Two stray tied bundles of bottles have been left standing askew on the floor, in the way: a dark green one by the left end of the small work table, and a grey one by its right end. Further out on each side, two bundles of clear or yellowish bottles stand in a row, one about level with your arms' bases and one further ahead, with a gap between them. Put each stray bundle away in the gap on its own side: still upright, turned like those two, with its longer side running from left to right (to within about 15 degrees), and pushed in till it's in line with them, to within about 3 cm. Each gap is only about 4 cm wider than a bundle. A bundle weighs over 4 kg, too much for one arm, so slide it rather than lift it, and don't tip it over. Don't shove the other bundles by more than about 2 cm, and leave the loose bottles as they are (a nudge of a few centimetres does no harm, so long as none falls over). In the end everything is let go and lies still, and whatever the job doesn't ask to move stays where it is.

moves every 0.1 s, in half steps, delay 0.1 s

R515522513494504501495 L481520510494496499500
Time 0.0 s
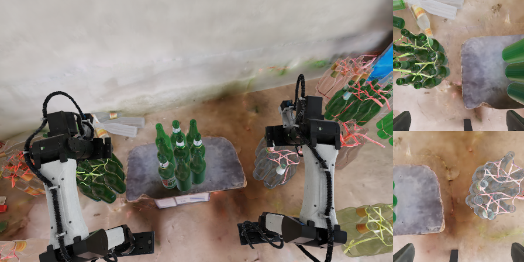C557 R570665347496588548600501507094 L408666336496588547600500508094

R530542527488506501495 L460542520488494497500
R548570547480510502492 L436568534482490494490
R561586558476512502494 L419586545478490494490
R570598569474512502489 L411596554476490494487
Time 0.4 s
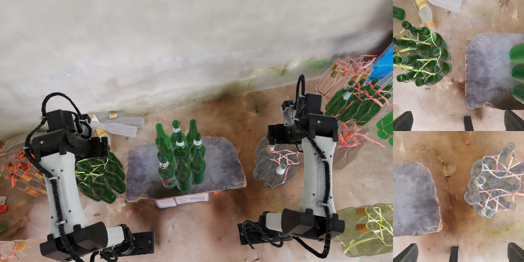C557 R575671351497591541600502502086 L402673338496592539599499513088

R575602573472512501492 L404600559476490494492
R581608576470514499488 L396604560476490494488
R585606580470514499492 L389600564476488496492
R589594583474516496489 L385588565480488498489
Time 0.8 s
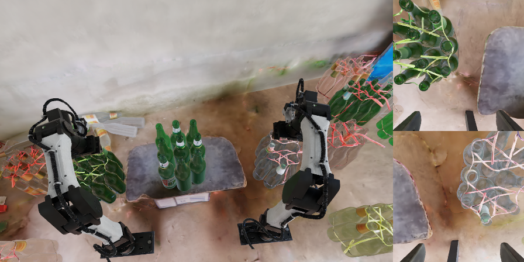C557 R586691362496598521600506493071 L388692346500598522597495522072

R591588579476516494493 L386586563480488500492
R586584568474516496490 L395582552478488500490
R579582558472516495493 L404582541476488500493
R568572543472516497492 L419572526474490498492
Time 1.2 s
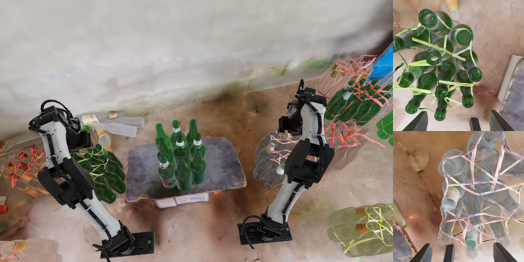C557 R599708378497600509599504486058 L370708359500599513596496529059

R554564521470516499495 L435564510472490495495
R532538497474512500500 L463540490476492494500
R516516477480508500500 L489520473480494494500
R503500466482506500500 L505506464483496492500
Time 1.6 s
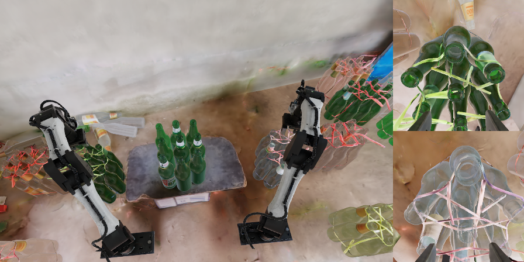C557 R607719386499600502598502481052 L359718366500600505594498533053

R503494470486506501500 L505498470486496495500
R502494474488506501500 L502498474488496497500
R504498476488506501500 L502502478490496497500
R504504478490504501500 L502508480490496495500
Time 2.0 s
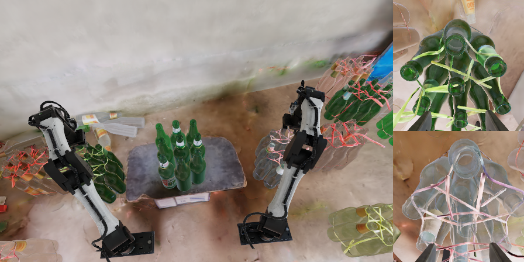C557 R607717385498600500598501480052 L359717364501600503594498533053

R503506484492504499500 L499508486492498497500
R501508490494502499500 L499506492
R499508494 L500504496
R496508498
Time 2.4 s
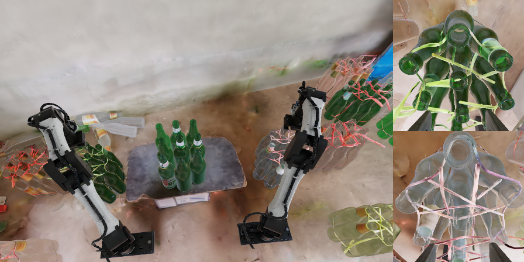C557 R608717383499600496597500478052 L359718362502600499594498534053

R496506500
R496504500
R498504500
R498504500
R498504500
hold
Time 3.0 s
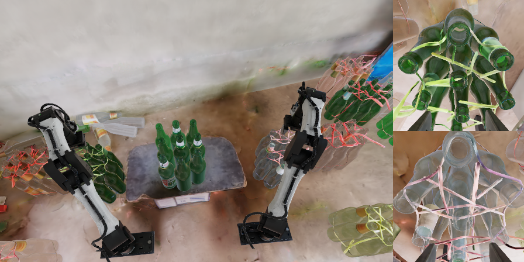C557 R608718383499600496597500478052 L359718362502600499594498534053

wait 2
R500498504
R502498504
R502498504
hold
R500498504
R500498504
R502518496492500503500 L498530502492498497500
R503536488484500504500 L494560501485496493500
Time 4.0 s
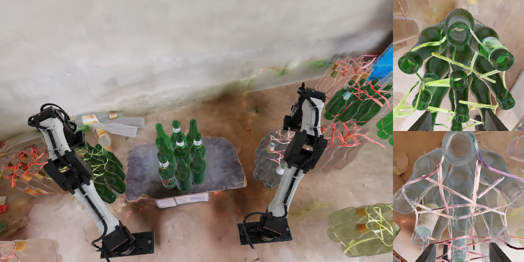C557 R608718382498600495597500478052 L359718362502600499594498534053

R501542486479500506500 L494572499479496492500
R498550482484498504500 L501584490481496490500
R499544486490498501500 L510574481483498492500
R499542490 L510558481490498495500
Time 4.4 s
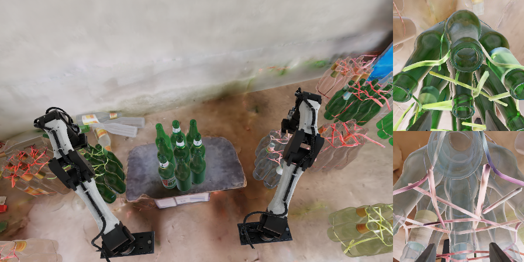C557 R608727381496599486597501478052 L358729363505600492593498536053

R504528500 L500536498
R505522507506500497495 L493522507506498505494
R505516509506500497495 L489508513509498507494
R503514506506500499500 L491506511507500507500
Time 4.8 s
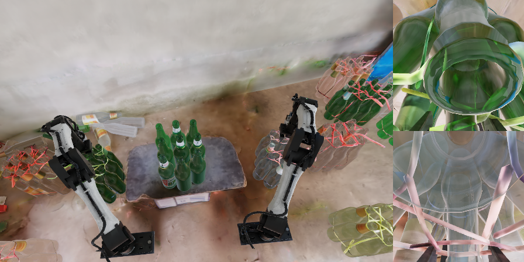C557 R607734380495598483597501478049 L359739360509599487593497536049

R506510503 L493506507506500505500
R504514498 L495502508506500505500
R499512490 L496504504506500505500
R496510484 L498504502
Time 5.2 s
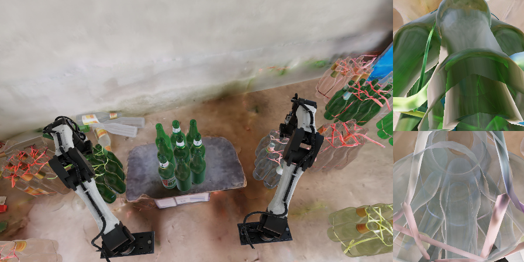C557 R609737383497599488597500478048 L359742361508599488593497536048

R494508477494498503500 L496500504506500505500
R492506475492498503500 L500498498
R491504471490500503500 L502492496
R491502471487500505500 L503486494
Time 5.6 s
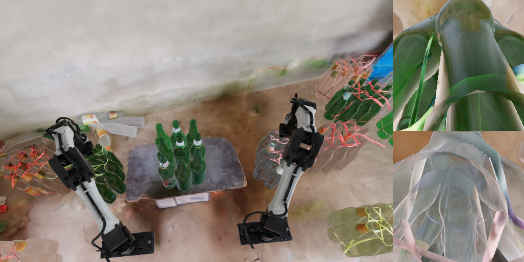C557 R609738384498600491597500478048 L358745362506599490593498536048

R491502469487498505500 L503482494
R491502469487498505500 L503482494
R491502469487500505500 L503482494
R491502469487500505460 L503482494500500500460
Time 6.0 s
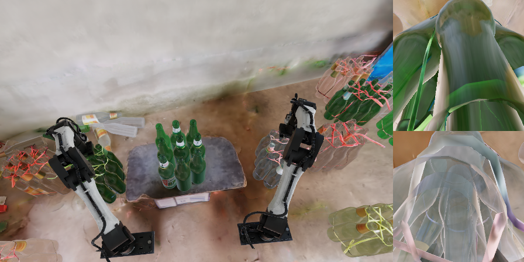C557 R609738384498600491597500478048 L358745362506599490593498536048

R491502469487500505460 L503482494500500500460
R493502469488498503468 L497482492498500504465
R493502469488498503468 L497482492498502504465
R493502469488498503468 L497482492498502504465
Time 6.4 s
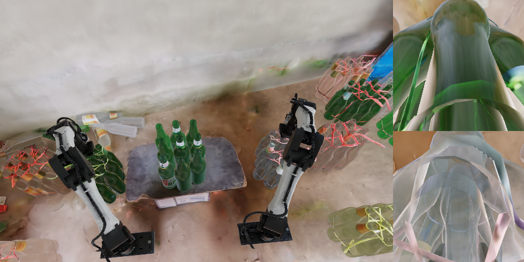C557 R609738384497600491597501477033 L359745363507599491593496537036

R493502469488498503490 L497482492
R493502469488498503490 L497484492
R493502469488498503490 L497484492
R493502469488498503490 L497484492
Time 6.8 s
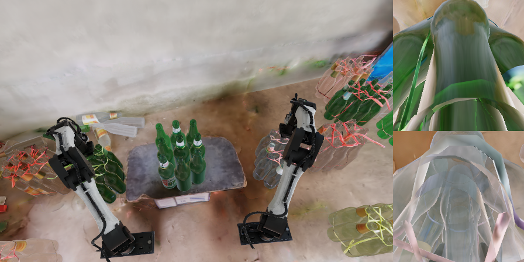C557 R609738384497600491597501477033 L359745363507599492593496537036

R493502469488498503490 L497484492
R493502469488498503490 L497484492
R493502469488498503490 L497484492
R493500469488498503490 L497484492
R496478484492500501490 L498472496
R500450498498500500490 L500454500500500504490
R500448498 L500448500
R500442496 L498446500
R498438496 L496442498
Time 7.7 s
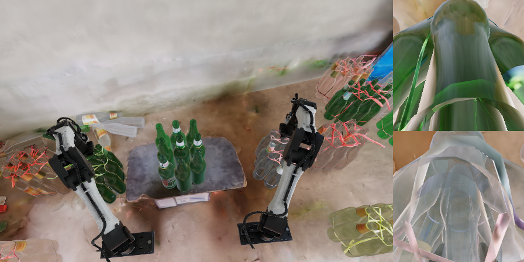C557 R609738384497600491597501477033 L359745363507599492593496537036

R499434494 L496440498
R499430494 L498438498
R499426494 L498438498
R499422492 L498436498
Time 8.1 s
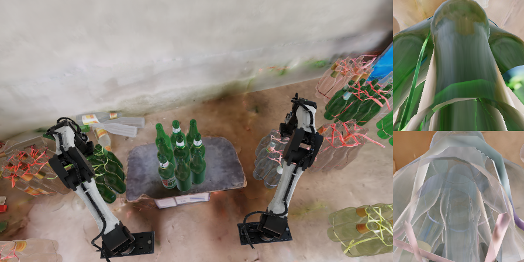C557 R609738385496599490597501477033 L359745363507599492593496537036

R499418492 L496434498
R489424469496508502490 L510440477494492497490
R481428446489514505490 L526446456489484493490
R473434425485522509490 L542452438483478488490
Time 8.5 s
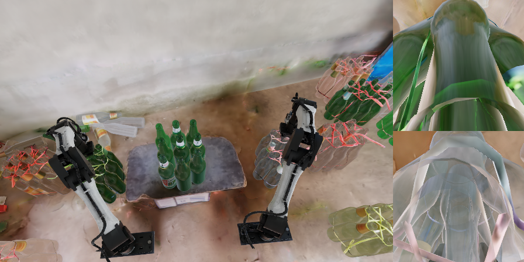C557 R609738385496599490597501477033 L359745362507599492593496537036

R465434404479528512490 L556454417478472482490
R464426396475534514490 L558450413474466479490
R459418384468540517490 L565446412470462475490
R459412384464538519490 L568446422470470473490
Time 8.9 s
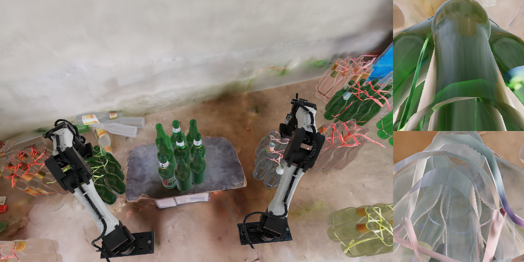C557 R609738384497600494597501474033 L358744359506600493589498545036

R459406386464534519490 L569442428473478471490
R456402389464530519490 L576436439475488471490
R456398391464528519490 L580432445477492472490
R454392391464526519490 L581428447477494472490
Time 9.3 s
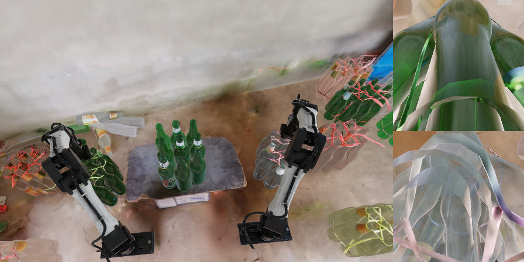C557 R610738383497600494595501470033 L356745356506599491585499553036

R454390393464524519490 L581428447477494472490
R451384397466520519490 L581428447477494472490
R447382403468516519490 L581426447477494472490
R444384408470510517490 L581424447477494472490
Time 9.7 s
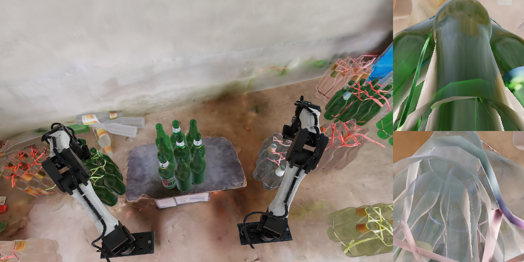C557 R612738380496600491592500461033 L356745356506599491585499553036

R442384416472506517490 L581424447477494472490
R439382418472504517490 L581422447477494472490
R439380418474504518490 L581420447479494472490
R439378418472504517490 L581420447479494470490
R500500500500500500490 L500500500500500500490
hold
R496496498 L502498500
R494494497 L502496502
R494494497 L500496502
R494494497 L498496504
R494494497 L497496506
R494494497 L497496508
R494494497 L497496510
R494494497 L495496512
R494494497 L495496512
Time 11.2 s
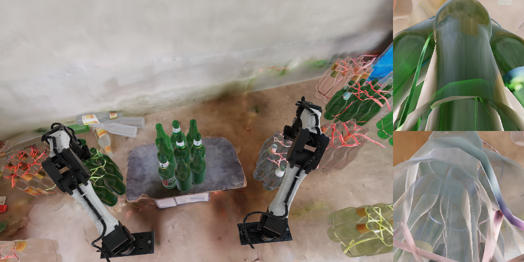C557 R612738380496600491592500460033 L356745356506599491585500553036

R494496497 L495496510
R496496498 L495494510
R496496498 L495494510
R496476498 L495474510502500498490
R496452498 L497450510
R496446498 L497448512
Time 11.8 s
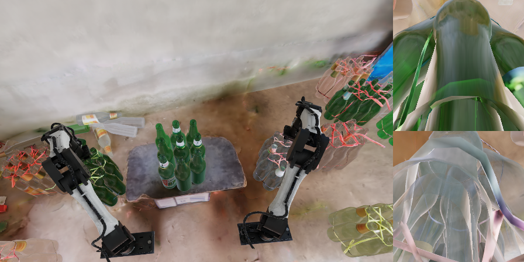C557 R612738380496600491592500460033 L356745356506599491585500553036

R496442498 L499446510
R496438498 L499444510
R496434498 L499444510
R496430498 L499444510
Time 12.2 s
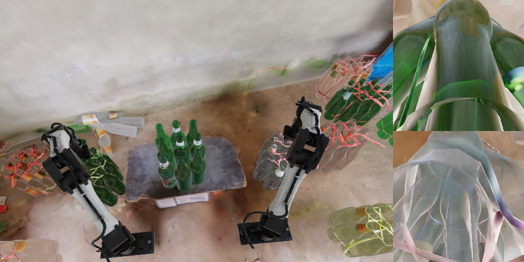C557 R612738380495599490592500460033 L356745356507599490585500553036

R496426498 L499444510
R498424498 L499444510
R498422498 L499444510
R497428490502508500490 L500454502504492498490
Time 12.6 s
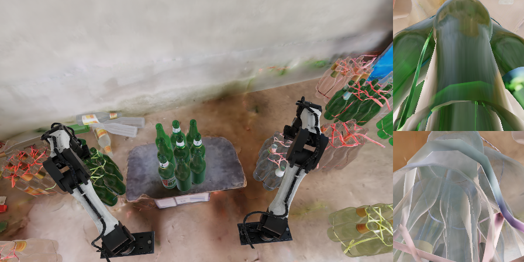C557 R612738380495599489592500460033 L356745356507599490585500553036

R498436482498518502490 L501464494502484496490
R498442474496526502490 L501476488500474496490
R497448468494534503490 L502484480499466494490
R497442464494542503490 L500482476497458494490
R500438460491550505490 L499478472497450492490
R500432456491558505490 L499474468497442492490
R503426452489564505490 L497468466497434492490
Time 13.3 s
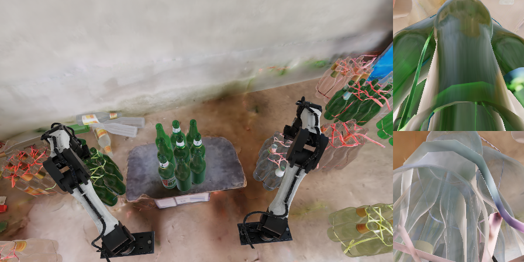C557 R612738380495599489590500457033 L356745356507599490583500555036

R503420442489570507490 L496466457495428491490
R506416434487574507490 L496466453495426489490
R509412423485578507490 L499466450495424489490
R508406414483580506490 L501464446495422489490
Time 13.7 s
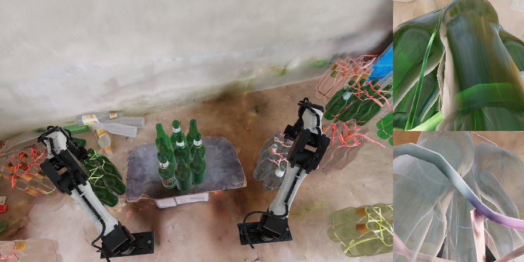C557 R613738379492599490583501444033 L355745353510599490572500570036

R507402408481582506490 L501464442493424491490
R503398408481580506490 L504464436493426491490
R495396407481576506490 L504464432491426491490
R489390407482572504490 L507464428491428489490
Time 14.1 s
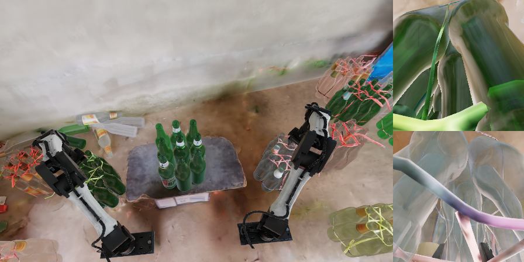C557 R617737373487599491565502424033 L353744350513599493552500585035

R485384406482570504490 L509462427489430489490
R479382422484554502490 L514458435491444489490
R477378424486552503490 L518458433489446487490
R475374423486550503490 L527458430487446487490
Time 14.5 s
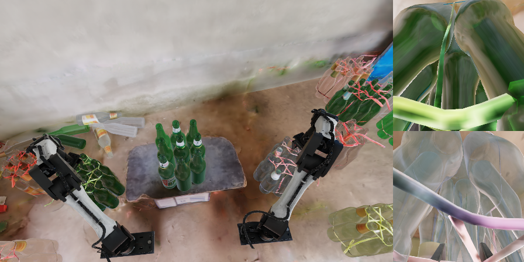C557 R619737366483598490544498410033 L350744344513599496529500596034

R474372431488544503490 L534454441489456485490
R473368443490534501490 L537454451489464485490
R472368453492526499490 L540450464491474485490
R472366453492524499490 L541448470491480485490
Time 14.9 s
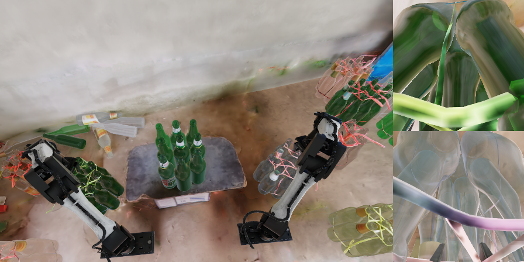C557 R619737363481598489536497407033 L349744340514599496519501598034

R474366453492522499490 L541446470491480485490
R474366455494522499490 L541446470491480485490
R472366455494522499490 L541444470493480485490
R472364455494522499490 L541442470493480485490
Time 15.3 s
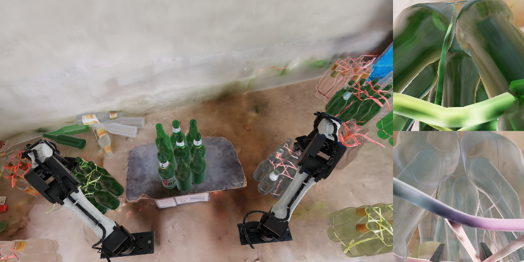C557 R619737362481597489535496406033 L349744340514599496519502598034

R472368457494520499490 L541442470493480485490
R472368457494518499490 L541440470493480485490
R474368459496516500490 L541440470493480485490
R474368459496516500490 L541440470493480485490
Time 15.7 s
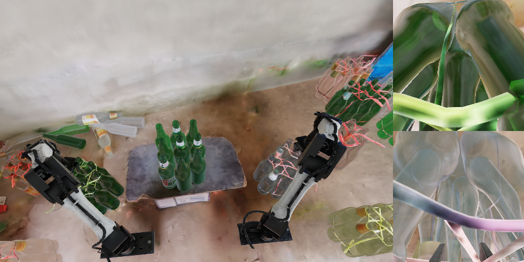C557 R619737362480597488532495405033 L349744340514599496519502598034

R475372447496526500490 L542438456491468485490
R476374435494534497490 L545438444490456483490
R476378437496532498490 L545440448489458485490
R478382432496536500490 L547440448491458485490
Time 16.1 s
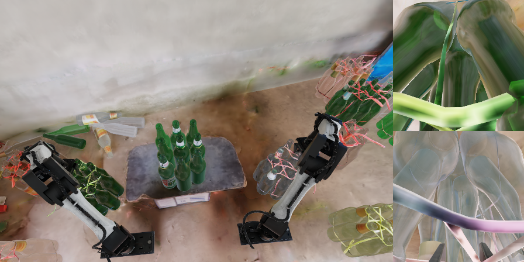C557 R618737359479597488523493403033 L349743337515599495510503599034

R478384432496536498490 L549442450493456485490
R479384424496542498490 L549442448495452487490
R477384424494544497490 L551438453495452487490
R479386428494540497490 L552440459497456488490
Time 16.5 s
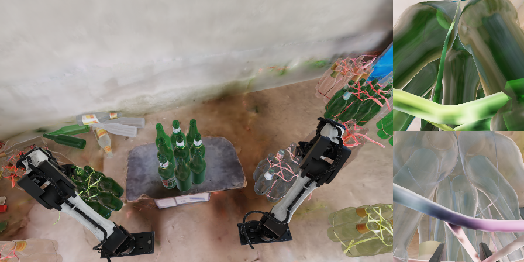C557 R618736354478597489507491401033 L350743330516599494492507599034

R478390434496534498490 L552434459499454488490
R480392438496528498490 L554436457497452488490
R481396442496526498490 L556432457500448484490
R481398444496522498490 L558434457498448484490
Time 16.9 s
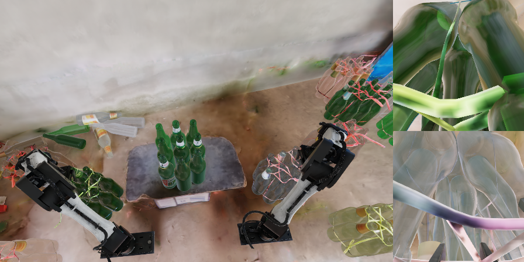C557 R617736349477597491492489401033 L350742326514599495483508598033

R481402444496522498490 L554440465500456482490
R481406442496524500490 L550438481501470486490
R483408448496520500490 L549430489503474488490
R484412452496516500490 L547432488503474488490
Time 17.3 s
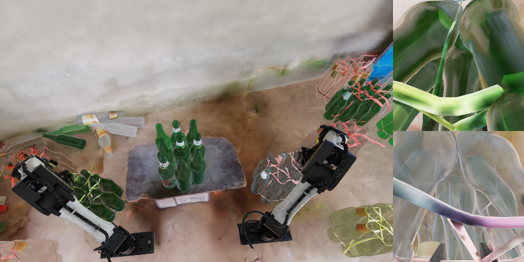C557 R616736346476597493485489402033 L352743322517598495470510595033

R484414458494512499490 L543436494503482488490
R486412460494510499490 L540436500505488488490
R486416460494510499490 L540438500505490488490
R486418460494510499490 L540438500505490488490
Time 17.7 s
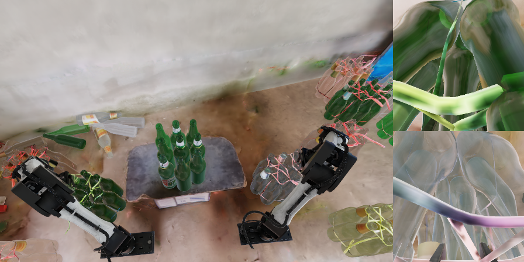C557 R616736345476597493484489402033 L352742321518598495466511593033

R486420460494510499490 L538440500505490488490
R500500500500500500490 L500500500500500500490
hold
L502498502
R500496498 L504496502
R500496498 L504496502
R500496498 L504498502
R500496498 L504496502
R500496500 L504496502
R500496500 L504498502
L502498502
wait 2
R500476500512500497490 L502478502514500503490
R500454502523500494490 L502456504525500508490
R500452502523500494490 L501456506523500508490
R499450506519500494490 L501456510518500506490
R503450508515500495490 L493460509514500505490
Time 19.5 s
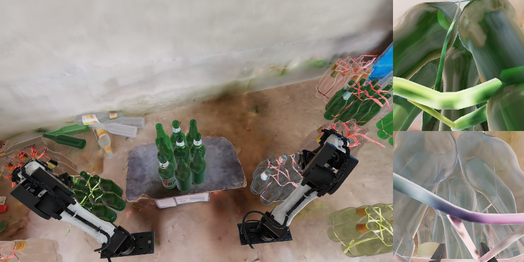C557 R617737344478597496483492402033 L353742319515599498465507593033

R506450505513500495490 L487462505511500507490
R512450499511502493490 L482462498509500509490
R517450494509502491490 L477464492507500511490
R521450488507502491490 L471464487505500515490
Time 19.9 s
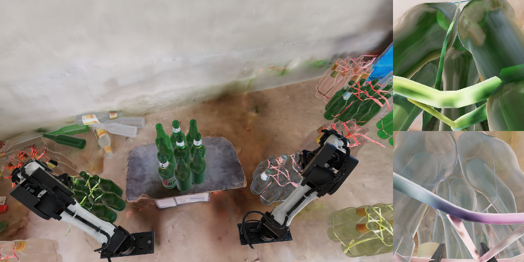C557 R617737344478598496483492402033 L352742319515599499464507593033

R526450484505504488490 L467464485502500516490
R528460485507500491490 L469474485505502513490
R532470485509498491490 L469484485507506511490
R549480468503496488490 L451492467502506516490
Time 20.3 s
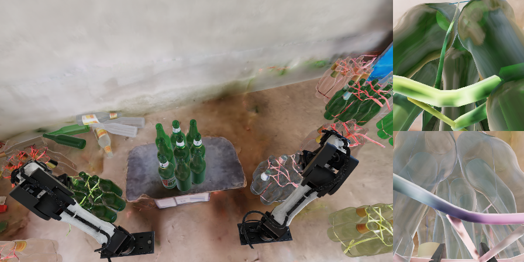C557 R617737343478597497483493402033 L352742318515599499463506593033

R565488454500496482490 L432500449496506522490
R583486448498496480490 L419498442498504520490
R600482441498496478490 L406496437498502520490
R616480437496496474490 L392492432498500522490
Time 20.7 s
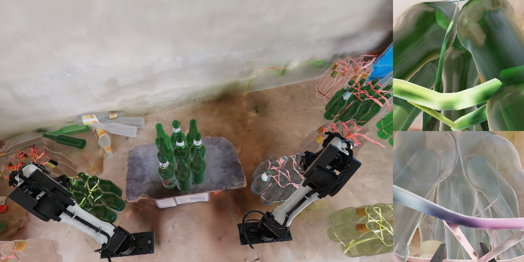C557 R618737342475597501481496402031 L352742317517599502463504593033

R626474438495496471490 L378488430495498528490
R641474433493494467471 L370490433493498527490
R632476440493492469471 L375490438495504528490
R637474437491492465472 L390488451493506527490
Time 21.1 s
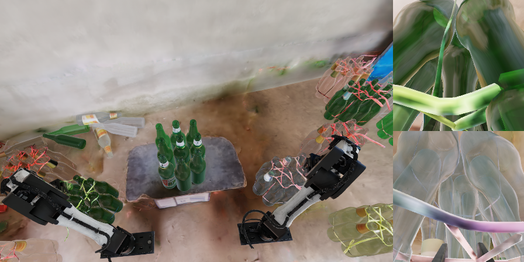C557 R621737340474596504477498403029 L348742313518598505456503590033

R646472440493492467490 L377486444495510528490
R646474444493494465478 L369484445500510524490
R607506470498488478500 L362484447502506524490
R561532494499482488500 L366484451502506526490
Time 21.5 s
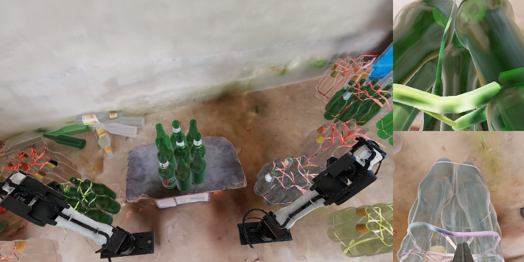C557 R639727331485599503470499404000 L345742310520598505455504589033

R500500500500500500500 L500500500500500500490
R500500500500500500500 L500500500500500500490
R506504503
R521514510505496492500
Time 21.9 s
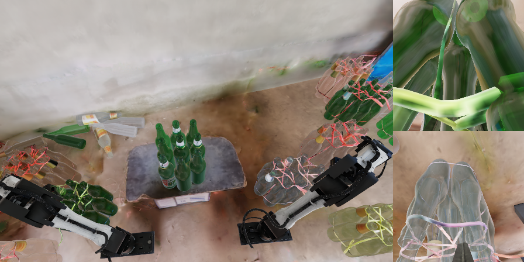C557 R638723328483599501469496405000 L342742308521598506454504589032

R529526517505494492500
R532532519507492491500
R534532521507492491500
R536532522507492489500
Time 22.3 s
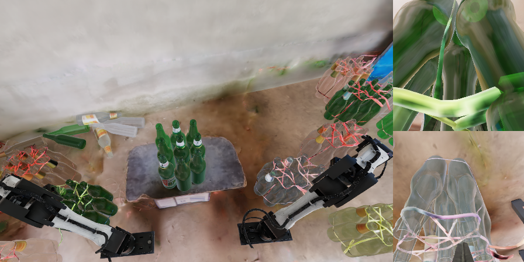C557 R637721327482598500469495405000 L342742308521598506454504589032

R536532522507492489500
R521526532509482487540
R502518540507472485540
R477510550507460485537
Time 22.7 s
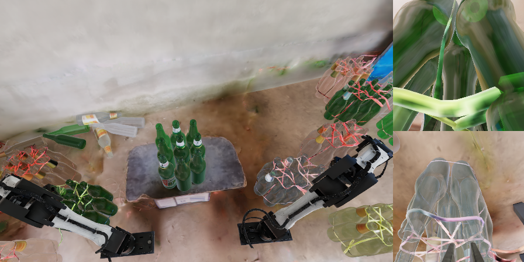C557 R638722329485599502471497404027 L342742308521598506454504589032

R453500556506452482513
R447484555508446479506
R451470556511446473500
R463470549511452473500
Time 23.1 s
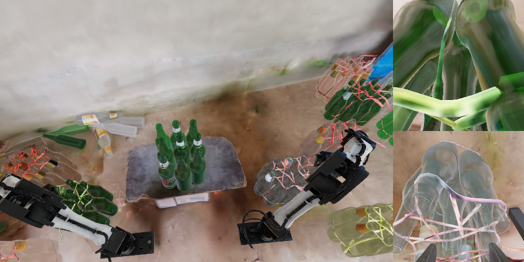C557 R628722337486599500494499400051 L342742308521598506454504589032

R470478541508456475500
R489492527506472480500
R505498515505484484500
R515500507505492486500
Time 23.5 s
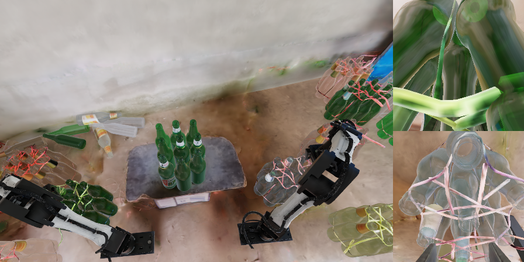C557 R621719342492600500514502401051 L342742308521598506454504589032

R518500506505494486500
R518500506505496486500
R515500507505496488500
R515498507505498488500
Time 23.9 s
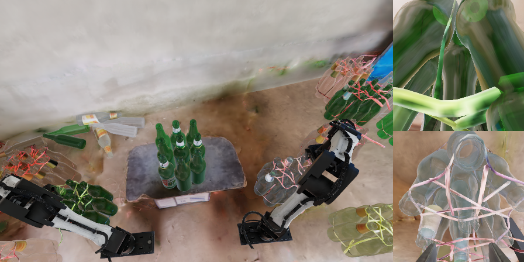C557 R621719342494600500516501401051 L342742308521598506454505589032

R511498507505498492500
R508498505505498494500
R504500504
hold
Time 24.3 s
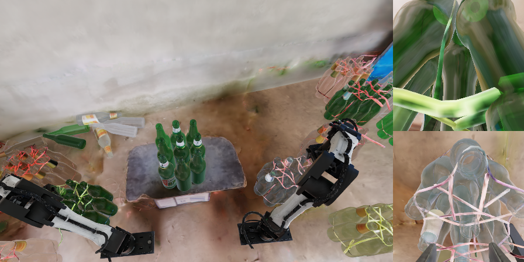C557 R623718343498600503517503401051 L342742308521598506454505589032

hold
hold
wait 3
R485506491494508503500 L502500500500500500517
R472510481489514505500 L502500500500500500517
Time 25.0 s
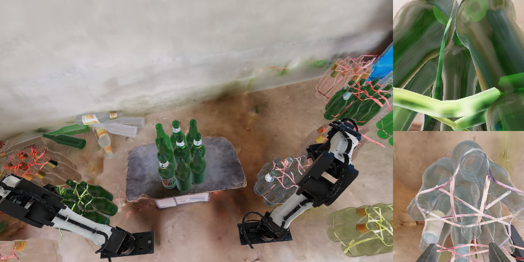C557 R623719343498600503517503402051 L342742308521598506454505589033

R466516477489520509500 L508488503503514506517
R464516477493526511500 L510504503507528515500
R475524484495522508500 L516532502505536509500
R485534491497518506500 L514554497502540502500
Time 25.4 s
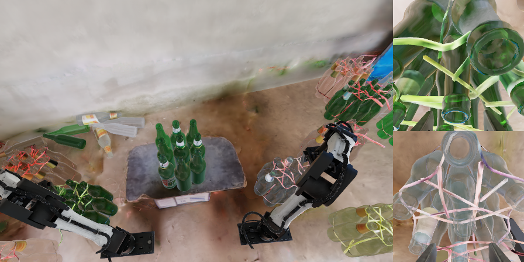C557 R619722340495600499511499401051 L343731309518598507461500592049

R494546501502512504500 L504570496500528500500
R497552506504510502500 L501576492498516498500
R499554508504508502500 L501580492496508498500
R501540510502508502500 L499578492
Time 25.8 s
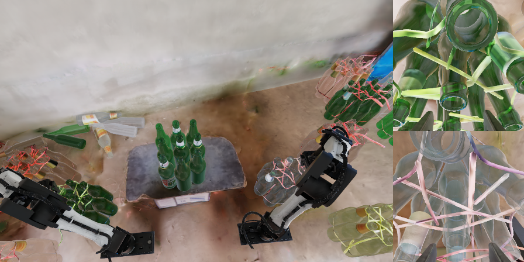C557 R617727338494600498508498400051 L344730310518598507474498597049

R503538512502508502496 L499580492
R501540510502508504500 L499582492
R496544504497508506500 L499584494
R494546501497506508500 L497584494
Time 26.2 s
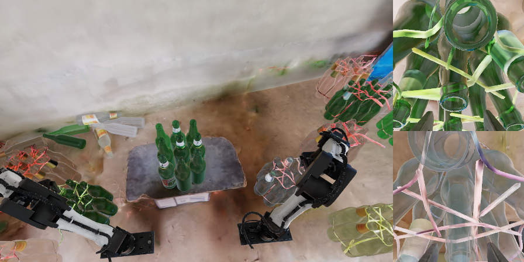C557 R618730339497600500508501400048 L345730310518598507476498597049

R494544501497506508500 L495582493
R494546501497506508500 L495584493
R494542501495506508500 L494584495
R494538501495506508500 L494586495496498500496
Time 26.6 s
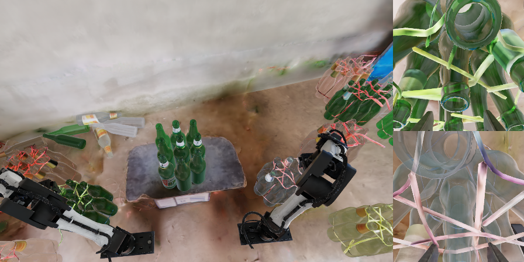C557 R618733339497600501508501400048 L345730310519598507476498597049

R494536501495506508500 L492588495
R492532499495506508500 L492586495
R490530499495506510500 L490586497
R490528497495506510500 L490584497
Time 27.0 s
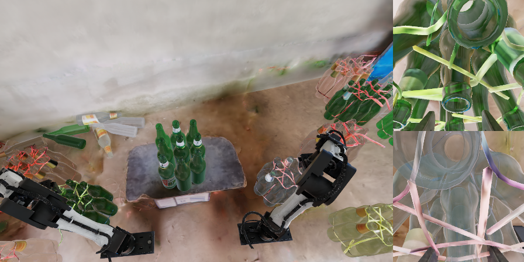C557 R619735340497600501508501400048 L346731309519598506476499597046

R490528497495506510500 L490584497
R490528497495506510500 L490584497
R490528497495506510460 L486578499498498504460
R490522497495506508460 L480566502499498506460
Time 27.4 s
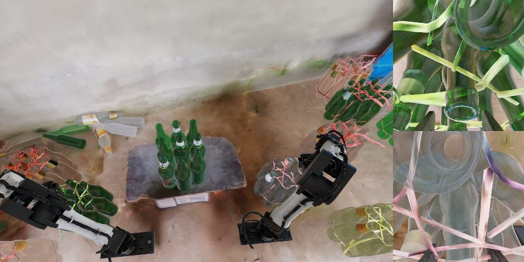C557 R619736340496600501507501400040 L347734309522597506476500597036

R492514495495504506469 L474546504499498510475
R493510493495504506469 L474542498497498510479
R493510493495504506469 L474540496497498510479
R493510493495504506490 L474540498497498510479
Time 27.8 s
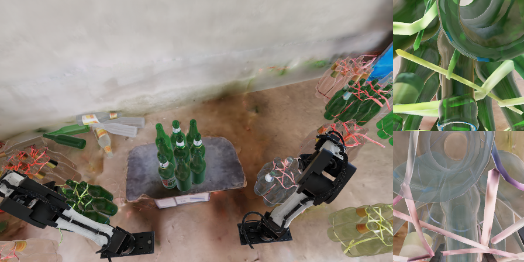C557 R619736340496600501507501400032 L348736310522597506476499597022

R493510493495504506490 L474540498497498510490
R493510493495504506490 L474540498497498510490
R493510493495504506490 L474540498497498510490
R493510493495504506490 L474540498497498510490
R493510493495504506490 L474540498497498510490
R493510493495504506490 L474540498497498510490
R493510493495504506490 L474540498497498510490
R493510493495504506490 L474540498497498510490
R493510493495504506490 L482518498499498508525
R493510493495504506490 L488496501499498506525
R491510493495504506490 L468494495497492508526
R493510493495504506490 L451492491499488510506
R493510493495504506490 L442492493499486510500
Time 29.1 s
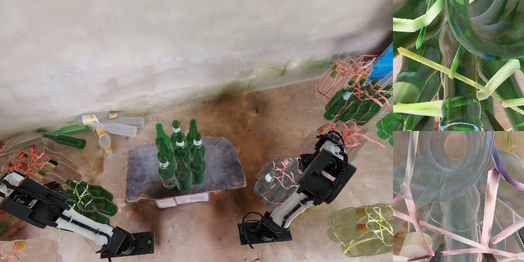C557 R619736340496600501507501400032 L348736309523597505476500597049

R493510493495504506490 L448506493499488510500
R493510493495504506490 L465518493499490508500
R493510493495504506490 L474522496499492508500
R493510493495504506490 L474524498499492508500
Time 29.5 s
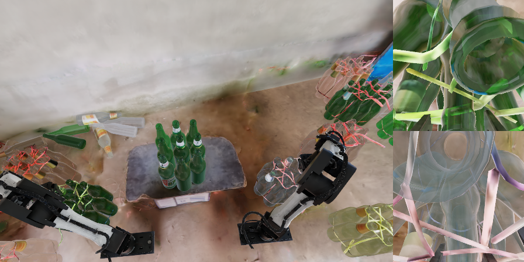C557 R619736340496600501507501400032 L344736309522597506474500596050

R493510493495504506490 L476528498499492510500
R493510493495504506490 L476532498499494510500
R493510493495504506490 L476534500501494510500
R493510493495504506490 L472528501501494512500
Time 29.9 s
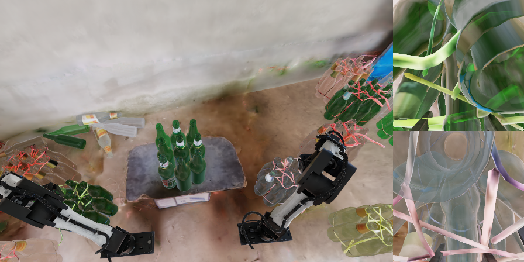C557 R619736340496600501507501400032 L345738308523597505473501596050

R493510493495504506490 L472526503501494512495
R493510493495504506490 L472524503501494512495
R491510493495504506490 L472522501501494510460
R491510493495504506490 L474520502501494510460
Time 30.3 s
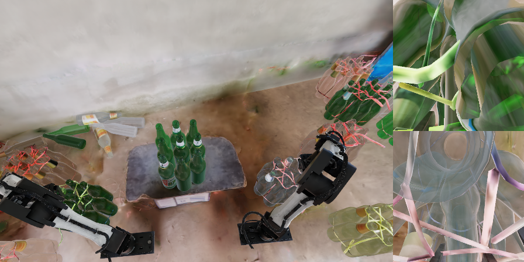C557 R619736340496600501507501400032 L345739309522597506473501596038

R493510493495504506490 L476520498499494508470
R493510493495504506490 L476520498499494508470
R493510493495504506490 L476520498499494508470
R493510493495504506490 L476520498499494508490
R493510493495504506490 L476520498499494508490
R493510493495504506490 L476520498499494508490
R493510493495504506490 L476520498499494508490
R493510493495504506490 L476520498499494508490
R493510493495504506490 L476520498499494508490
R493510493495504506490 L476520498499494508490
R493510493495504506490 L476520498499494508490
R494484495496502504490 L476490498501494508490
R496454496496502502490 L476456498501494508490
R496452496 L476454498501494508490
R496446496 L476448498501494508490
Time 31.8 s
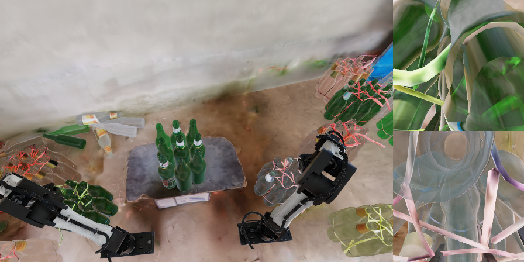C557 R619736340496600501507501400032 L344740309522597506473500596031

R507444495496502498490 L476444498501494510490
R515442493497502494490 L476440498501494510490
R525440490495504489490 L476436498501494510490
R535438489494504483490 L476432498501494510490
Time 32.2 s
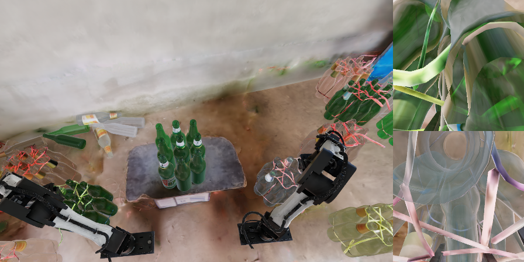C557 R618736340495600500507501400032 L344740309523597506473500596031

R543434488494504479490 L476430498503494510490
R554432485492506475490 L476428498503494510490
R554432485494504479490 L468426499503494514490
R556430485494500481490 L460426498504494516490
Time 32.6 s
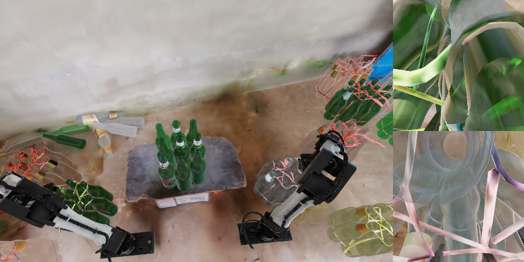C557 R618736340495600500506500400032 L344739309523597505473501596031

R584432478493502471490 L452426499506492521490
R613436473494502461490 L442424501508492525490
R615434473494500459490 L442422501508492527490
R629428470494500459490 L432422500509492531490
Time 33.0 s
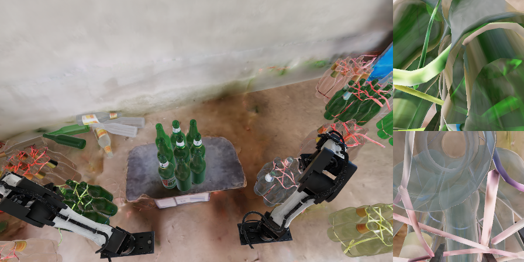C557 R619736340493600499506499400032 L344739309523597505473502596031

R629424470494500457490 L432420502509492531490
R627418470494500455490 L432418500507492529490
R625414474495502451490 L434416502509492529490
R621412475495502451490 L434414500509492531490
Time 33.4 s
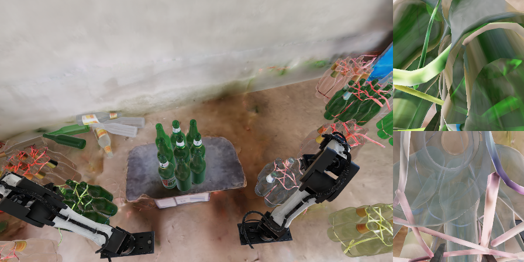C557 R620736339489599499506500400032 L344739309524597505473502596031

R617408477495500451490 L434414500509492531490
R617404479495500449490 L434414500509492531490
R615406479495502449490 L434412500509492531490
R613406479495502449490 L434410500509492531490
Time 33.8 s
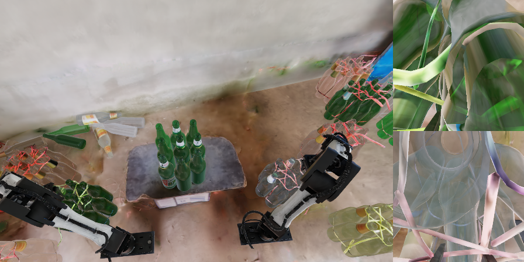C557 R621736339489599499506499400032 L344739309524597505473502596031

R612404481495502449490 L434408500509492531490
R612402481495502449490 L434406500509492531490
R612402481495502449490 L434406500509492531490
R612400481495502449490 L434406502509490531490
R612400481495502449490 L434406502509490531490
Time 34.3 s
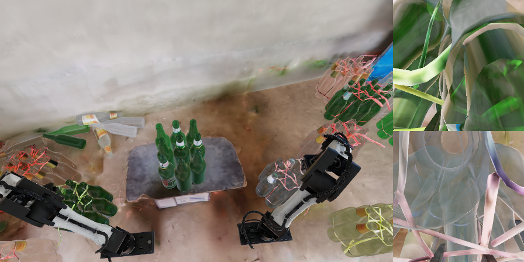C557 R621736339488599499506499400032 L344739309524597504474502596031

R500500500500500500490 L500500500500500500490
hold
R494498501 L508496499
R496496502 L506496499
R494474497 L514472497504498498490
R492450495500502500490 L520444496509496493490
R492446495 L520442496509496495490
R492442495 L522438498507498495490
R503436494500502496490 L522432498507498495490
R515430491499502492490 L522428498507498495490
R521424488497502488490 L522424498507498495490
R527420487497500486490 L522420498507498495490
R536416485496500482490 L522416498507498495490
R542414482494500479490 L522414498507498495490
R550410479494500479490 L504412498508498501490
R559410475494500477490 L488410499509498509490
R567408474494500477490 L480406500509496511490
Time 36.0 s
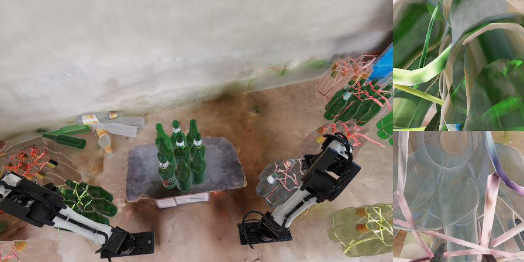C557 R621736339488599498506499400032 L344739309524597504474502596031

R575408473496500476490 L472402499511496515490
R589408470496500474490 L464400499512496519490
R602408467499502472490 L456398500512494521490
R615410469501504470490 L450396499514496521490
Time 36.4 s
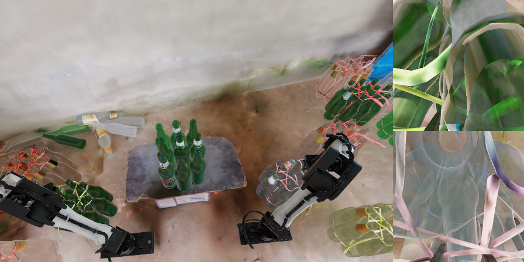C557 R622736338486599496508497400032 L344739309524597504474502596031

R609414476501506468490 L450396499514496521490
R623408473503508466490 L444396497514494523490
R617404477503506466490 L446398499514492523490
R608404480503508464490 L448400501514492525490
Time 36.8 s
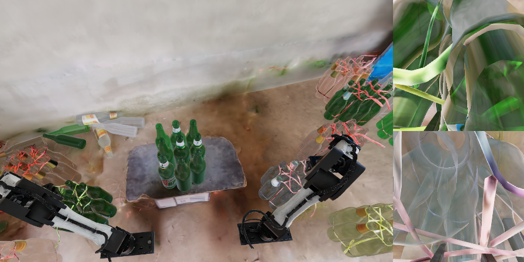C557 R626736336483598496509497400031 L343739308525597504475503597031

R614402483504510460490 L440398498514492525490
R620392479504510460490 L440400500514492525490
R612390484504508462490 L442398501514492525490
R602392486504508460490 L444398499514492525490
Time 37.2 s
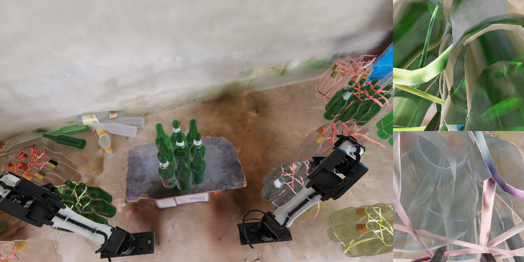C557 R629735335482598495508497400031 L343739308525597503476503597031

R594384487504508458490 L446398501514492525490
R589382488504506460490 L446398501514492525490
R588384488504506460490 L446398501514492525490
R586384488504506458490 L446398501513492527490
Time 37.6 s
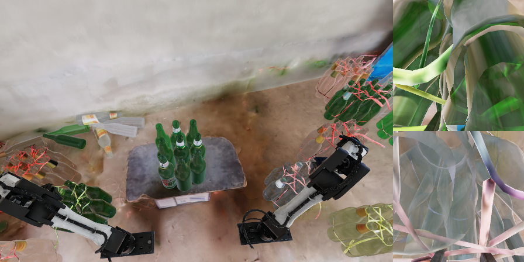C557 R630735335482598495508496400031 L343739308526597503476503597031

R583384490506506458490 L446398501513492527490
R583386490506506458490 L446398501513492527490
R600386487506506458490 L438398500513492527490
R600386487506506458490 L438398500515492528490
R599386489506506458490 L438398500515492528490
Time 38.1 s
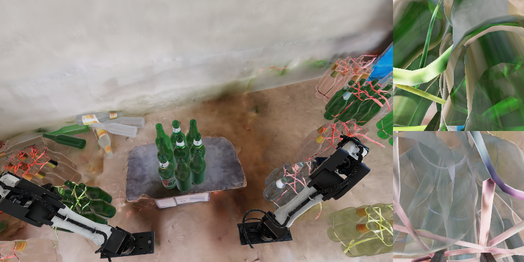C557 R631735335482598495507496400031 L342739308526596503476504597031

R593390491506506458490 L442398501515492528490
R593380489506506456490 L442398501513492527490
R589376492506504458490 L442396501515492528490
R587378492506504458490 L442396501515492528490
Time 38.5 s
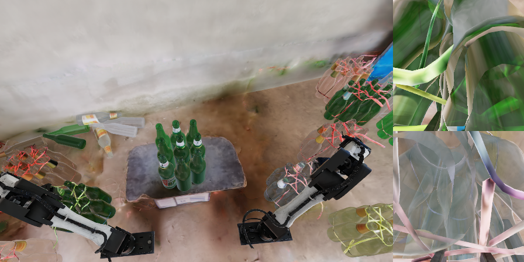C557 R632735334482598495507496400031 L342739308527596503476504597031

R587380492506506458490 L444394501515492528490
R583380494508506459490 L444394501515492528490
R581380494508504459490 L444394501515492530490
R581380494508504459490 L444394501515492530490
R581382494508506459490 L444394501515492530490
R581382494508504459490 L444392501515492530490
R581382494508504459490 L444392501515492530490
R500500500500500500490 L500500500500500500490
hold
R494496499 L498496500
R494496499 L496496500
R488474497504500500490 L506474499506498499490
R484450495508502505490 L514448499513498495490
R484448495508502505490 L514442499511498495490
R484444495508500503490 L514438499511498495490
R496438496508500499490 L498434500512498503490
R509432495509500493490 L482432500513498509490
R515426493507502491490 L476426502513498511490
R521420492507502489490 L470422503515496513490
R527414491509502487490 L462416502516496518490
R533410491509502485490 L455412504518494520490
R541406490507504485490 L447410503518494520490
R549402489508504483490 L442408502518494522490
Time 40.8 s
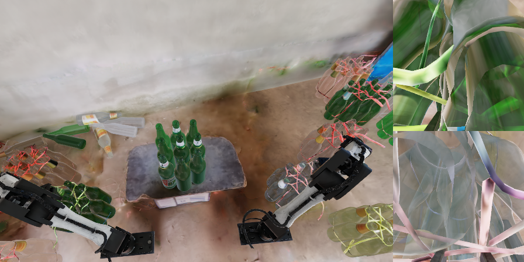C557 R633735334482598495507496400031 L342739308527596503476504597031

R561400488510506483490 L432406502518494522490
R571400489510506483490 L428406501518494522490
R581400490510508481490 L422404501518492524490
R585400490510510479490 L412398500518492526490
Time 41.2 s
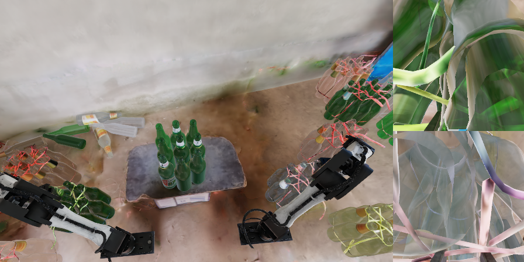C557 R635735334480598494508496400031 L340739307529596503477504597031

R587404490510512477490 L412404498517492528490
R600398487512514475490 L396392494519490530490
R596394487514514477490 L402390499519492530490
R593396489513512473490 L408400495519492534490
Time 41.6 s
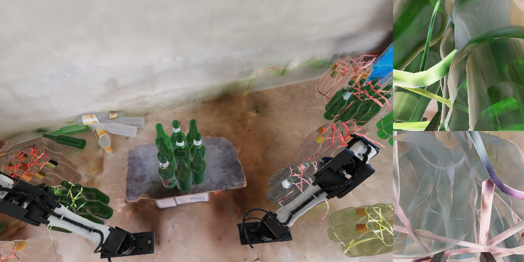C557 R639734334476597495505496400031 L338738307534594501478507597031

R593400493511510471490 L396392496521492536490
R593398495511510471490 L398394494518492540490
R593388493511508469490 L412390496516494540490
R593388491513510467490 L416392498514494540490
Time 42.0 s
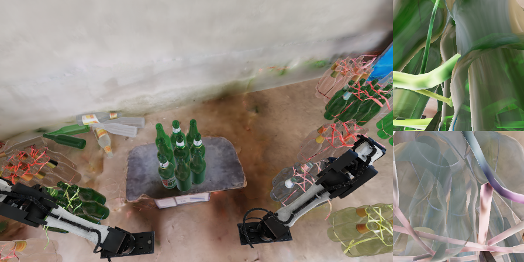C557 R642734334475597495504496400031 L333738307536593504476505597030

R595390493513510465490 L414390496514496544490
R597378491513512465490 L418392496514496546490
R591376495513510465490 L426394497514494546490
R579380493514510463490 L430394497512494543490
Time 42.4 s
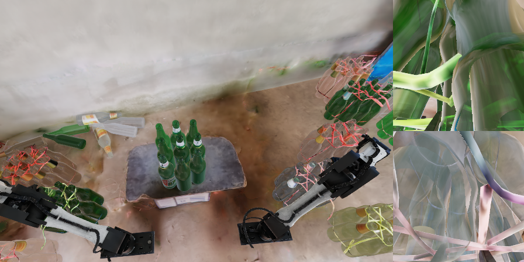C557 R645734334473596495503496400030 L331738307535593505476504597030

R581372490514512461490 L430392497512494543490
R575370493514510463490 L430390497512494543490
R571368493514510463490 L430390497512494543490
R565370494514510463490 L432388498512494543490
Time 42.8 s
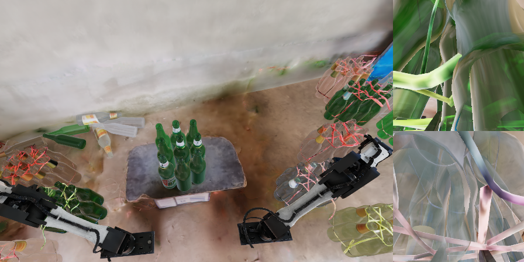C557 R646734334473596495503496400031 L331738307535593505476504597030

R569362488514510461490 L432388496512494543490
R565360494514508463490 L432388498512494543490
R565362494514508463490 L432386498512494543490
R563364494514508463490 L432386498512494543490
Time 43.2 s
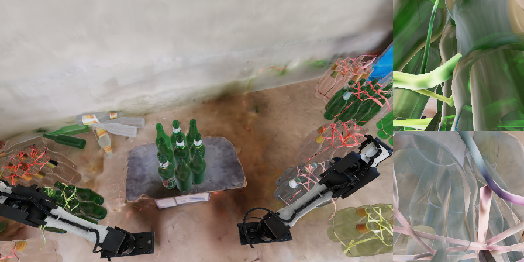C557 R647734334473596495503496400031 L331738307535593505476504597030

R559366494514508463490 L432386496512494543490
R557368493514508463490 L434386496512494543490
R500500500500500500490 L500500500500500500490
hold
R492496497 L498496500
R492494497 L496496500
R494496497500500498516 L496496500499500510517
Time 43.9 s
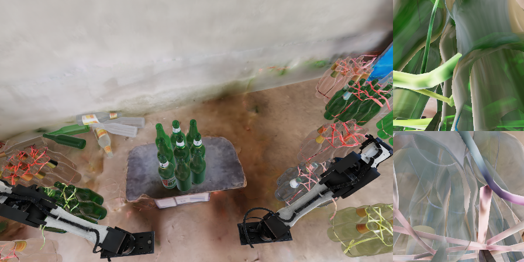C557 R648734334474596496503496400030 L330738307535593505476504597030

R494494495500502500516 L496496498496500518517
R496466496503502492521 L494464497498500524522
R494432495503500484507 L490430499500498526507
R492402495506500476500 L485400505501498536500
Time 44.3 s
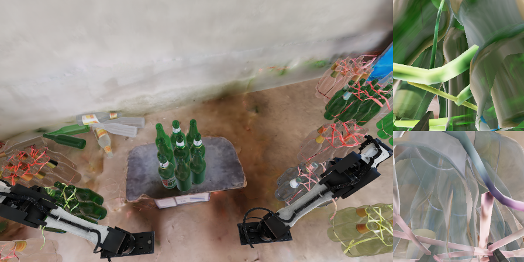C557 R648735334476597496502497400050 L331737305532595504477504597050

R496376496509500469500 L481380506501498550500
R464396497509498451500 L513402507498502566505
R428430493506496434500 L535434511496506584505
R400458493505494424500 L549464517493508594500
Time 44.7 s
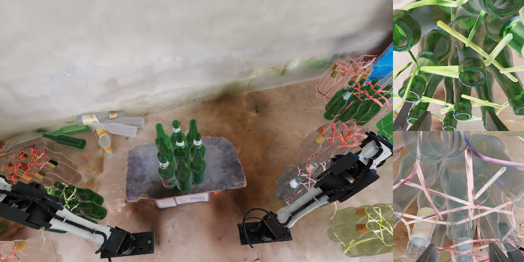C557 R639723330490599498503498400051 L342724303517599499480504598056

R421464509510496411500 L527474529498508604500
R446464517515500403500 L505474535502506611500
R454462516517504403500 L501470532506504611500
R451460513519506403500 L503462532508502611500
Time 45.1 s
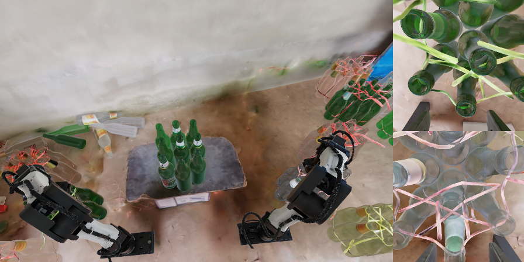C557 R618723329521598498512495401051 L359726303486599492491507599056

R447456509521508404500 L511454533510502611500
R457470506523512404500 L505464535512498612500
R468484503525516406500 L499476532516492610500
R484508500527518406500 L489498529520486608500
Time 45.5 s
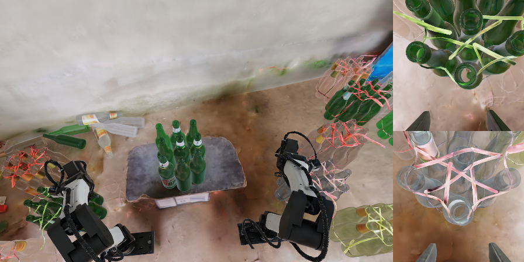C557 R603724329557582504519492402051 L371728304447584491503512599056

R492522503531518407500 L485508529526484607500
R507506507531516429500 L473490532534484586500
R517478514533514451500 L465466535538482562500
R522456520535510471500 L460444540546484545500
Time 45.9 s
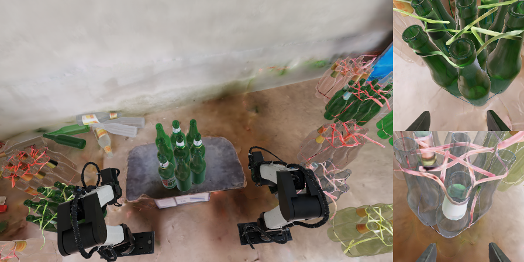C557 R598733327582557505514488402051 L375737303421560490502519598056

R516460518524506480500 L467448535539486534500
R513468511516504483500 L475460528532490525500
R511470509511502487500 L480464524526492521500
R509474507507502489500 L484470521522494518500
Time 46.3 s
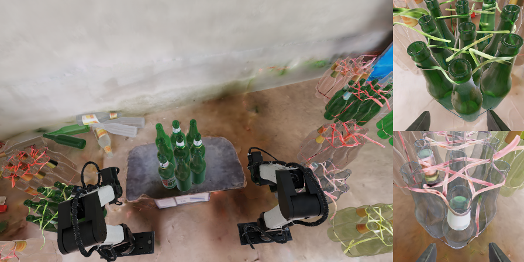C557 R599731328586551507510497401051 L372733306415552492497510599056

R505480507505500492500 L488478519519496512500
R503486506 L493484515515498507500
R501492506 L495490512510498505500
R500496504 L497494508506500503500
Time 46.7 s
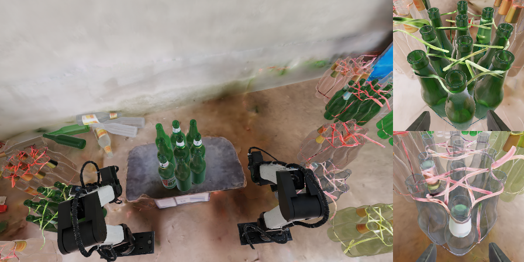C557 R600728329588547508509499400051 L371731307412548493494503600056

R500498504 L500496504
R498498504
hold
hold
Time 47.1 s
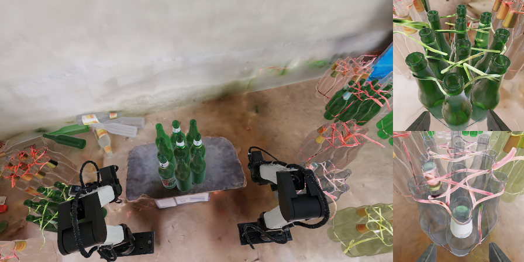C557 R600728329588546508509500400051 L370730308412547494493500600056

hold
R500502498
R500502498
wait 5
R518510498 L483512490
R534516499 L469520483
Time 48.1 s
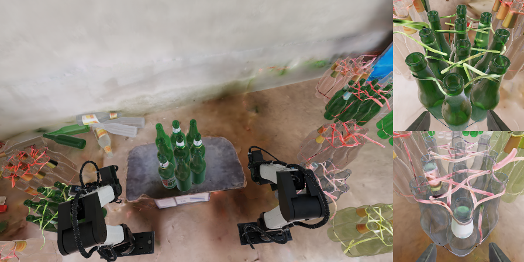C557 R600727329588546508509499400051 L370730308412546494493500600056

R544520500 L462528480
R534522501 L469528487498504498500
R525522508504494502500 L474524504498508496500
R521520514506494503500 L475522508500508496500
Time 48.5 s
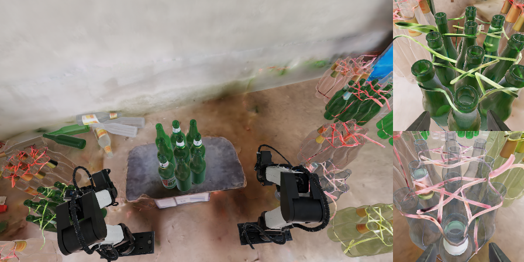C557 R607729328589546505507497400051 L365732304412546491490500600056

R519518512508496505500 L477522506500508496500
R515518509506496505500 L482524504498508496500
R513520507506496505500 L484522504498508496500
R514522505506496505500 L485522505498506496500
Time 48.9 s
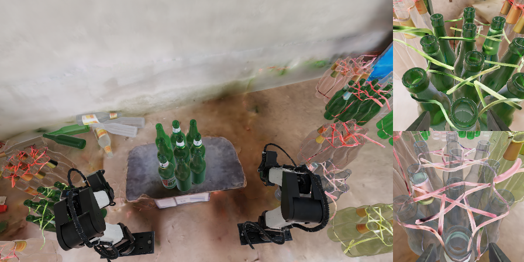C557 R611729329589546505508497400051 L361733305412546492491500600056

R514524503506496505500 L484522502498506496500
R510522505504496504500 L488522503498506496500
R504520504504496504494 L494518503498506496490
R500520504504496504494 L498516504500506498490
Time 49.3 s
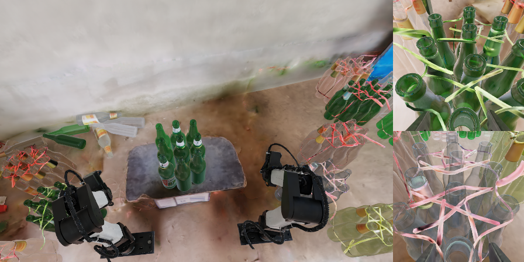C557 R613730329589546506508497400050 L359734304412546492492500600054

R498522500 L500516502500506498494
R496522498 L502516500
R496522496 L502518498498504496500
R496518498 L502514500
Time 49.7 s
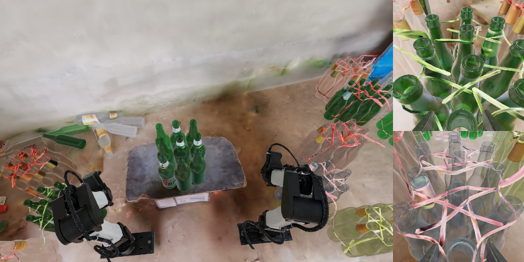C557 R613730330588546507509498400046 L358734305411546494493500600047

R498512502502498502460 L502508500500502498460
R500506502502500500460 L502504500500502498460
R500502498500500498471 L501502494496498500472
R500502498500500500471 L501502494498498500471
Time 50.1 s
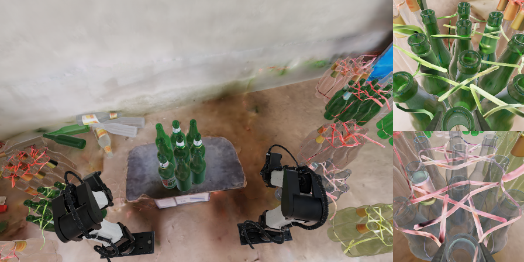C557 R613732330588548508510499400030 L358735306412547496495499600030

R500502498500500500471 L501502494498498500471
L501502494
L503502494
L501502494
L501502494
R500502496 L501502494
L501502494
L501502494
L500502496
R500502496 L502502496
L500502496
L500502496
L500502496
L486484503501492506490
L467468507507486513490
L451456509510480519490
L440442514514474525490
L427438511515474528490
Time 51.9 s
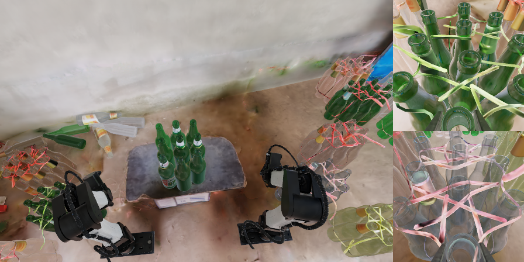C557 R613732330588547508510499400030 L358735306412547495494500600030

L416438512516476526490
L397432508519474528490
L391434510518478526490
L373428506521476528490
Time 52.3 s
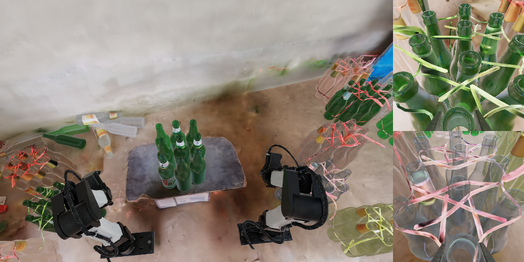C557 R613732330588547508510499400030 L357735306411546494493500600030

L367432507519480528490
L375426504523480528490
L369432508521482528490
L373428506523482528490
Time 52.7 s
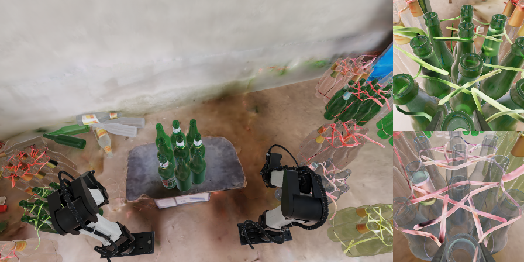C557 R613732330588547508510500400030 L352735305411545491491501600030

L369432508522486526490
L392430512522492526490
L410432516522496526490
L408430517521496528490
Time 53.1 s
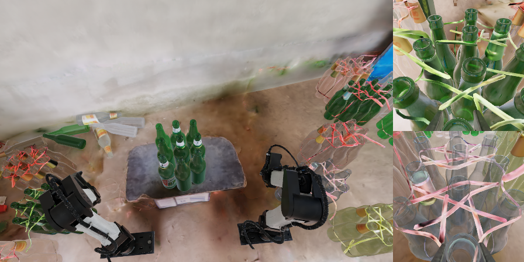C557 R613732330588547508510500400030 L342735303411545487486501599030

L390426516523494530490
L378422517523494530490
L374420514525494531490
L378422517523494530490
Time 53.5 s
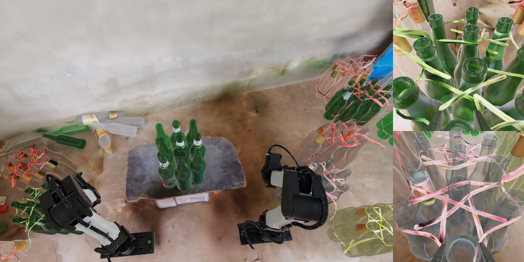C557 R613732330588547508510500400030 L342736303411545488487501599030

L362418515527492533490
L372424518525494529490
L364420517527494531490
L368426518525494529490
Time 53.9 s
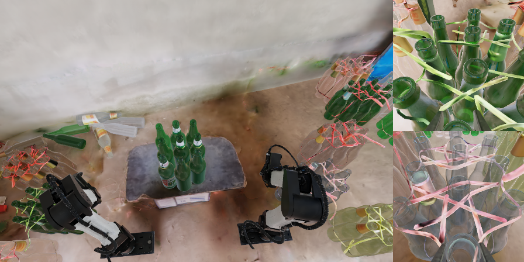C557 R613732330588547508510500400030 L340735303411544486486502599029

L389430524526500527490
L407428529523504528490
L401426531523504528490
L385420529525504531490
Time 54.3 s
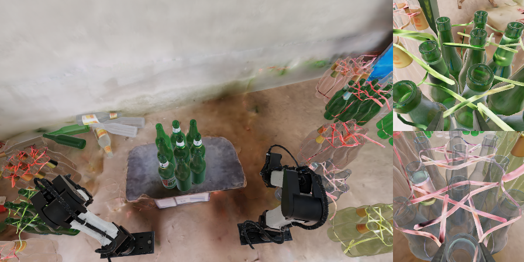C557 R613732330588547508510500400030 L333736301411544484483502599029

L373420528525504531490
L500500500500500500490
L500500500
L492494499
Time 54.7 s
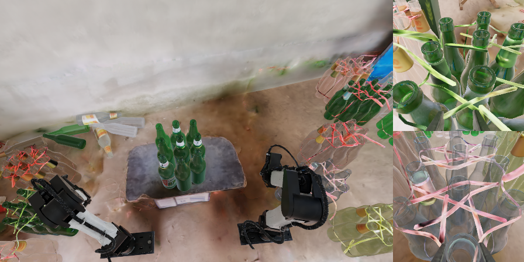C557 R613732330588547508510500400030 L330736300411543483482503598029

L494496499
L494496499
R508488503501506494490 L494496499
R515474509503512486490 L494496499
R527464515506518480490 L494496499
R536454520508524475490 L494496499
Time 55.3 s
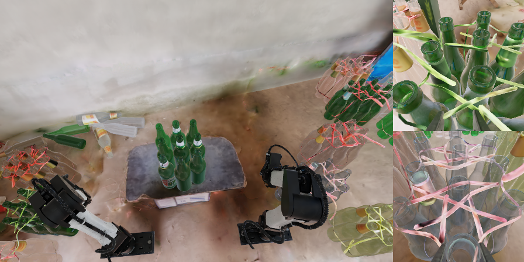C557 R613732330588547508509499400030 L330736300411543483482503598029

R546454520510522477490 L494496499
R556452521512520479490 L494496499
R570452523514520481490 L494496499
R574450523516518481490 L494496499
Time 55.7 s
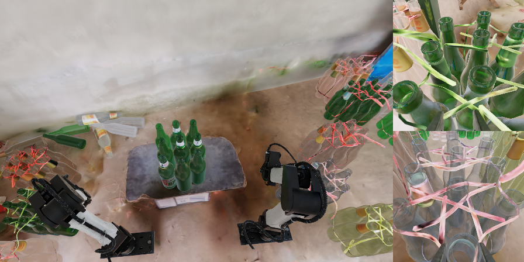C557 R614732330589545504506498400030 L330736300411543483482503598029

R582446524518518482490 L494496499
R602444524520520480490 L494496499
R606444528520516482490 L494496499
R624442528522520480490 L494496499
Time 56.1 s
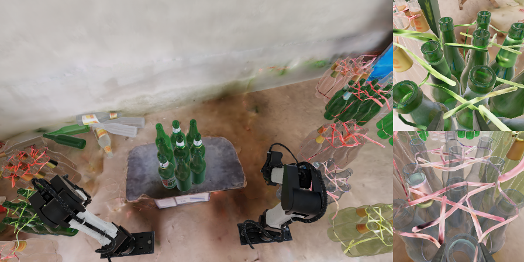C557 R615732330589545504506498400030 L330736300411543483482503598029

R630444530522516480490 L494496499
R640442531524516480490 L494496499
R636444531522514480490 L494496499
R500500500500500500490 L494496499
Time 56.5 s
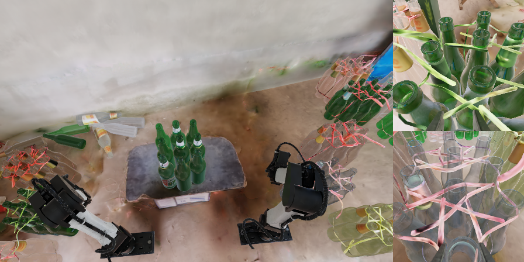C557 R621732331589546503504499400029 L330736300411543483482503598029

R500500500500500500490 L494496499
R510498499 L494496499
R506498499 L494496499
R506498499 L494496499
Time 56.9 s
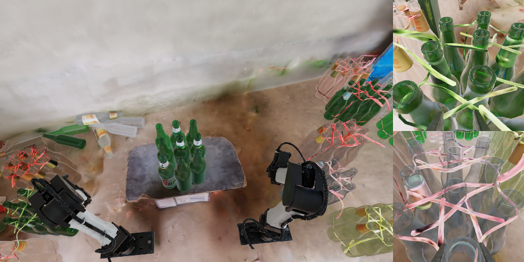C557 R621732331589546503504499400029 L330736300411543483482503598029

R518488506502500496490 L494496499
R533476515507500493490 L494496499
R542464520511508487490 L494496499
R550452527514516481490 L494496499
R562448526516518481490 L494496499
R574448529516516483490 L494496499
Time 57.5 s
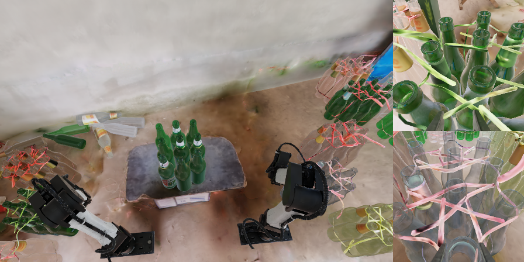C557 R622732331589545503504498400029 L330736300411543483482503598029

R578444527520516484490 L494496501
R588442530520514484490 L494496499
R500500500500500500490 L494496499
R500500500500500500490 L494496499
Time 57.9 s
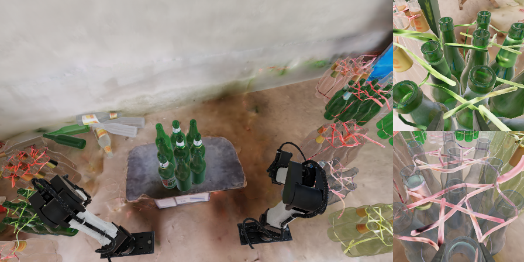C557 R623732331589545502504498400029 L330736300411543483482503598029

R492498497 L494496501
R490500495 L494496499
R490500495 L473472509512508505490
R492500495 L450448517519516510490
R492500495 L433426526524512520490
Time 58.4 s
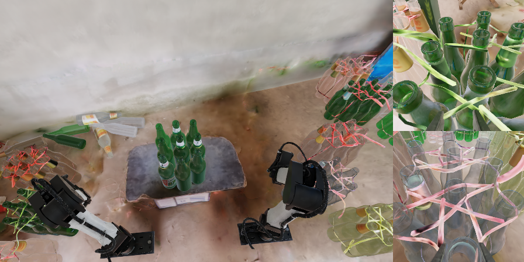C557 R623732331589545502504498400029 L330736299412544483483503598029

R492500495 L418406536527504533490
R492500495 L406404539527502535490
R492500497 L396404538527502537490
R492498497 L402404539529502537490
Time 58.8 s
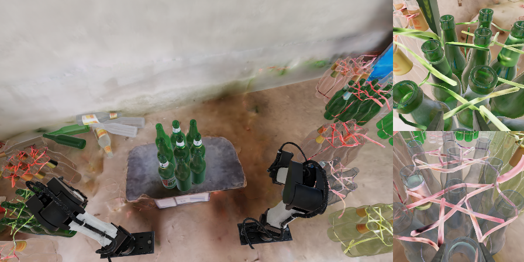C557 R623732331589545502504498400029 L328736298413546484483504599028

R492498497 L402400541528504539490
R492498497 L402398541528504541490
R492498497 L405400543528504541490
R492498497 L404398543530504543490
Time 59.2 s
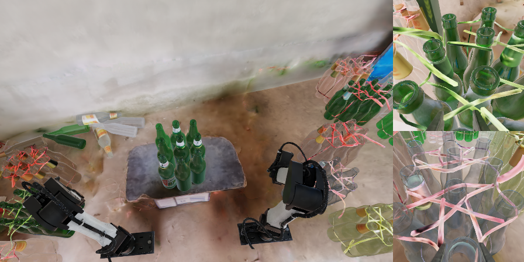C557 R623732331589545502504498400029 L326736297413547483482504598028

R492498497 L405400543528506541490
R492498497 L405400543528506541490
R492498497 L409394546530508543490
R492498497 L403396545530508541490
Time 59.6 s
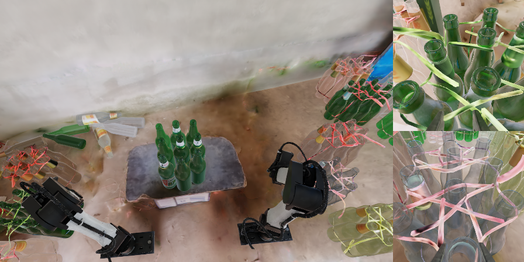C557 R623732331589545502504498400029 L324736297414547482482505598028

R492498497 L409396546530508541490
R492498497 L409394550530508543490
R492498497 L403390551532508545490
R492498497 L405394549530508543490
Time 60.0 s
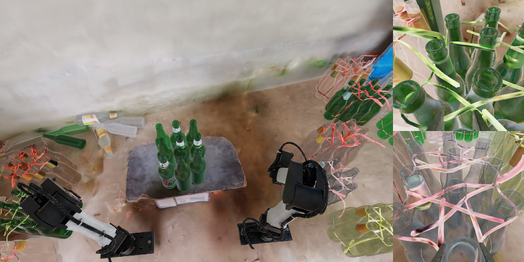C557 R623732331589545502504498400029 L322736296414547481481505598028

R492498497 L399392551532508545490
R492498497 L401394551530508543490
R492498497 L403392551532510545490
R492498497 L405394553530510545490
R492498497 L407392553532510545490
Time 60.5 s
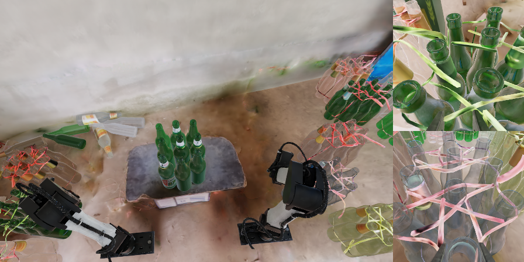C557 R623732331589545502504498400029 L321736296414547480481506598028

R492498497 L409394554530510545490
R492498497 L413396552530510543490
R492498497 L412392556532512545490
R492498497 L414396556532512545490
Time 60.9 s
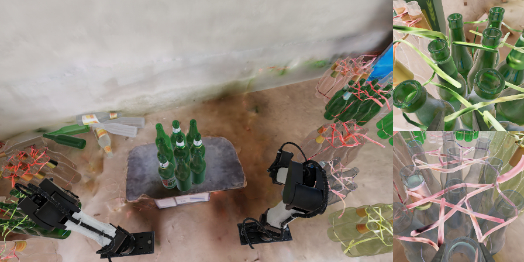C557 R623732331589545502504498400029 L320736295414547480480506598028

R492498497 L418396555532512543490
R492498497 L409394554532512545490
R492498497 L408394556532512545490
R492498497 L410394556532512545490
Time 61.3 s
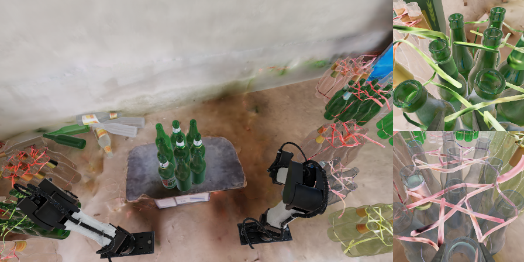C557 R623732331589545502504498400029 L319736295414547479480506598028

R492498497 L418394559532512545490
R492498497 L416394560532512545490
R492498497 L416394558532512545490
R492498497 L420394559532512545490
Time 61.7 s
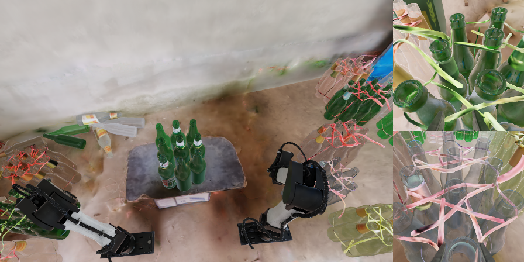C557 R623732331589545502504498400029 L318736295414547479480507598027

R492498497 L420390561534512545490
R492498497 L422392561532512545490
R492498497 L424392559532512545490
R492498497 L414392558532512545490
R492498497 L416390558532512545490
R492498497 L422388559532512545490
R492498497 L428388561532512545490
R492498497 L428388559532512545490
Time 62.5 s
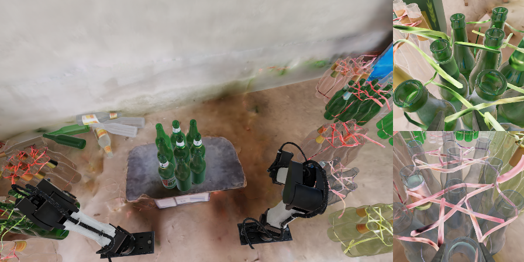C557 R623732331589545502504498400029 L318736294414547479480507598027

R492498497 L428388559532512545490
R492498497 L430388560532512545490
R492498497 L430388560532512545490
R492498497 L432388560532512545490
R492498497 L432386560532512545490
R492498497 L434386560532512545490
R492498497 L434386560532512545490
R492498497 L434386560532512545490
R492498497 L436386560532512545490
R492498497 L500500500500500500490
R492498497
R492498497 L500496504
R492498497 L502494504
R492498497 L502494504
R492498497 L502494504
R492498497502502498523 L502494504502502502522
R492498497502502498523 L502494504502502502522
R494498497500502498520 L502494504502502502519
R501496494 L501490512
R503494494 L499488514504504504500
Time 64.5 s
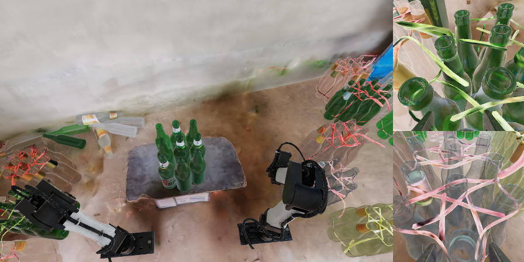C557 R621733331589546503504498400051 L318737293415548478479508597048

R502494496 L499488514504504504500
R476506496492494495514 L501488514506510505500
R448518495485486493514 L504488516510516505500
R444522493485486493507 L502486516512518505500
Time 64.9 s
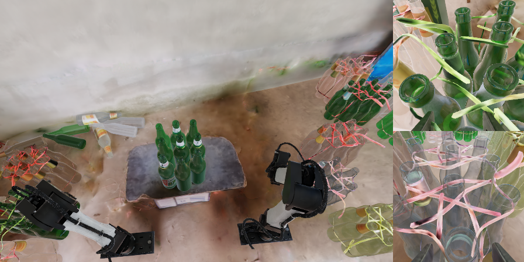C557 R619733331590544503505497400061 L320738293416549478480508598048

R463546488479490492529 L500478522513522507500
R481564484475496490529 L498474524515526509500
R493584487473498489515 L500472522515534509500
R500584500479498488500 L502470522513542509500
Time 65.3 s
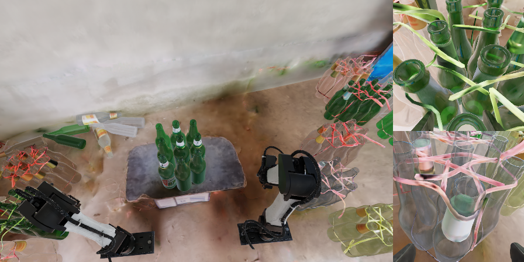C557 R612744328591542502512477403093 L323740294415552490490504599048

R507556511491500489500 L498470522509538509500
R514548525497498488500 L496470524507542511500
R517542536499496486500 L494472524505542511500
R515548530493496487500 L496472522505542511500
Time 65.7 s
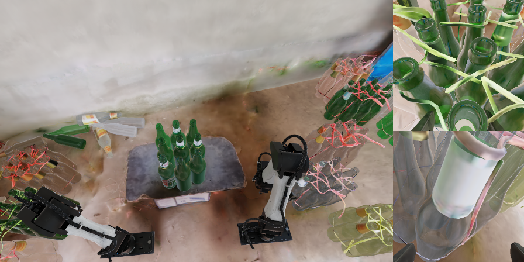C557 R613755327593538498511468406093 L325740295415553505507501600048

R512530523497498490500 L492470521505532511500
R514520523499498490500 L490470521503522512500
R514520519499498490500 L490470519503514512500
R515526513495498491500 L488470517505510513500
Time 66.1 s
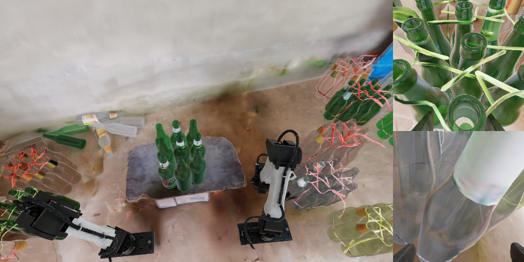C557 R614760329594534499512464407093 L325740295416553513516501599048

R515524511495498493500 L489470515505510511500
R515518513497498494500 L489470515505508511500
R513516513497498494500 L489472511505506511500
R511516511497498494500 L491478507503504508500
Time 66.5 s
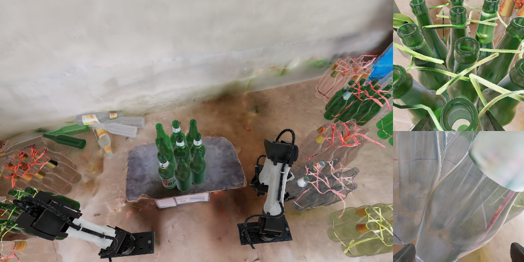C557 R615764329595532499512461409093 L325738297415550516519500598048

R513516511497500494500 L494488503
R513514509497500494500 L498496500
R511510507 L498498498500500500460
R510504505 L500500498500500500460
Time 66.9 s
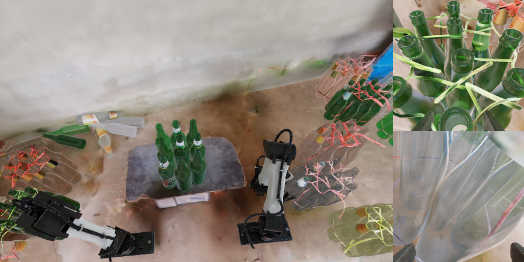C557 R615767329595530499512459410093 L324736297414548518520500598029

R508502505 L500500500500498500472
R508502505 L500502500500500500472
R508504503 L500500500500500500472
R506504503
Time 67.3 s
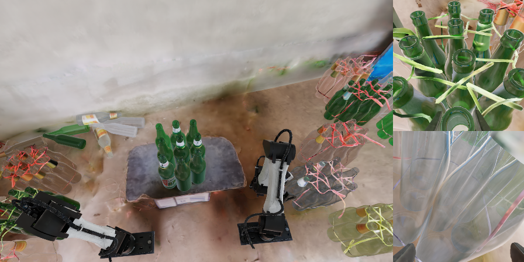C557 R615766330596529499512459410093 L324736297414548518520500598030

R506504503
hold
hold
hold
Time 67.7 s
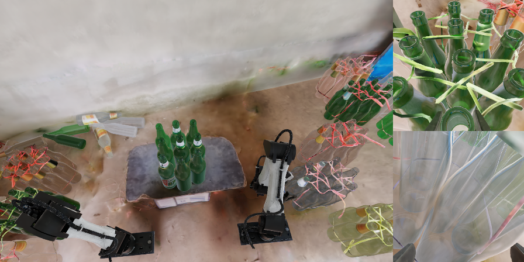C557 R616767330596529499511458410093 L324736297414548518520499598030

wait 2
L482466516507498513490
L461434530512498523490
L442404543519496534490
L424374555526494547490
L420376555526494547490
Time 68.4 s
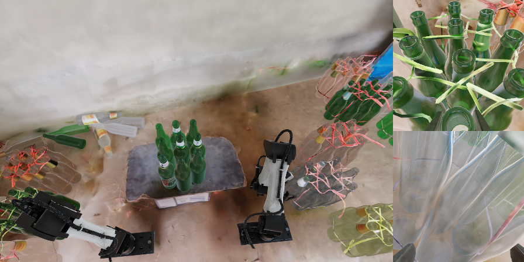C557 R616767330596528499511458410093 L324736297414548517519500598030

L417378552526496545490
L417378546524498546490
L413374546526500549490
L411380546526500547490
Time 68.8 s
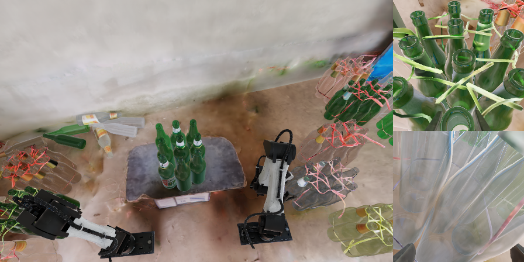C557 R616767330596528499511458410093 L324736298414549515517500598030

L413380544524500546490
L409376548526500549490
L409380546524500546490
L409382544524500546490
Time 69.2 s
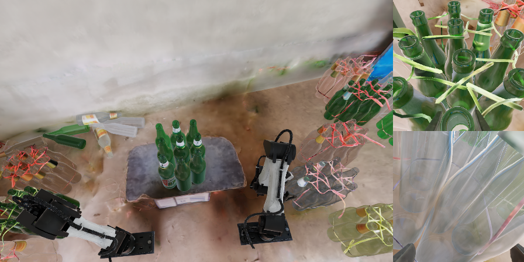C557 R616767330596528499511458410093 L323736299414549515517500598030

L407378547526500549490
L409380546524500546490
L407384545524500546490
L500500500500500500490
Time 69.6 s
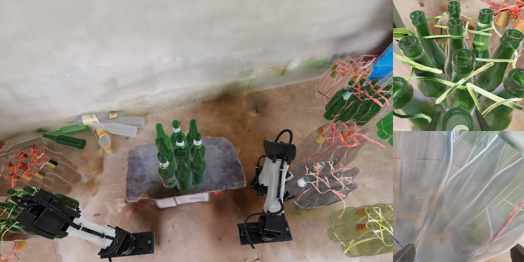C557 R616767330596528499511458410093 L322736299414549515517500599030

L500500500
L500498500
L502498504
L487478511503498508490
L468460517506496517490
L452442522512494525490
L439424528515492532490
L426404535518490540490
L412386542524488546490
L412386540524490546490
L418386536524492546490
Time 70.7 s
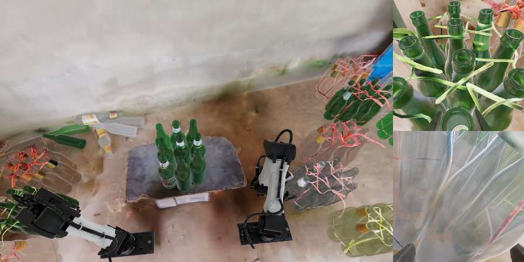C557 R616767330596528499511458410093 L322736300414549514516500599030

L412382540524492548490
L410386538524492546490
L408384537524492548490
L406388537524492546490
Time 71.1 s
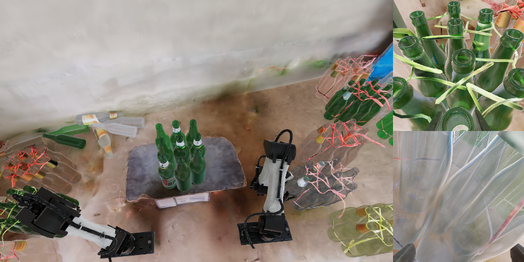C557 R616767330596528499511458410093 L322736300414549513515500599030

L406386535524492546490
L406390535524494546490
L400388535524494546490
L402390535524494546490
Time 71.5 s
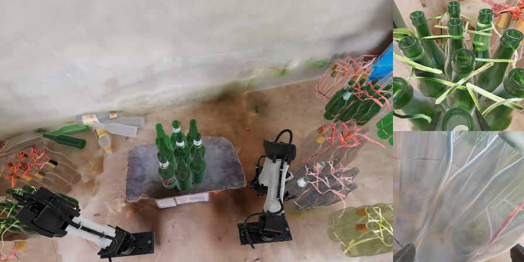C557 R616767330596528499511458410093 L322736300413548513515500599030

L394388536524492546490
L396392536524494544490
L398396533522492544490
L500500500500500500490
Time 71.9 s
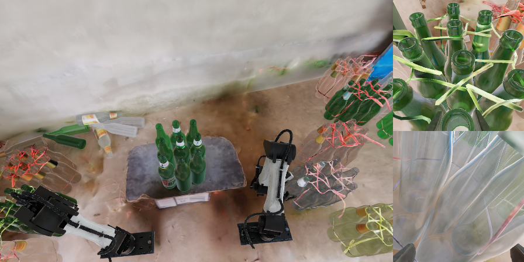C557 R616767330596528499511458410093 L319736301413548513515500599030

L500500500
L508496501
L508498499
L487468505505494513490
L463438507510490523490
L443408511517486534490
L422380513522482546490
L409382509522480544490
L407384509522480544490
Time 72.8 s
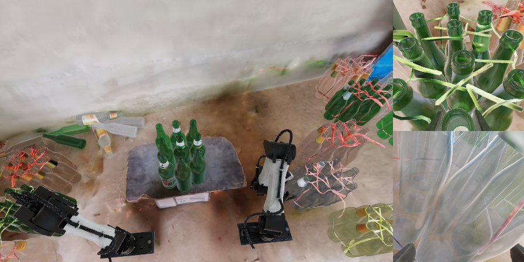C557 R616767330596528499511458410093 L319736301413548512514500599030

L411384512522482544490
L403380509522480548490
L405384511522482546490
L409386511522484546490
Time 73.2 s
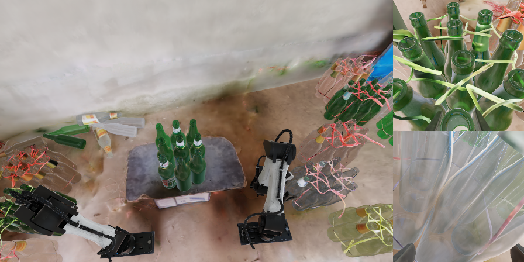C557 R616767330596528499511458410093 L318736302413548512514500599030

L405384511522482546490
L411386510522484546490
L409384509522484546490
L411380508522482548490
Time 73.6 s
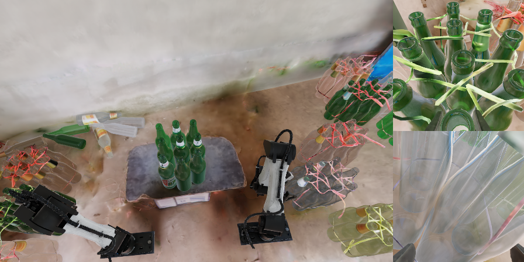C557 R616767330596528499511458410093 L317736302413549512513500599030

L411384508522484548490
L405382507522484548490
L407386507522484548490
L407388507522484548490
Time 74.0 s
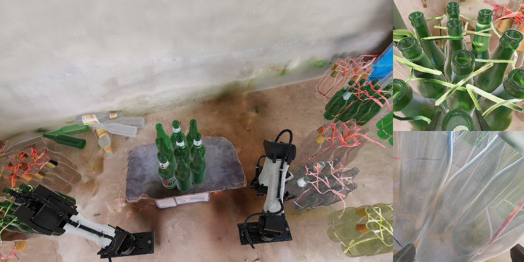C557 R616767330596528499511458410093 L317736302413549511513500599030

L500500500500500500490
L500500500500500500490
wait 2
L492490501502498504490
L476484500501494508490
L462476500505492513490
L450470501506490517490
L438460500508486521490
L426450499510484525490
L418452496510482525490
L408454493510480525490
L400456493510478525490
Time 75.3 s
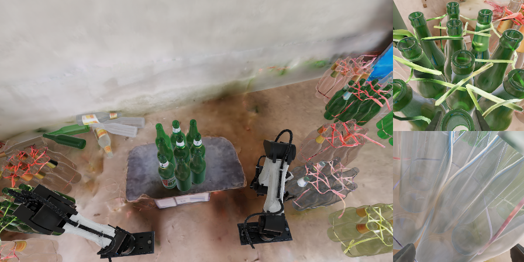C557 R616767330596528499511458410093 L317736303413548511513500599030

L385456483508474525490
L385458489508476523490
L500500500500500500490
L500500500500500500490
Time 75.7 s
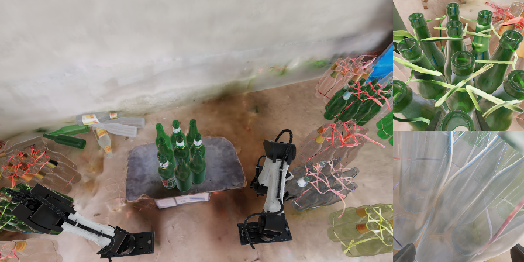C557 R616767330596528499511458410093 L313736303413548511512500599030

L498500502
L497500506
L496500504
L494500503
L494500503
R508498501500498500500 L494500503
R520500502500494498500 L494500503
R532500505500494498500 L494500503
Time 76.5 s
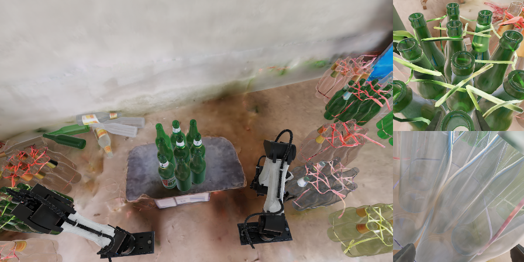C557 R617767330596528499511458410093 L313736304413548511513500599030

R539498510502494500500 L496500504
R538492522508494501500 L495500506
R540492522512496499500 L496500504
R536492525514498499500 L494500501
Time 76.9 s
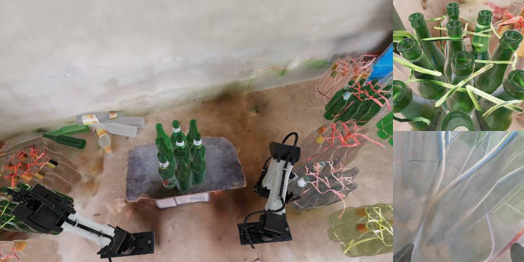C557 R623768330596527498510459409093 L313736304413548511513500599030

R536494527514498499500 L494500501
R547490531516500502500 L494500501
R561490534516500502500 L494500501
R571484539520500504500 L494500501
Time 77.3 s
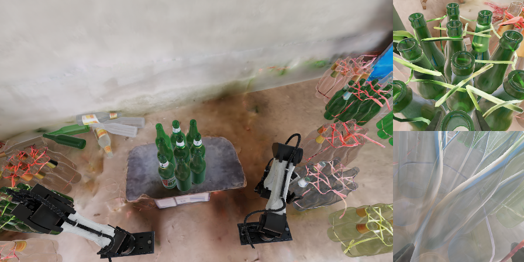C557 R625768329596527497509458410093 L313736304413548511513500599030

R584482544522500504500 L496500504
R583478554526498504500 L496500504
R589474559524498502500 L494500501
R599470560522498500500 L494500501
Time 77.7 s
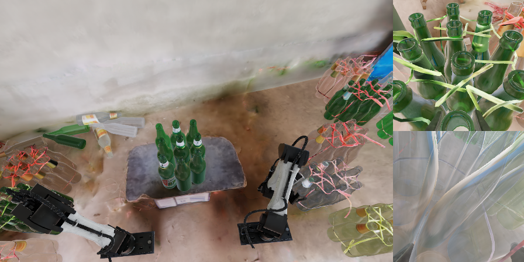C557 R629769328595529494507458409093 L313736304413548511513500599030

R609468563522496498500 L494500501
R611464561520496498500 L494500501
R609458563522494498500 L494500501
R601460562522492498500 L494500501
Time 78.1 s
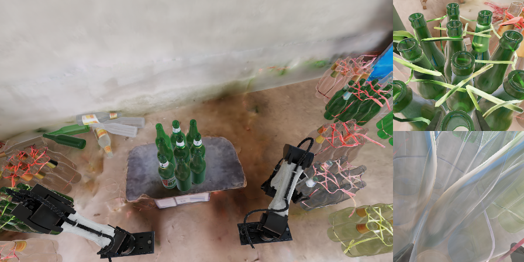C557 R635769329595530492505459409092 L313736303413548511513500599030

R599460558520492496500 L494500501
R601458558522490496500 L496500502
R603456556522492496500 L494500501
R597456557522490496500 L494500501
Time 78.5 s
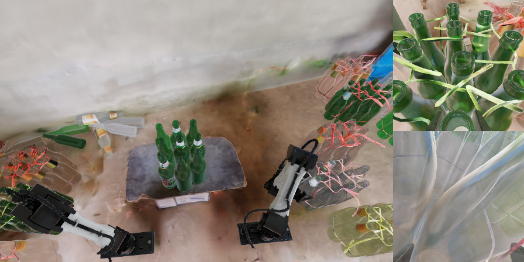C557 R638770330595530491505459409093 L313736303413548511513500599030

R619454559524490496500 L494500501
R621450558525492494500 L496500502
R613440559527492491500 L494500501
R609440559527490491500 L494500501
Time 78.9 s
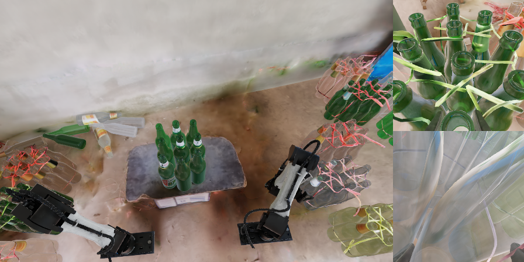C557 R639771330594532491506457410093 L313736303413548511513500599030

R623438560527492491500 L496500502
R615436559529492489500 L496500502
R595436557529492487500 L494500501
R591434559531490487500 L494500501
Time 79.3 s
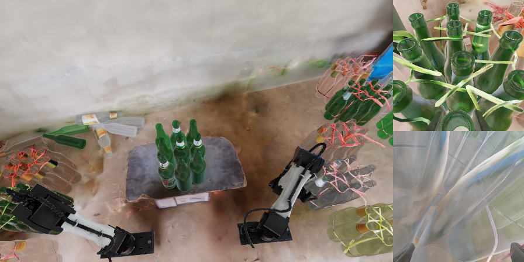C557 R645772330594534489506456410093 L313736303413548511513500599030

R587438560529488487500 L494500501
R583438558530490485500 L496500502
R583436556532492485500 L496500502
R581440558532490485500 L494500501
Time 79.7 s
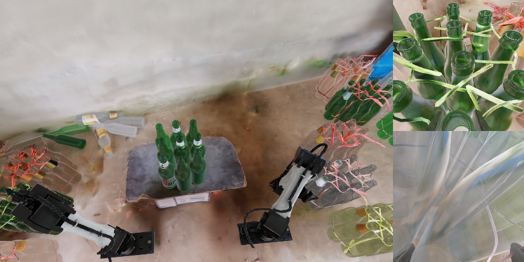C557 R646772330593534490507455411092 L313736303413548511513500599030

R577438556532492485500 L494500501
R500500500500500500500 L494500501
R500500500 L494500501
R500498502 L494500501
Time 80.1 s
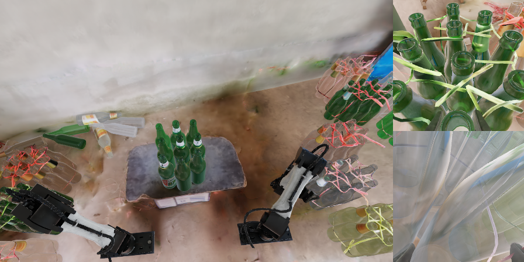C557 R647772330593534490507455411092 L313736303413548511513500599030

L494500501
L496500502
L496500502
L494500501
L494500501
L494500501
L494500501
L494500501
L496500502
R517476516514492501500 L496500502
R537454532526484502500 L494500501
R556438543533484495500 L494500501
R575422555542486486500 L494500501
R588426563542486482500 L496500502
R602426568542488480500 L496500502
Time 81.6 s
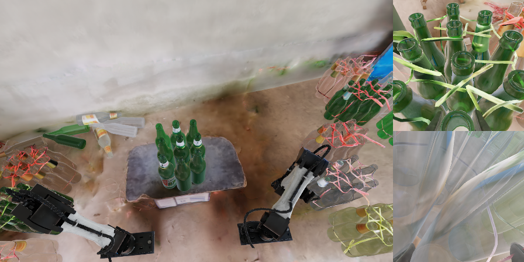C557 R648772329593536492510454412092 L313736303413548511513500599030

R610424573542488478500 L494500501
R600424572542488478500 L494500501
R601424574542488476500 L494500501
R596422571544488476500 L496500502
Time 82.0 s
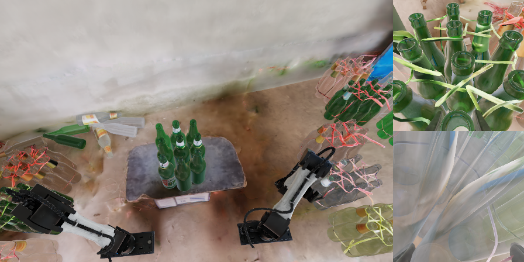C557 R652772330593537492510454412092 L313736303413548511513500599030

R607424574543486474500 L496500502
R617422575545488472500 L494500501
R609426575543486474500 L494500501
R625422576545488472500 L494500501
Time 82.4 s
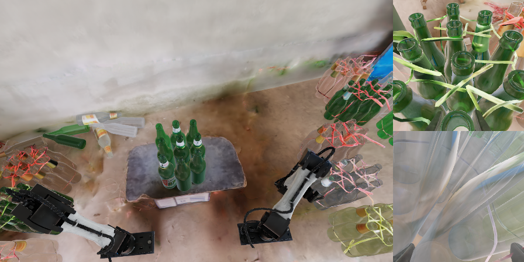C557 R652772330593537492511454412093 L313736303413548511513500599030

R622424574545488472500 L496500502
R618420573547486472500 L496500502
R614424573545486472500 L494500501
R600422568545488472500 L494500501
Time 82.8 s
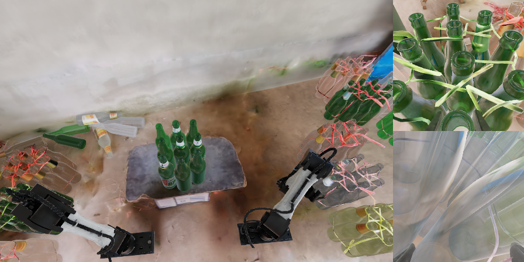C557 R655773331593537491511453413092 L313736303413548511513500599030

R614420567547488470500 L494500501
R610424571545486470500 L494500501
R626418570549488468500 L494500501
R622420568547488470500 L496500502
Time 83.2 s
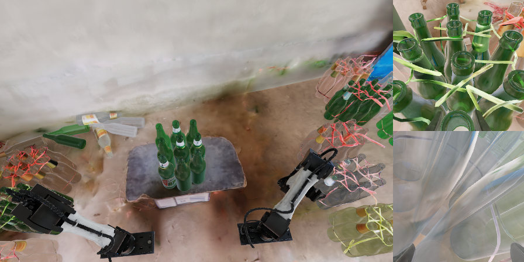C557 R657773332592537491511452413093 L313736303413548511513500599030

R605416562547486470500 L496500502
R615418561545486470500 L494500501
R601418558545488472500 L494500501
R611416559545488470500 L494500501
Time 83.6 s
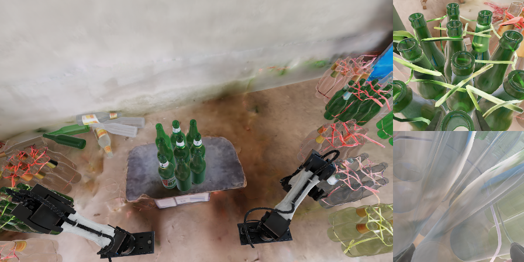C557 R660774333593537492511452413093 L313736303413548511513500599030

R601416556545488472500 L496500502
R595416553545490472500 L494500501
R606414552547490470500 L494500501
R609416555545488470500 L494500501
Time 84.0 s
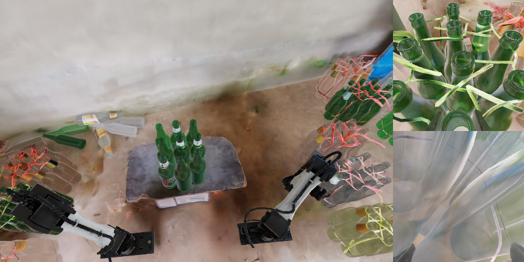C557 R663774333593537493512452413093 L313736303413548511513500599030

R604414552543490470500 L496500502
R606414552545490468500 L496500502
R602414550543490468500 L494500501
R600410550545490468500 L494500501
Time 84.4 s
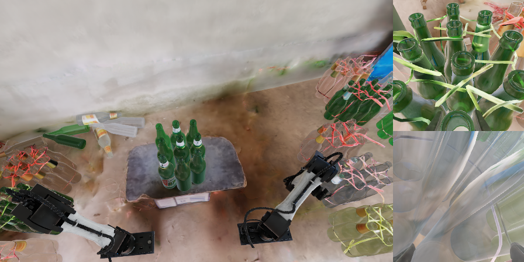C557 R665774333593537493512452413093 L313736303413548511513500599030

R604412550543488468500 L494500501
R596412549543490470500 L496500502
R604410550543488468500 L496500502
R608408548547488468500 L496500502
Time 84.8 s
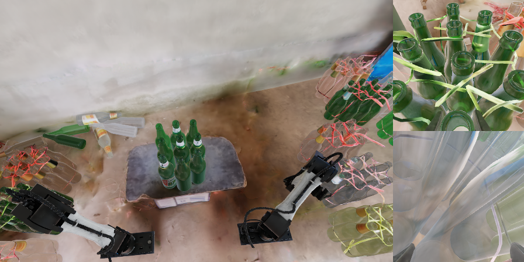C557 R665774333593537492512452413093 L313736303413548511513500599030

R606408552545488468500 L494500501
R606404546545492468500 L494500501
R604408550543490468500 L494500501
R598408547543492468500 L496500502
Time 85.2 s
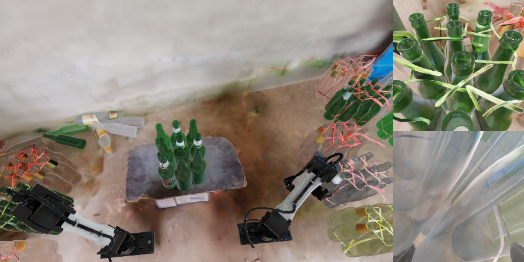C557 R666775334593537493513452413093 L313736303413548511513500599030

R610404547545492468500 L494500501
R606408548545490468500 L494500501
R604408546543492468500 L494500501
R596406547543492468500 L494500501
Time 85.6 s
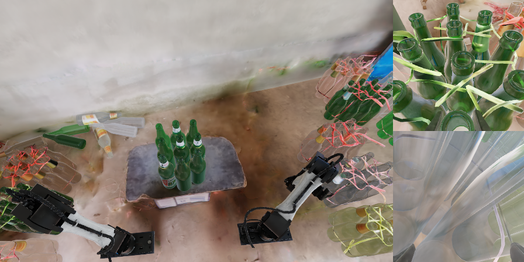C557 R666775334593537493513452413093 L313736303413548511513500599030

R600408548543490468500 L494500501
R590406547543492468500 L496500502
R586406546543492468500 L496500502
R582406546543492468500 L494500501
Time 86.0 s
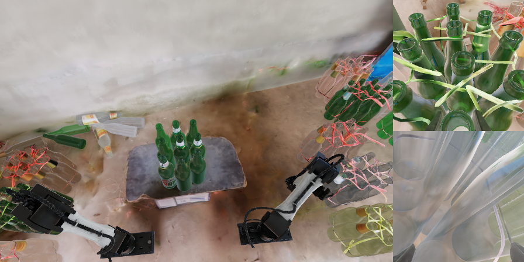C557 R668775334593536493513452413092 L313736303413548511513500599030

R578406546543492468500 L494500501
R576406545543492468500 L494500501
R574404545543492468500 L494500501
R500500500500500500500 L494500501
L496500502
R502498502 L496500502
R502496502 L494500501
R502496502 L494500501
R502498502 L494500501
R502498502 L496500502
R502498502 L494500501
L494500501
R502498502 L494500501
R502498502 L496500502
L496500502
L494500501
R502498502 L494500501
L494500501
L496500502
L496500502
L494500501
L494500501
L494500501
L496500502
L494500501
L494500501
L496500502
L494500501
L494500501
L496500502
R472494497 L496500502500500500522
R443490491 L494500501500498500522
R435486490 L496500502500498500519
R428466493510502501500 L516502498498500498505
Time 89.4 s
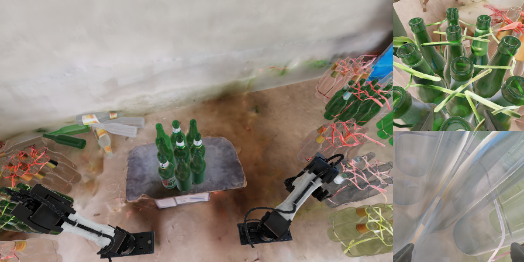C557 R664776333592539496515454412093 L312734304412546512513500599050

R432442500520506500500 L535502493
R454426514527508494500 L539500492
R472406523531508493500 L553488491498498496506
R476404518530508497500 L559476490498498498506
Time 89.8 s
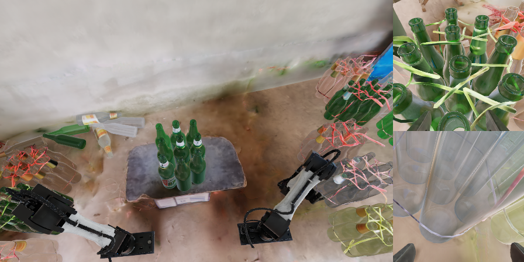C557 R653772331590543499517462409093 L314734304412547512514500599055

R479420508520506500500 L555482487
R481418512520504502500 L558484483498496496511
R478422518520500504500 L560490480497494492511
R476432516516498505500 L560496480497494492506
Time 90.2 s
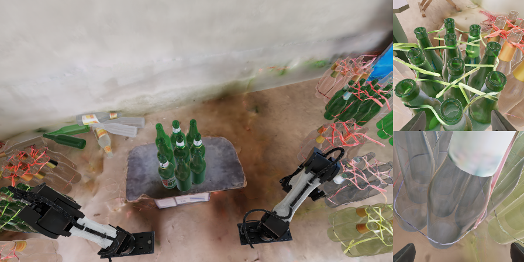C557 R651757331590543501513477404093 L321727304411544513515499599070

R476426518518498506500 L558490481497496492511
R476426516515496507500 L558492481497494492511
R473438511509496509500 L556500479495494489506
R475432512509496507500 L552502481495494489511
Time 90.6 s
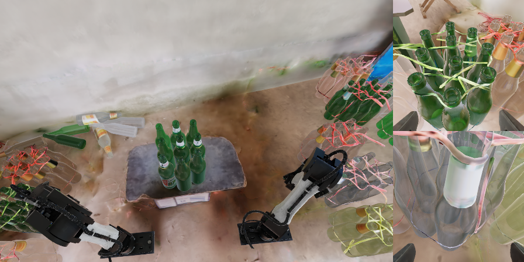C557 R651746332590543506512488402093 L326722304411543514515498599080

R475442508505496509500 L548508478493494489511
R471446505503496510500 L546514478493494489506
R475464506499496508500 L538520480495496489500
R476474504497496508500 L530524481495496489500
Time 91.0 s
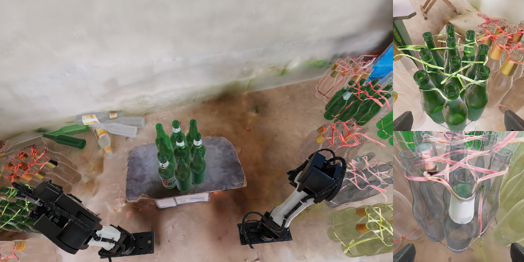C557 R650735333589544509512496401093 L330718304411543514515499599090

R476480504495496508500 L526528480495496489500
R479472506497496506500 L524526482495496491500
R483466508 L522524482495496491500
R485468511500496502500 L522522484497496494500
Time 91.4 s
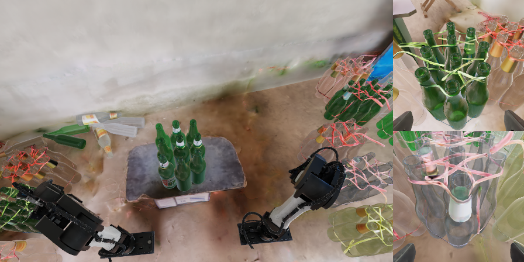C557 R648731332588547510512498401093 L331719303412545513514499599090

R485472511 L517518488497496494500
R487468513500496502500 L509510491
R489466515 L504504496
R491464515502496498500
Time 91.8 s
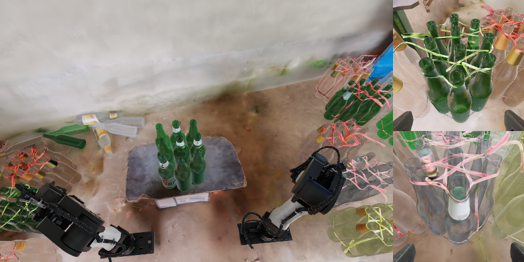C557 R647730332586549510512499401093 L333721301413548511513500599090

R494466518
R496470520500496496500
R496472520500496496500
R498472520501496494500
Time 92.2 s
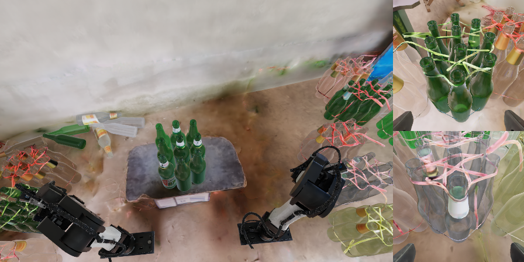C557 R646729331586550510512499401093 L334721301413548511512500599090

R500470522501496494500
R500468522501496494500
R500472518501496494500
R501482508
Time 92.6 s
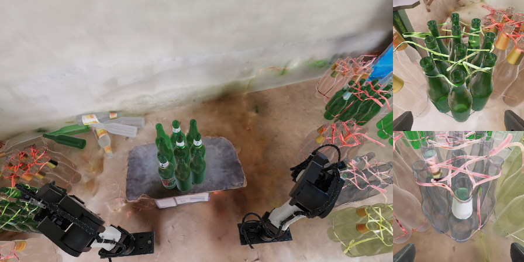C557 R646727333586549512513500401093 L334721301413548511512500599090

R500494498
hold
hold
hold
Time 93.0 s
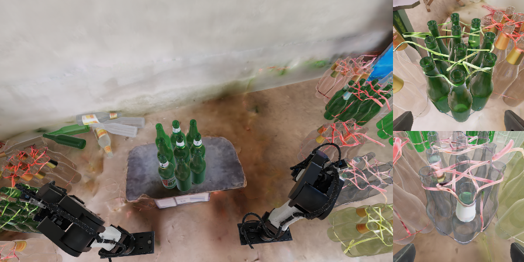C557 R646726334586549513514500401093 L334721301413548511512500599090

hold
hold
hold
hold
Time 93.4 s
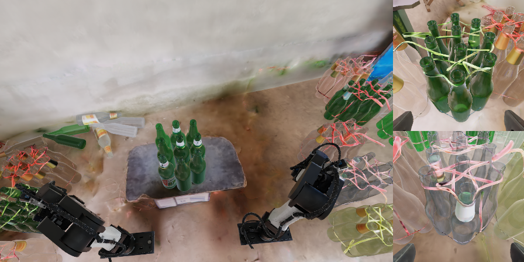C557 R646726334587549512514499401093 L334721301413548511512500599090

hold
hold
hold
hold
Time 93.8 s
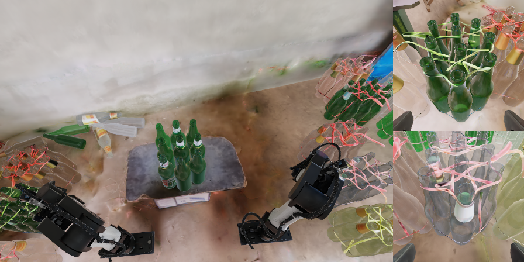C557 R646726334587548512514499401093 L334721301413548511512500599090

hold
hold
hold
hold
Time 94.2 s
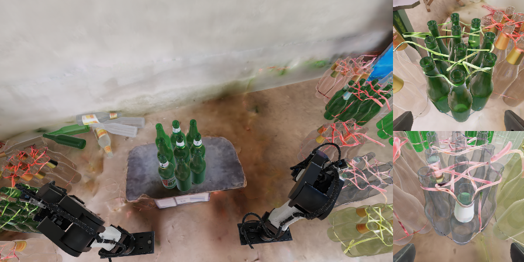C557 R646725334587548512514499401093 L334721301413548511512500599090

done
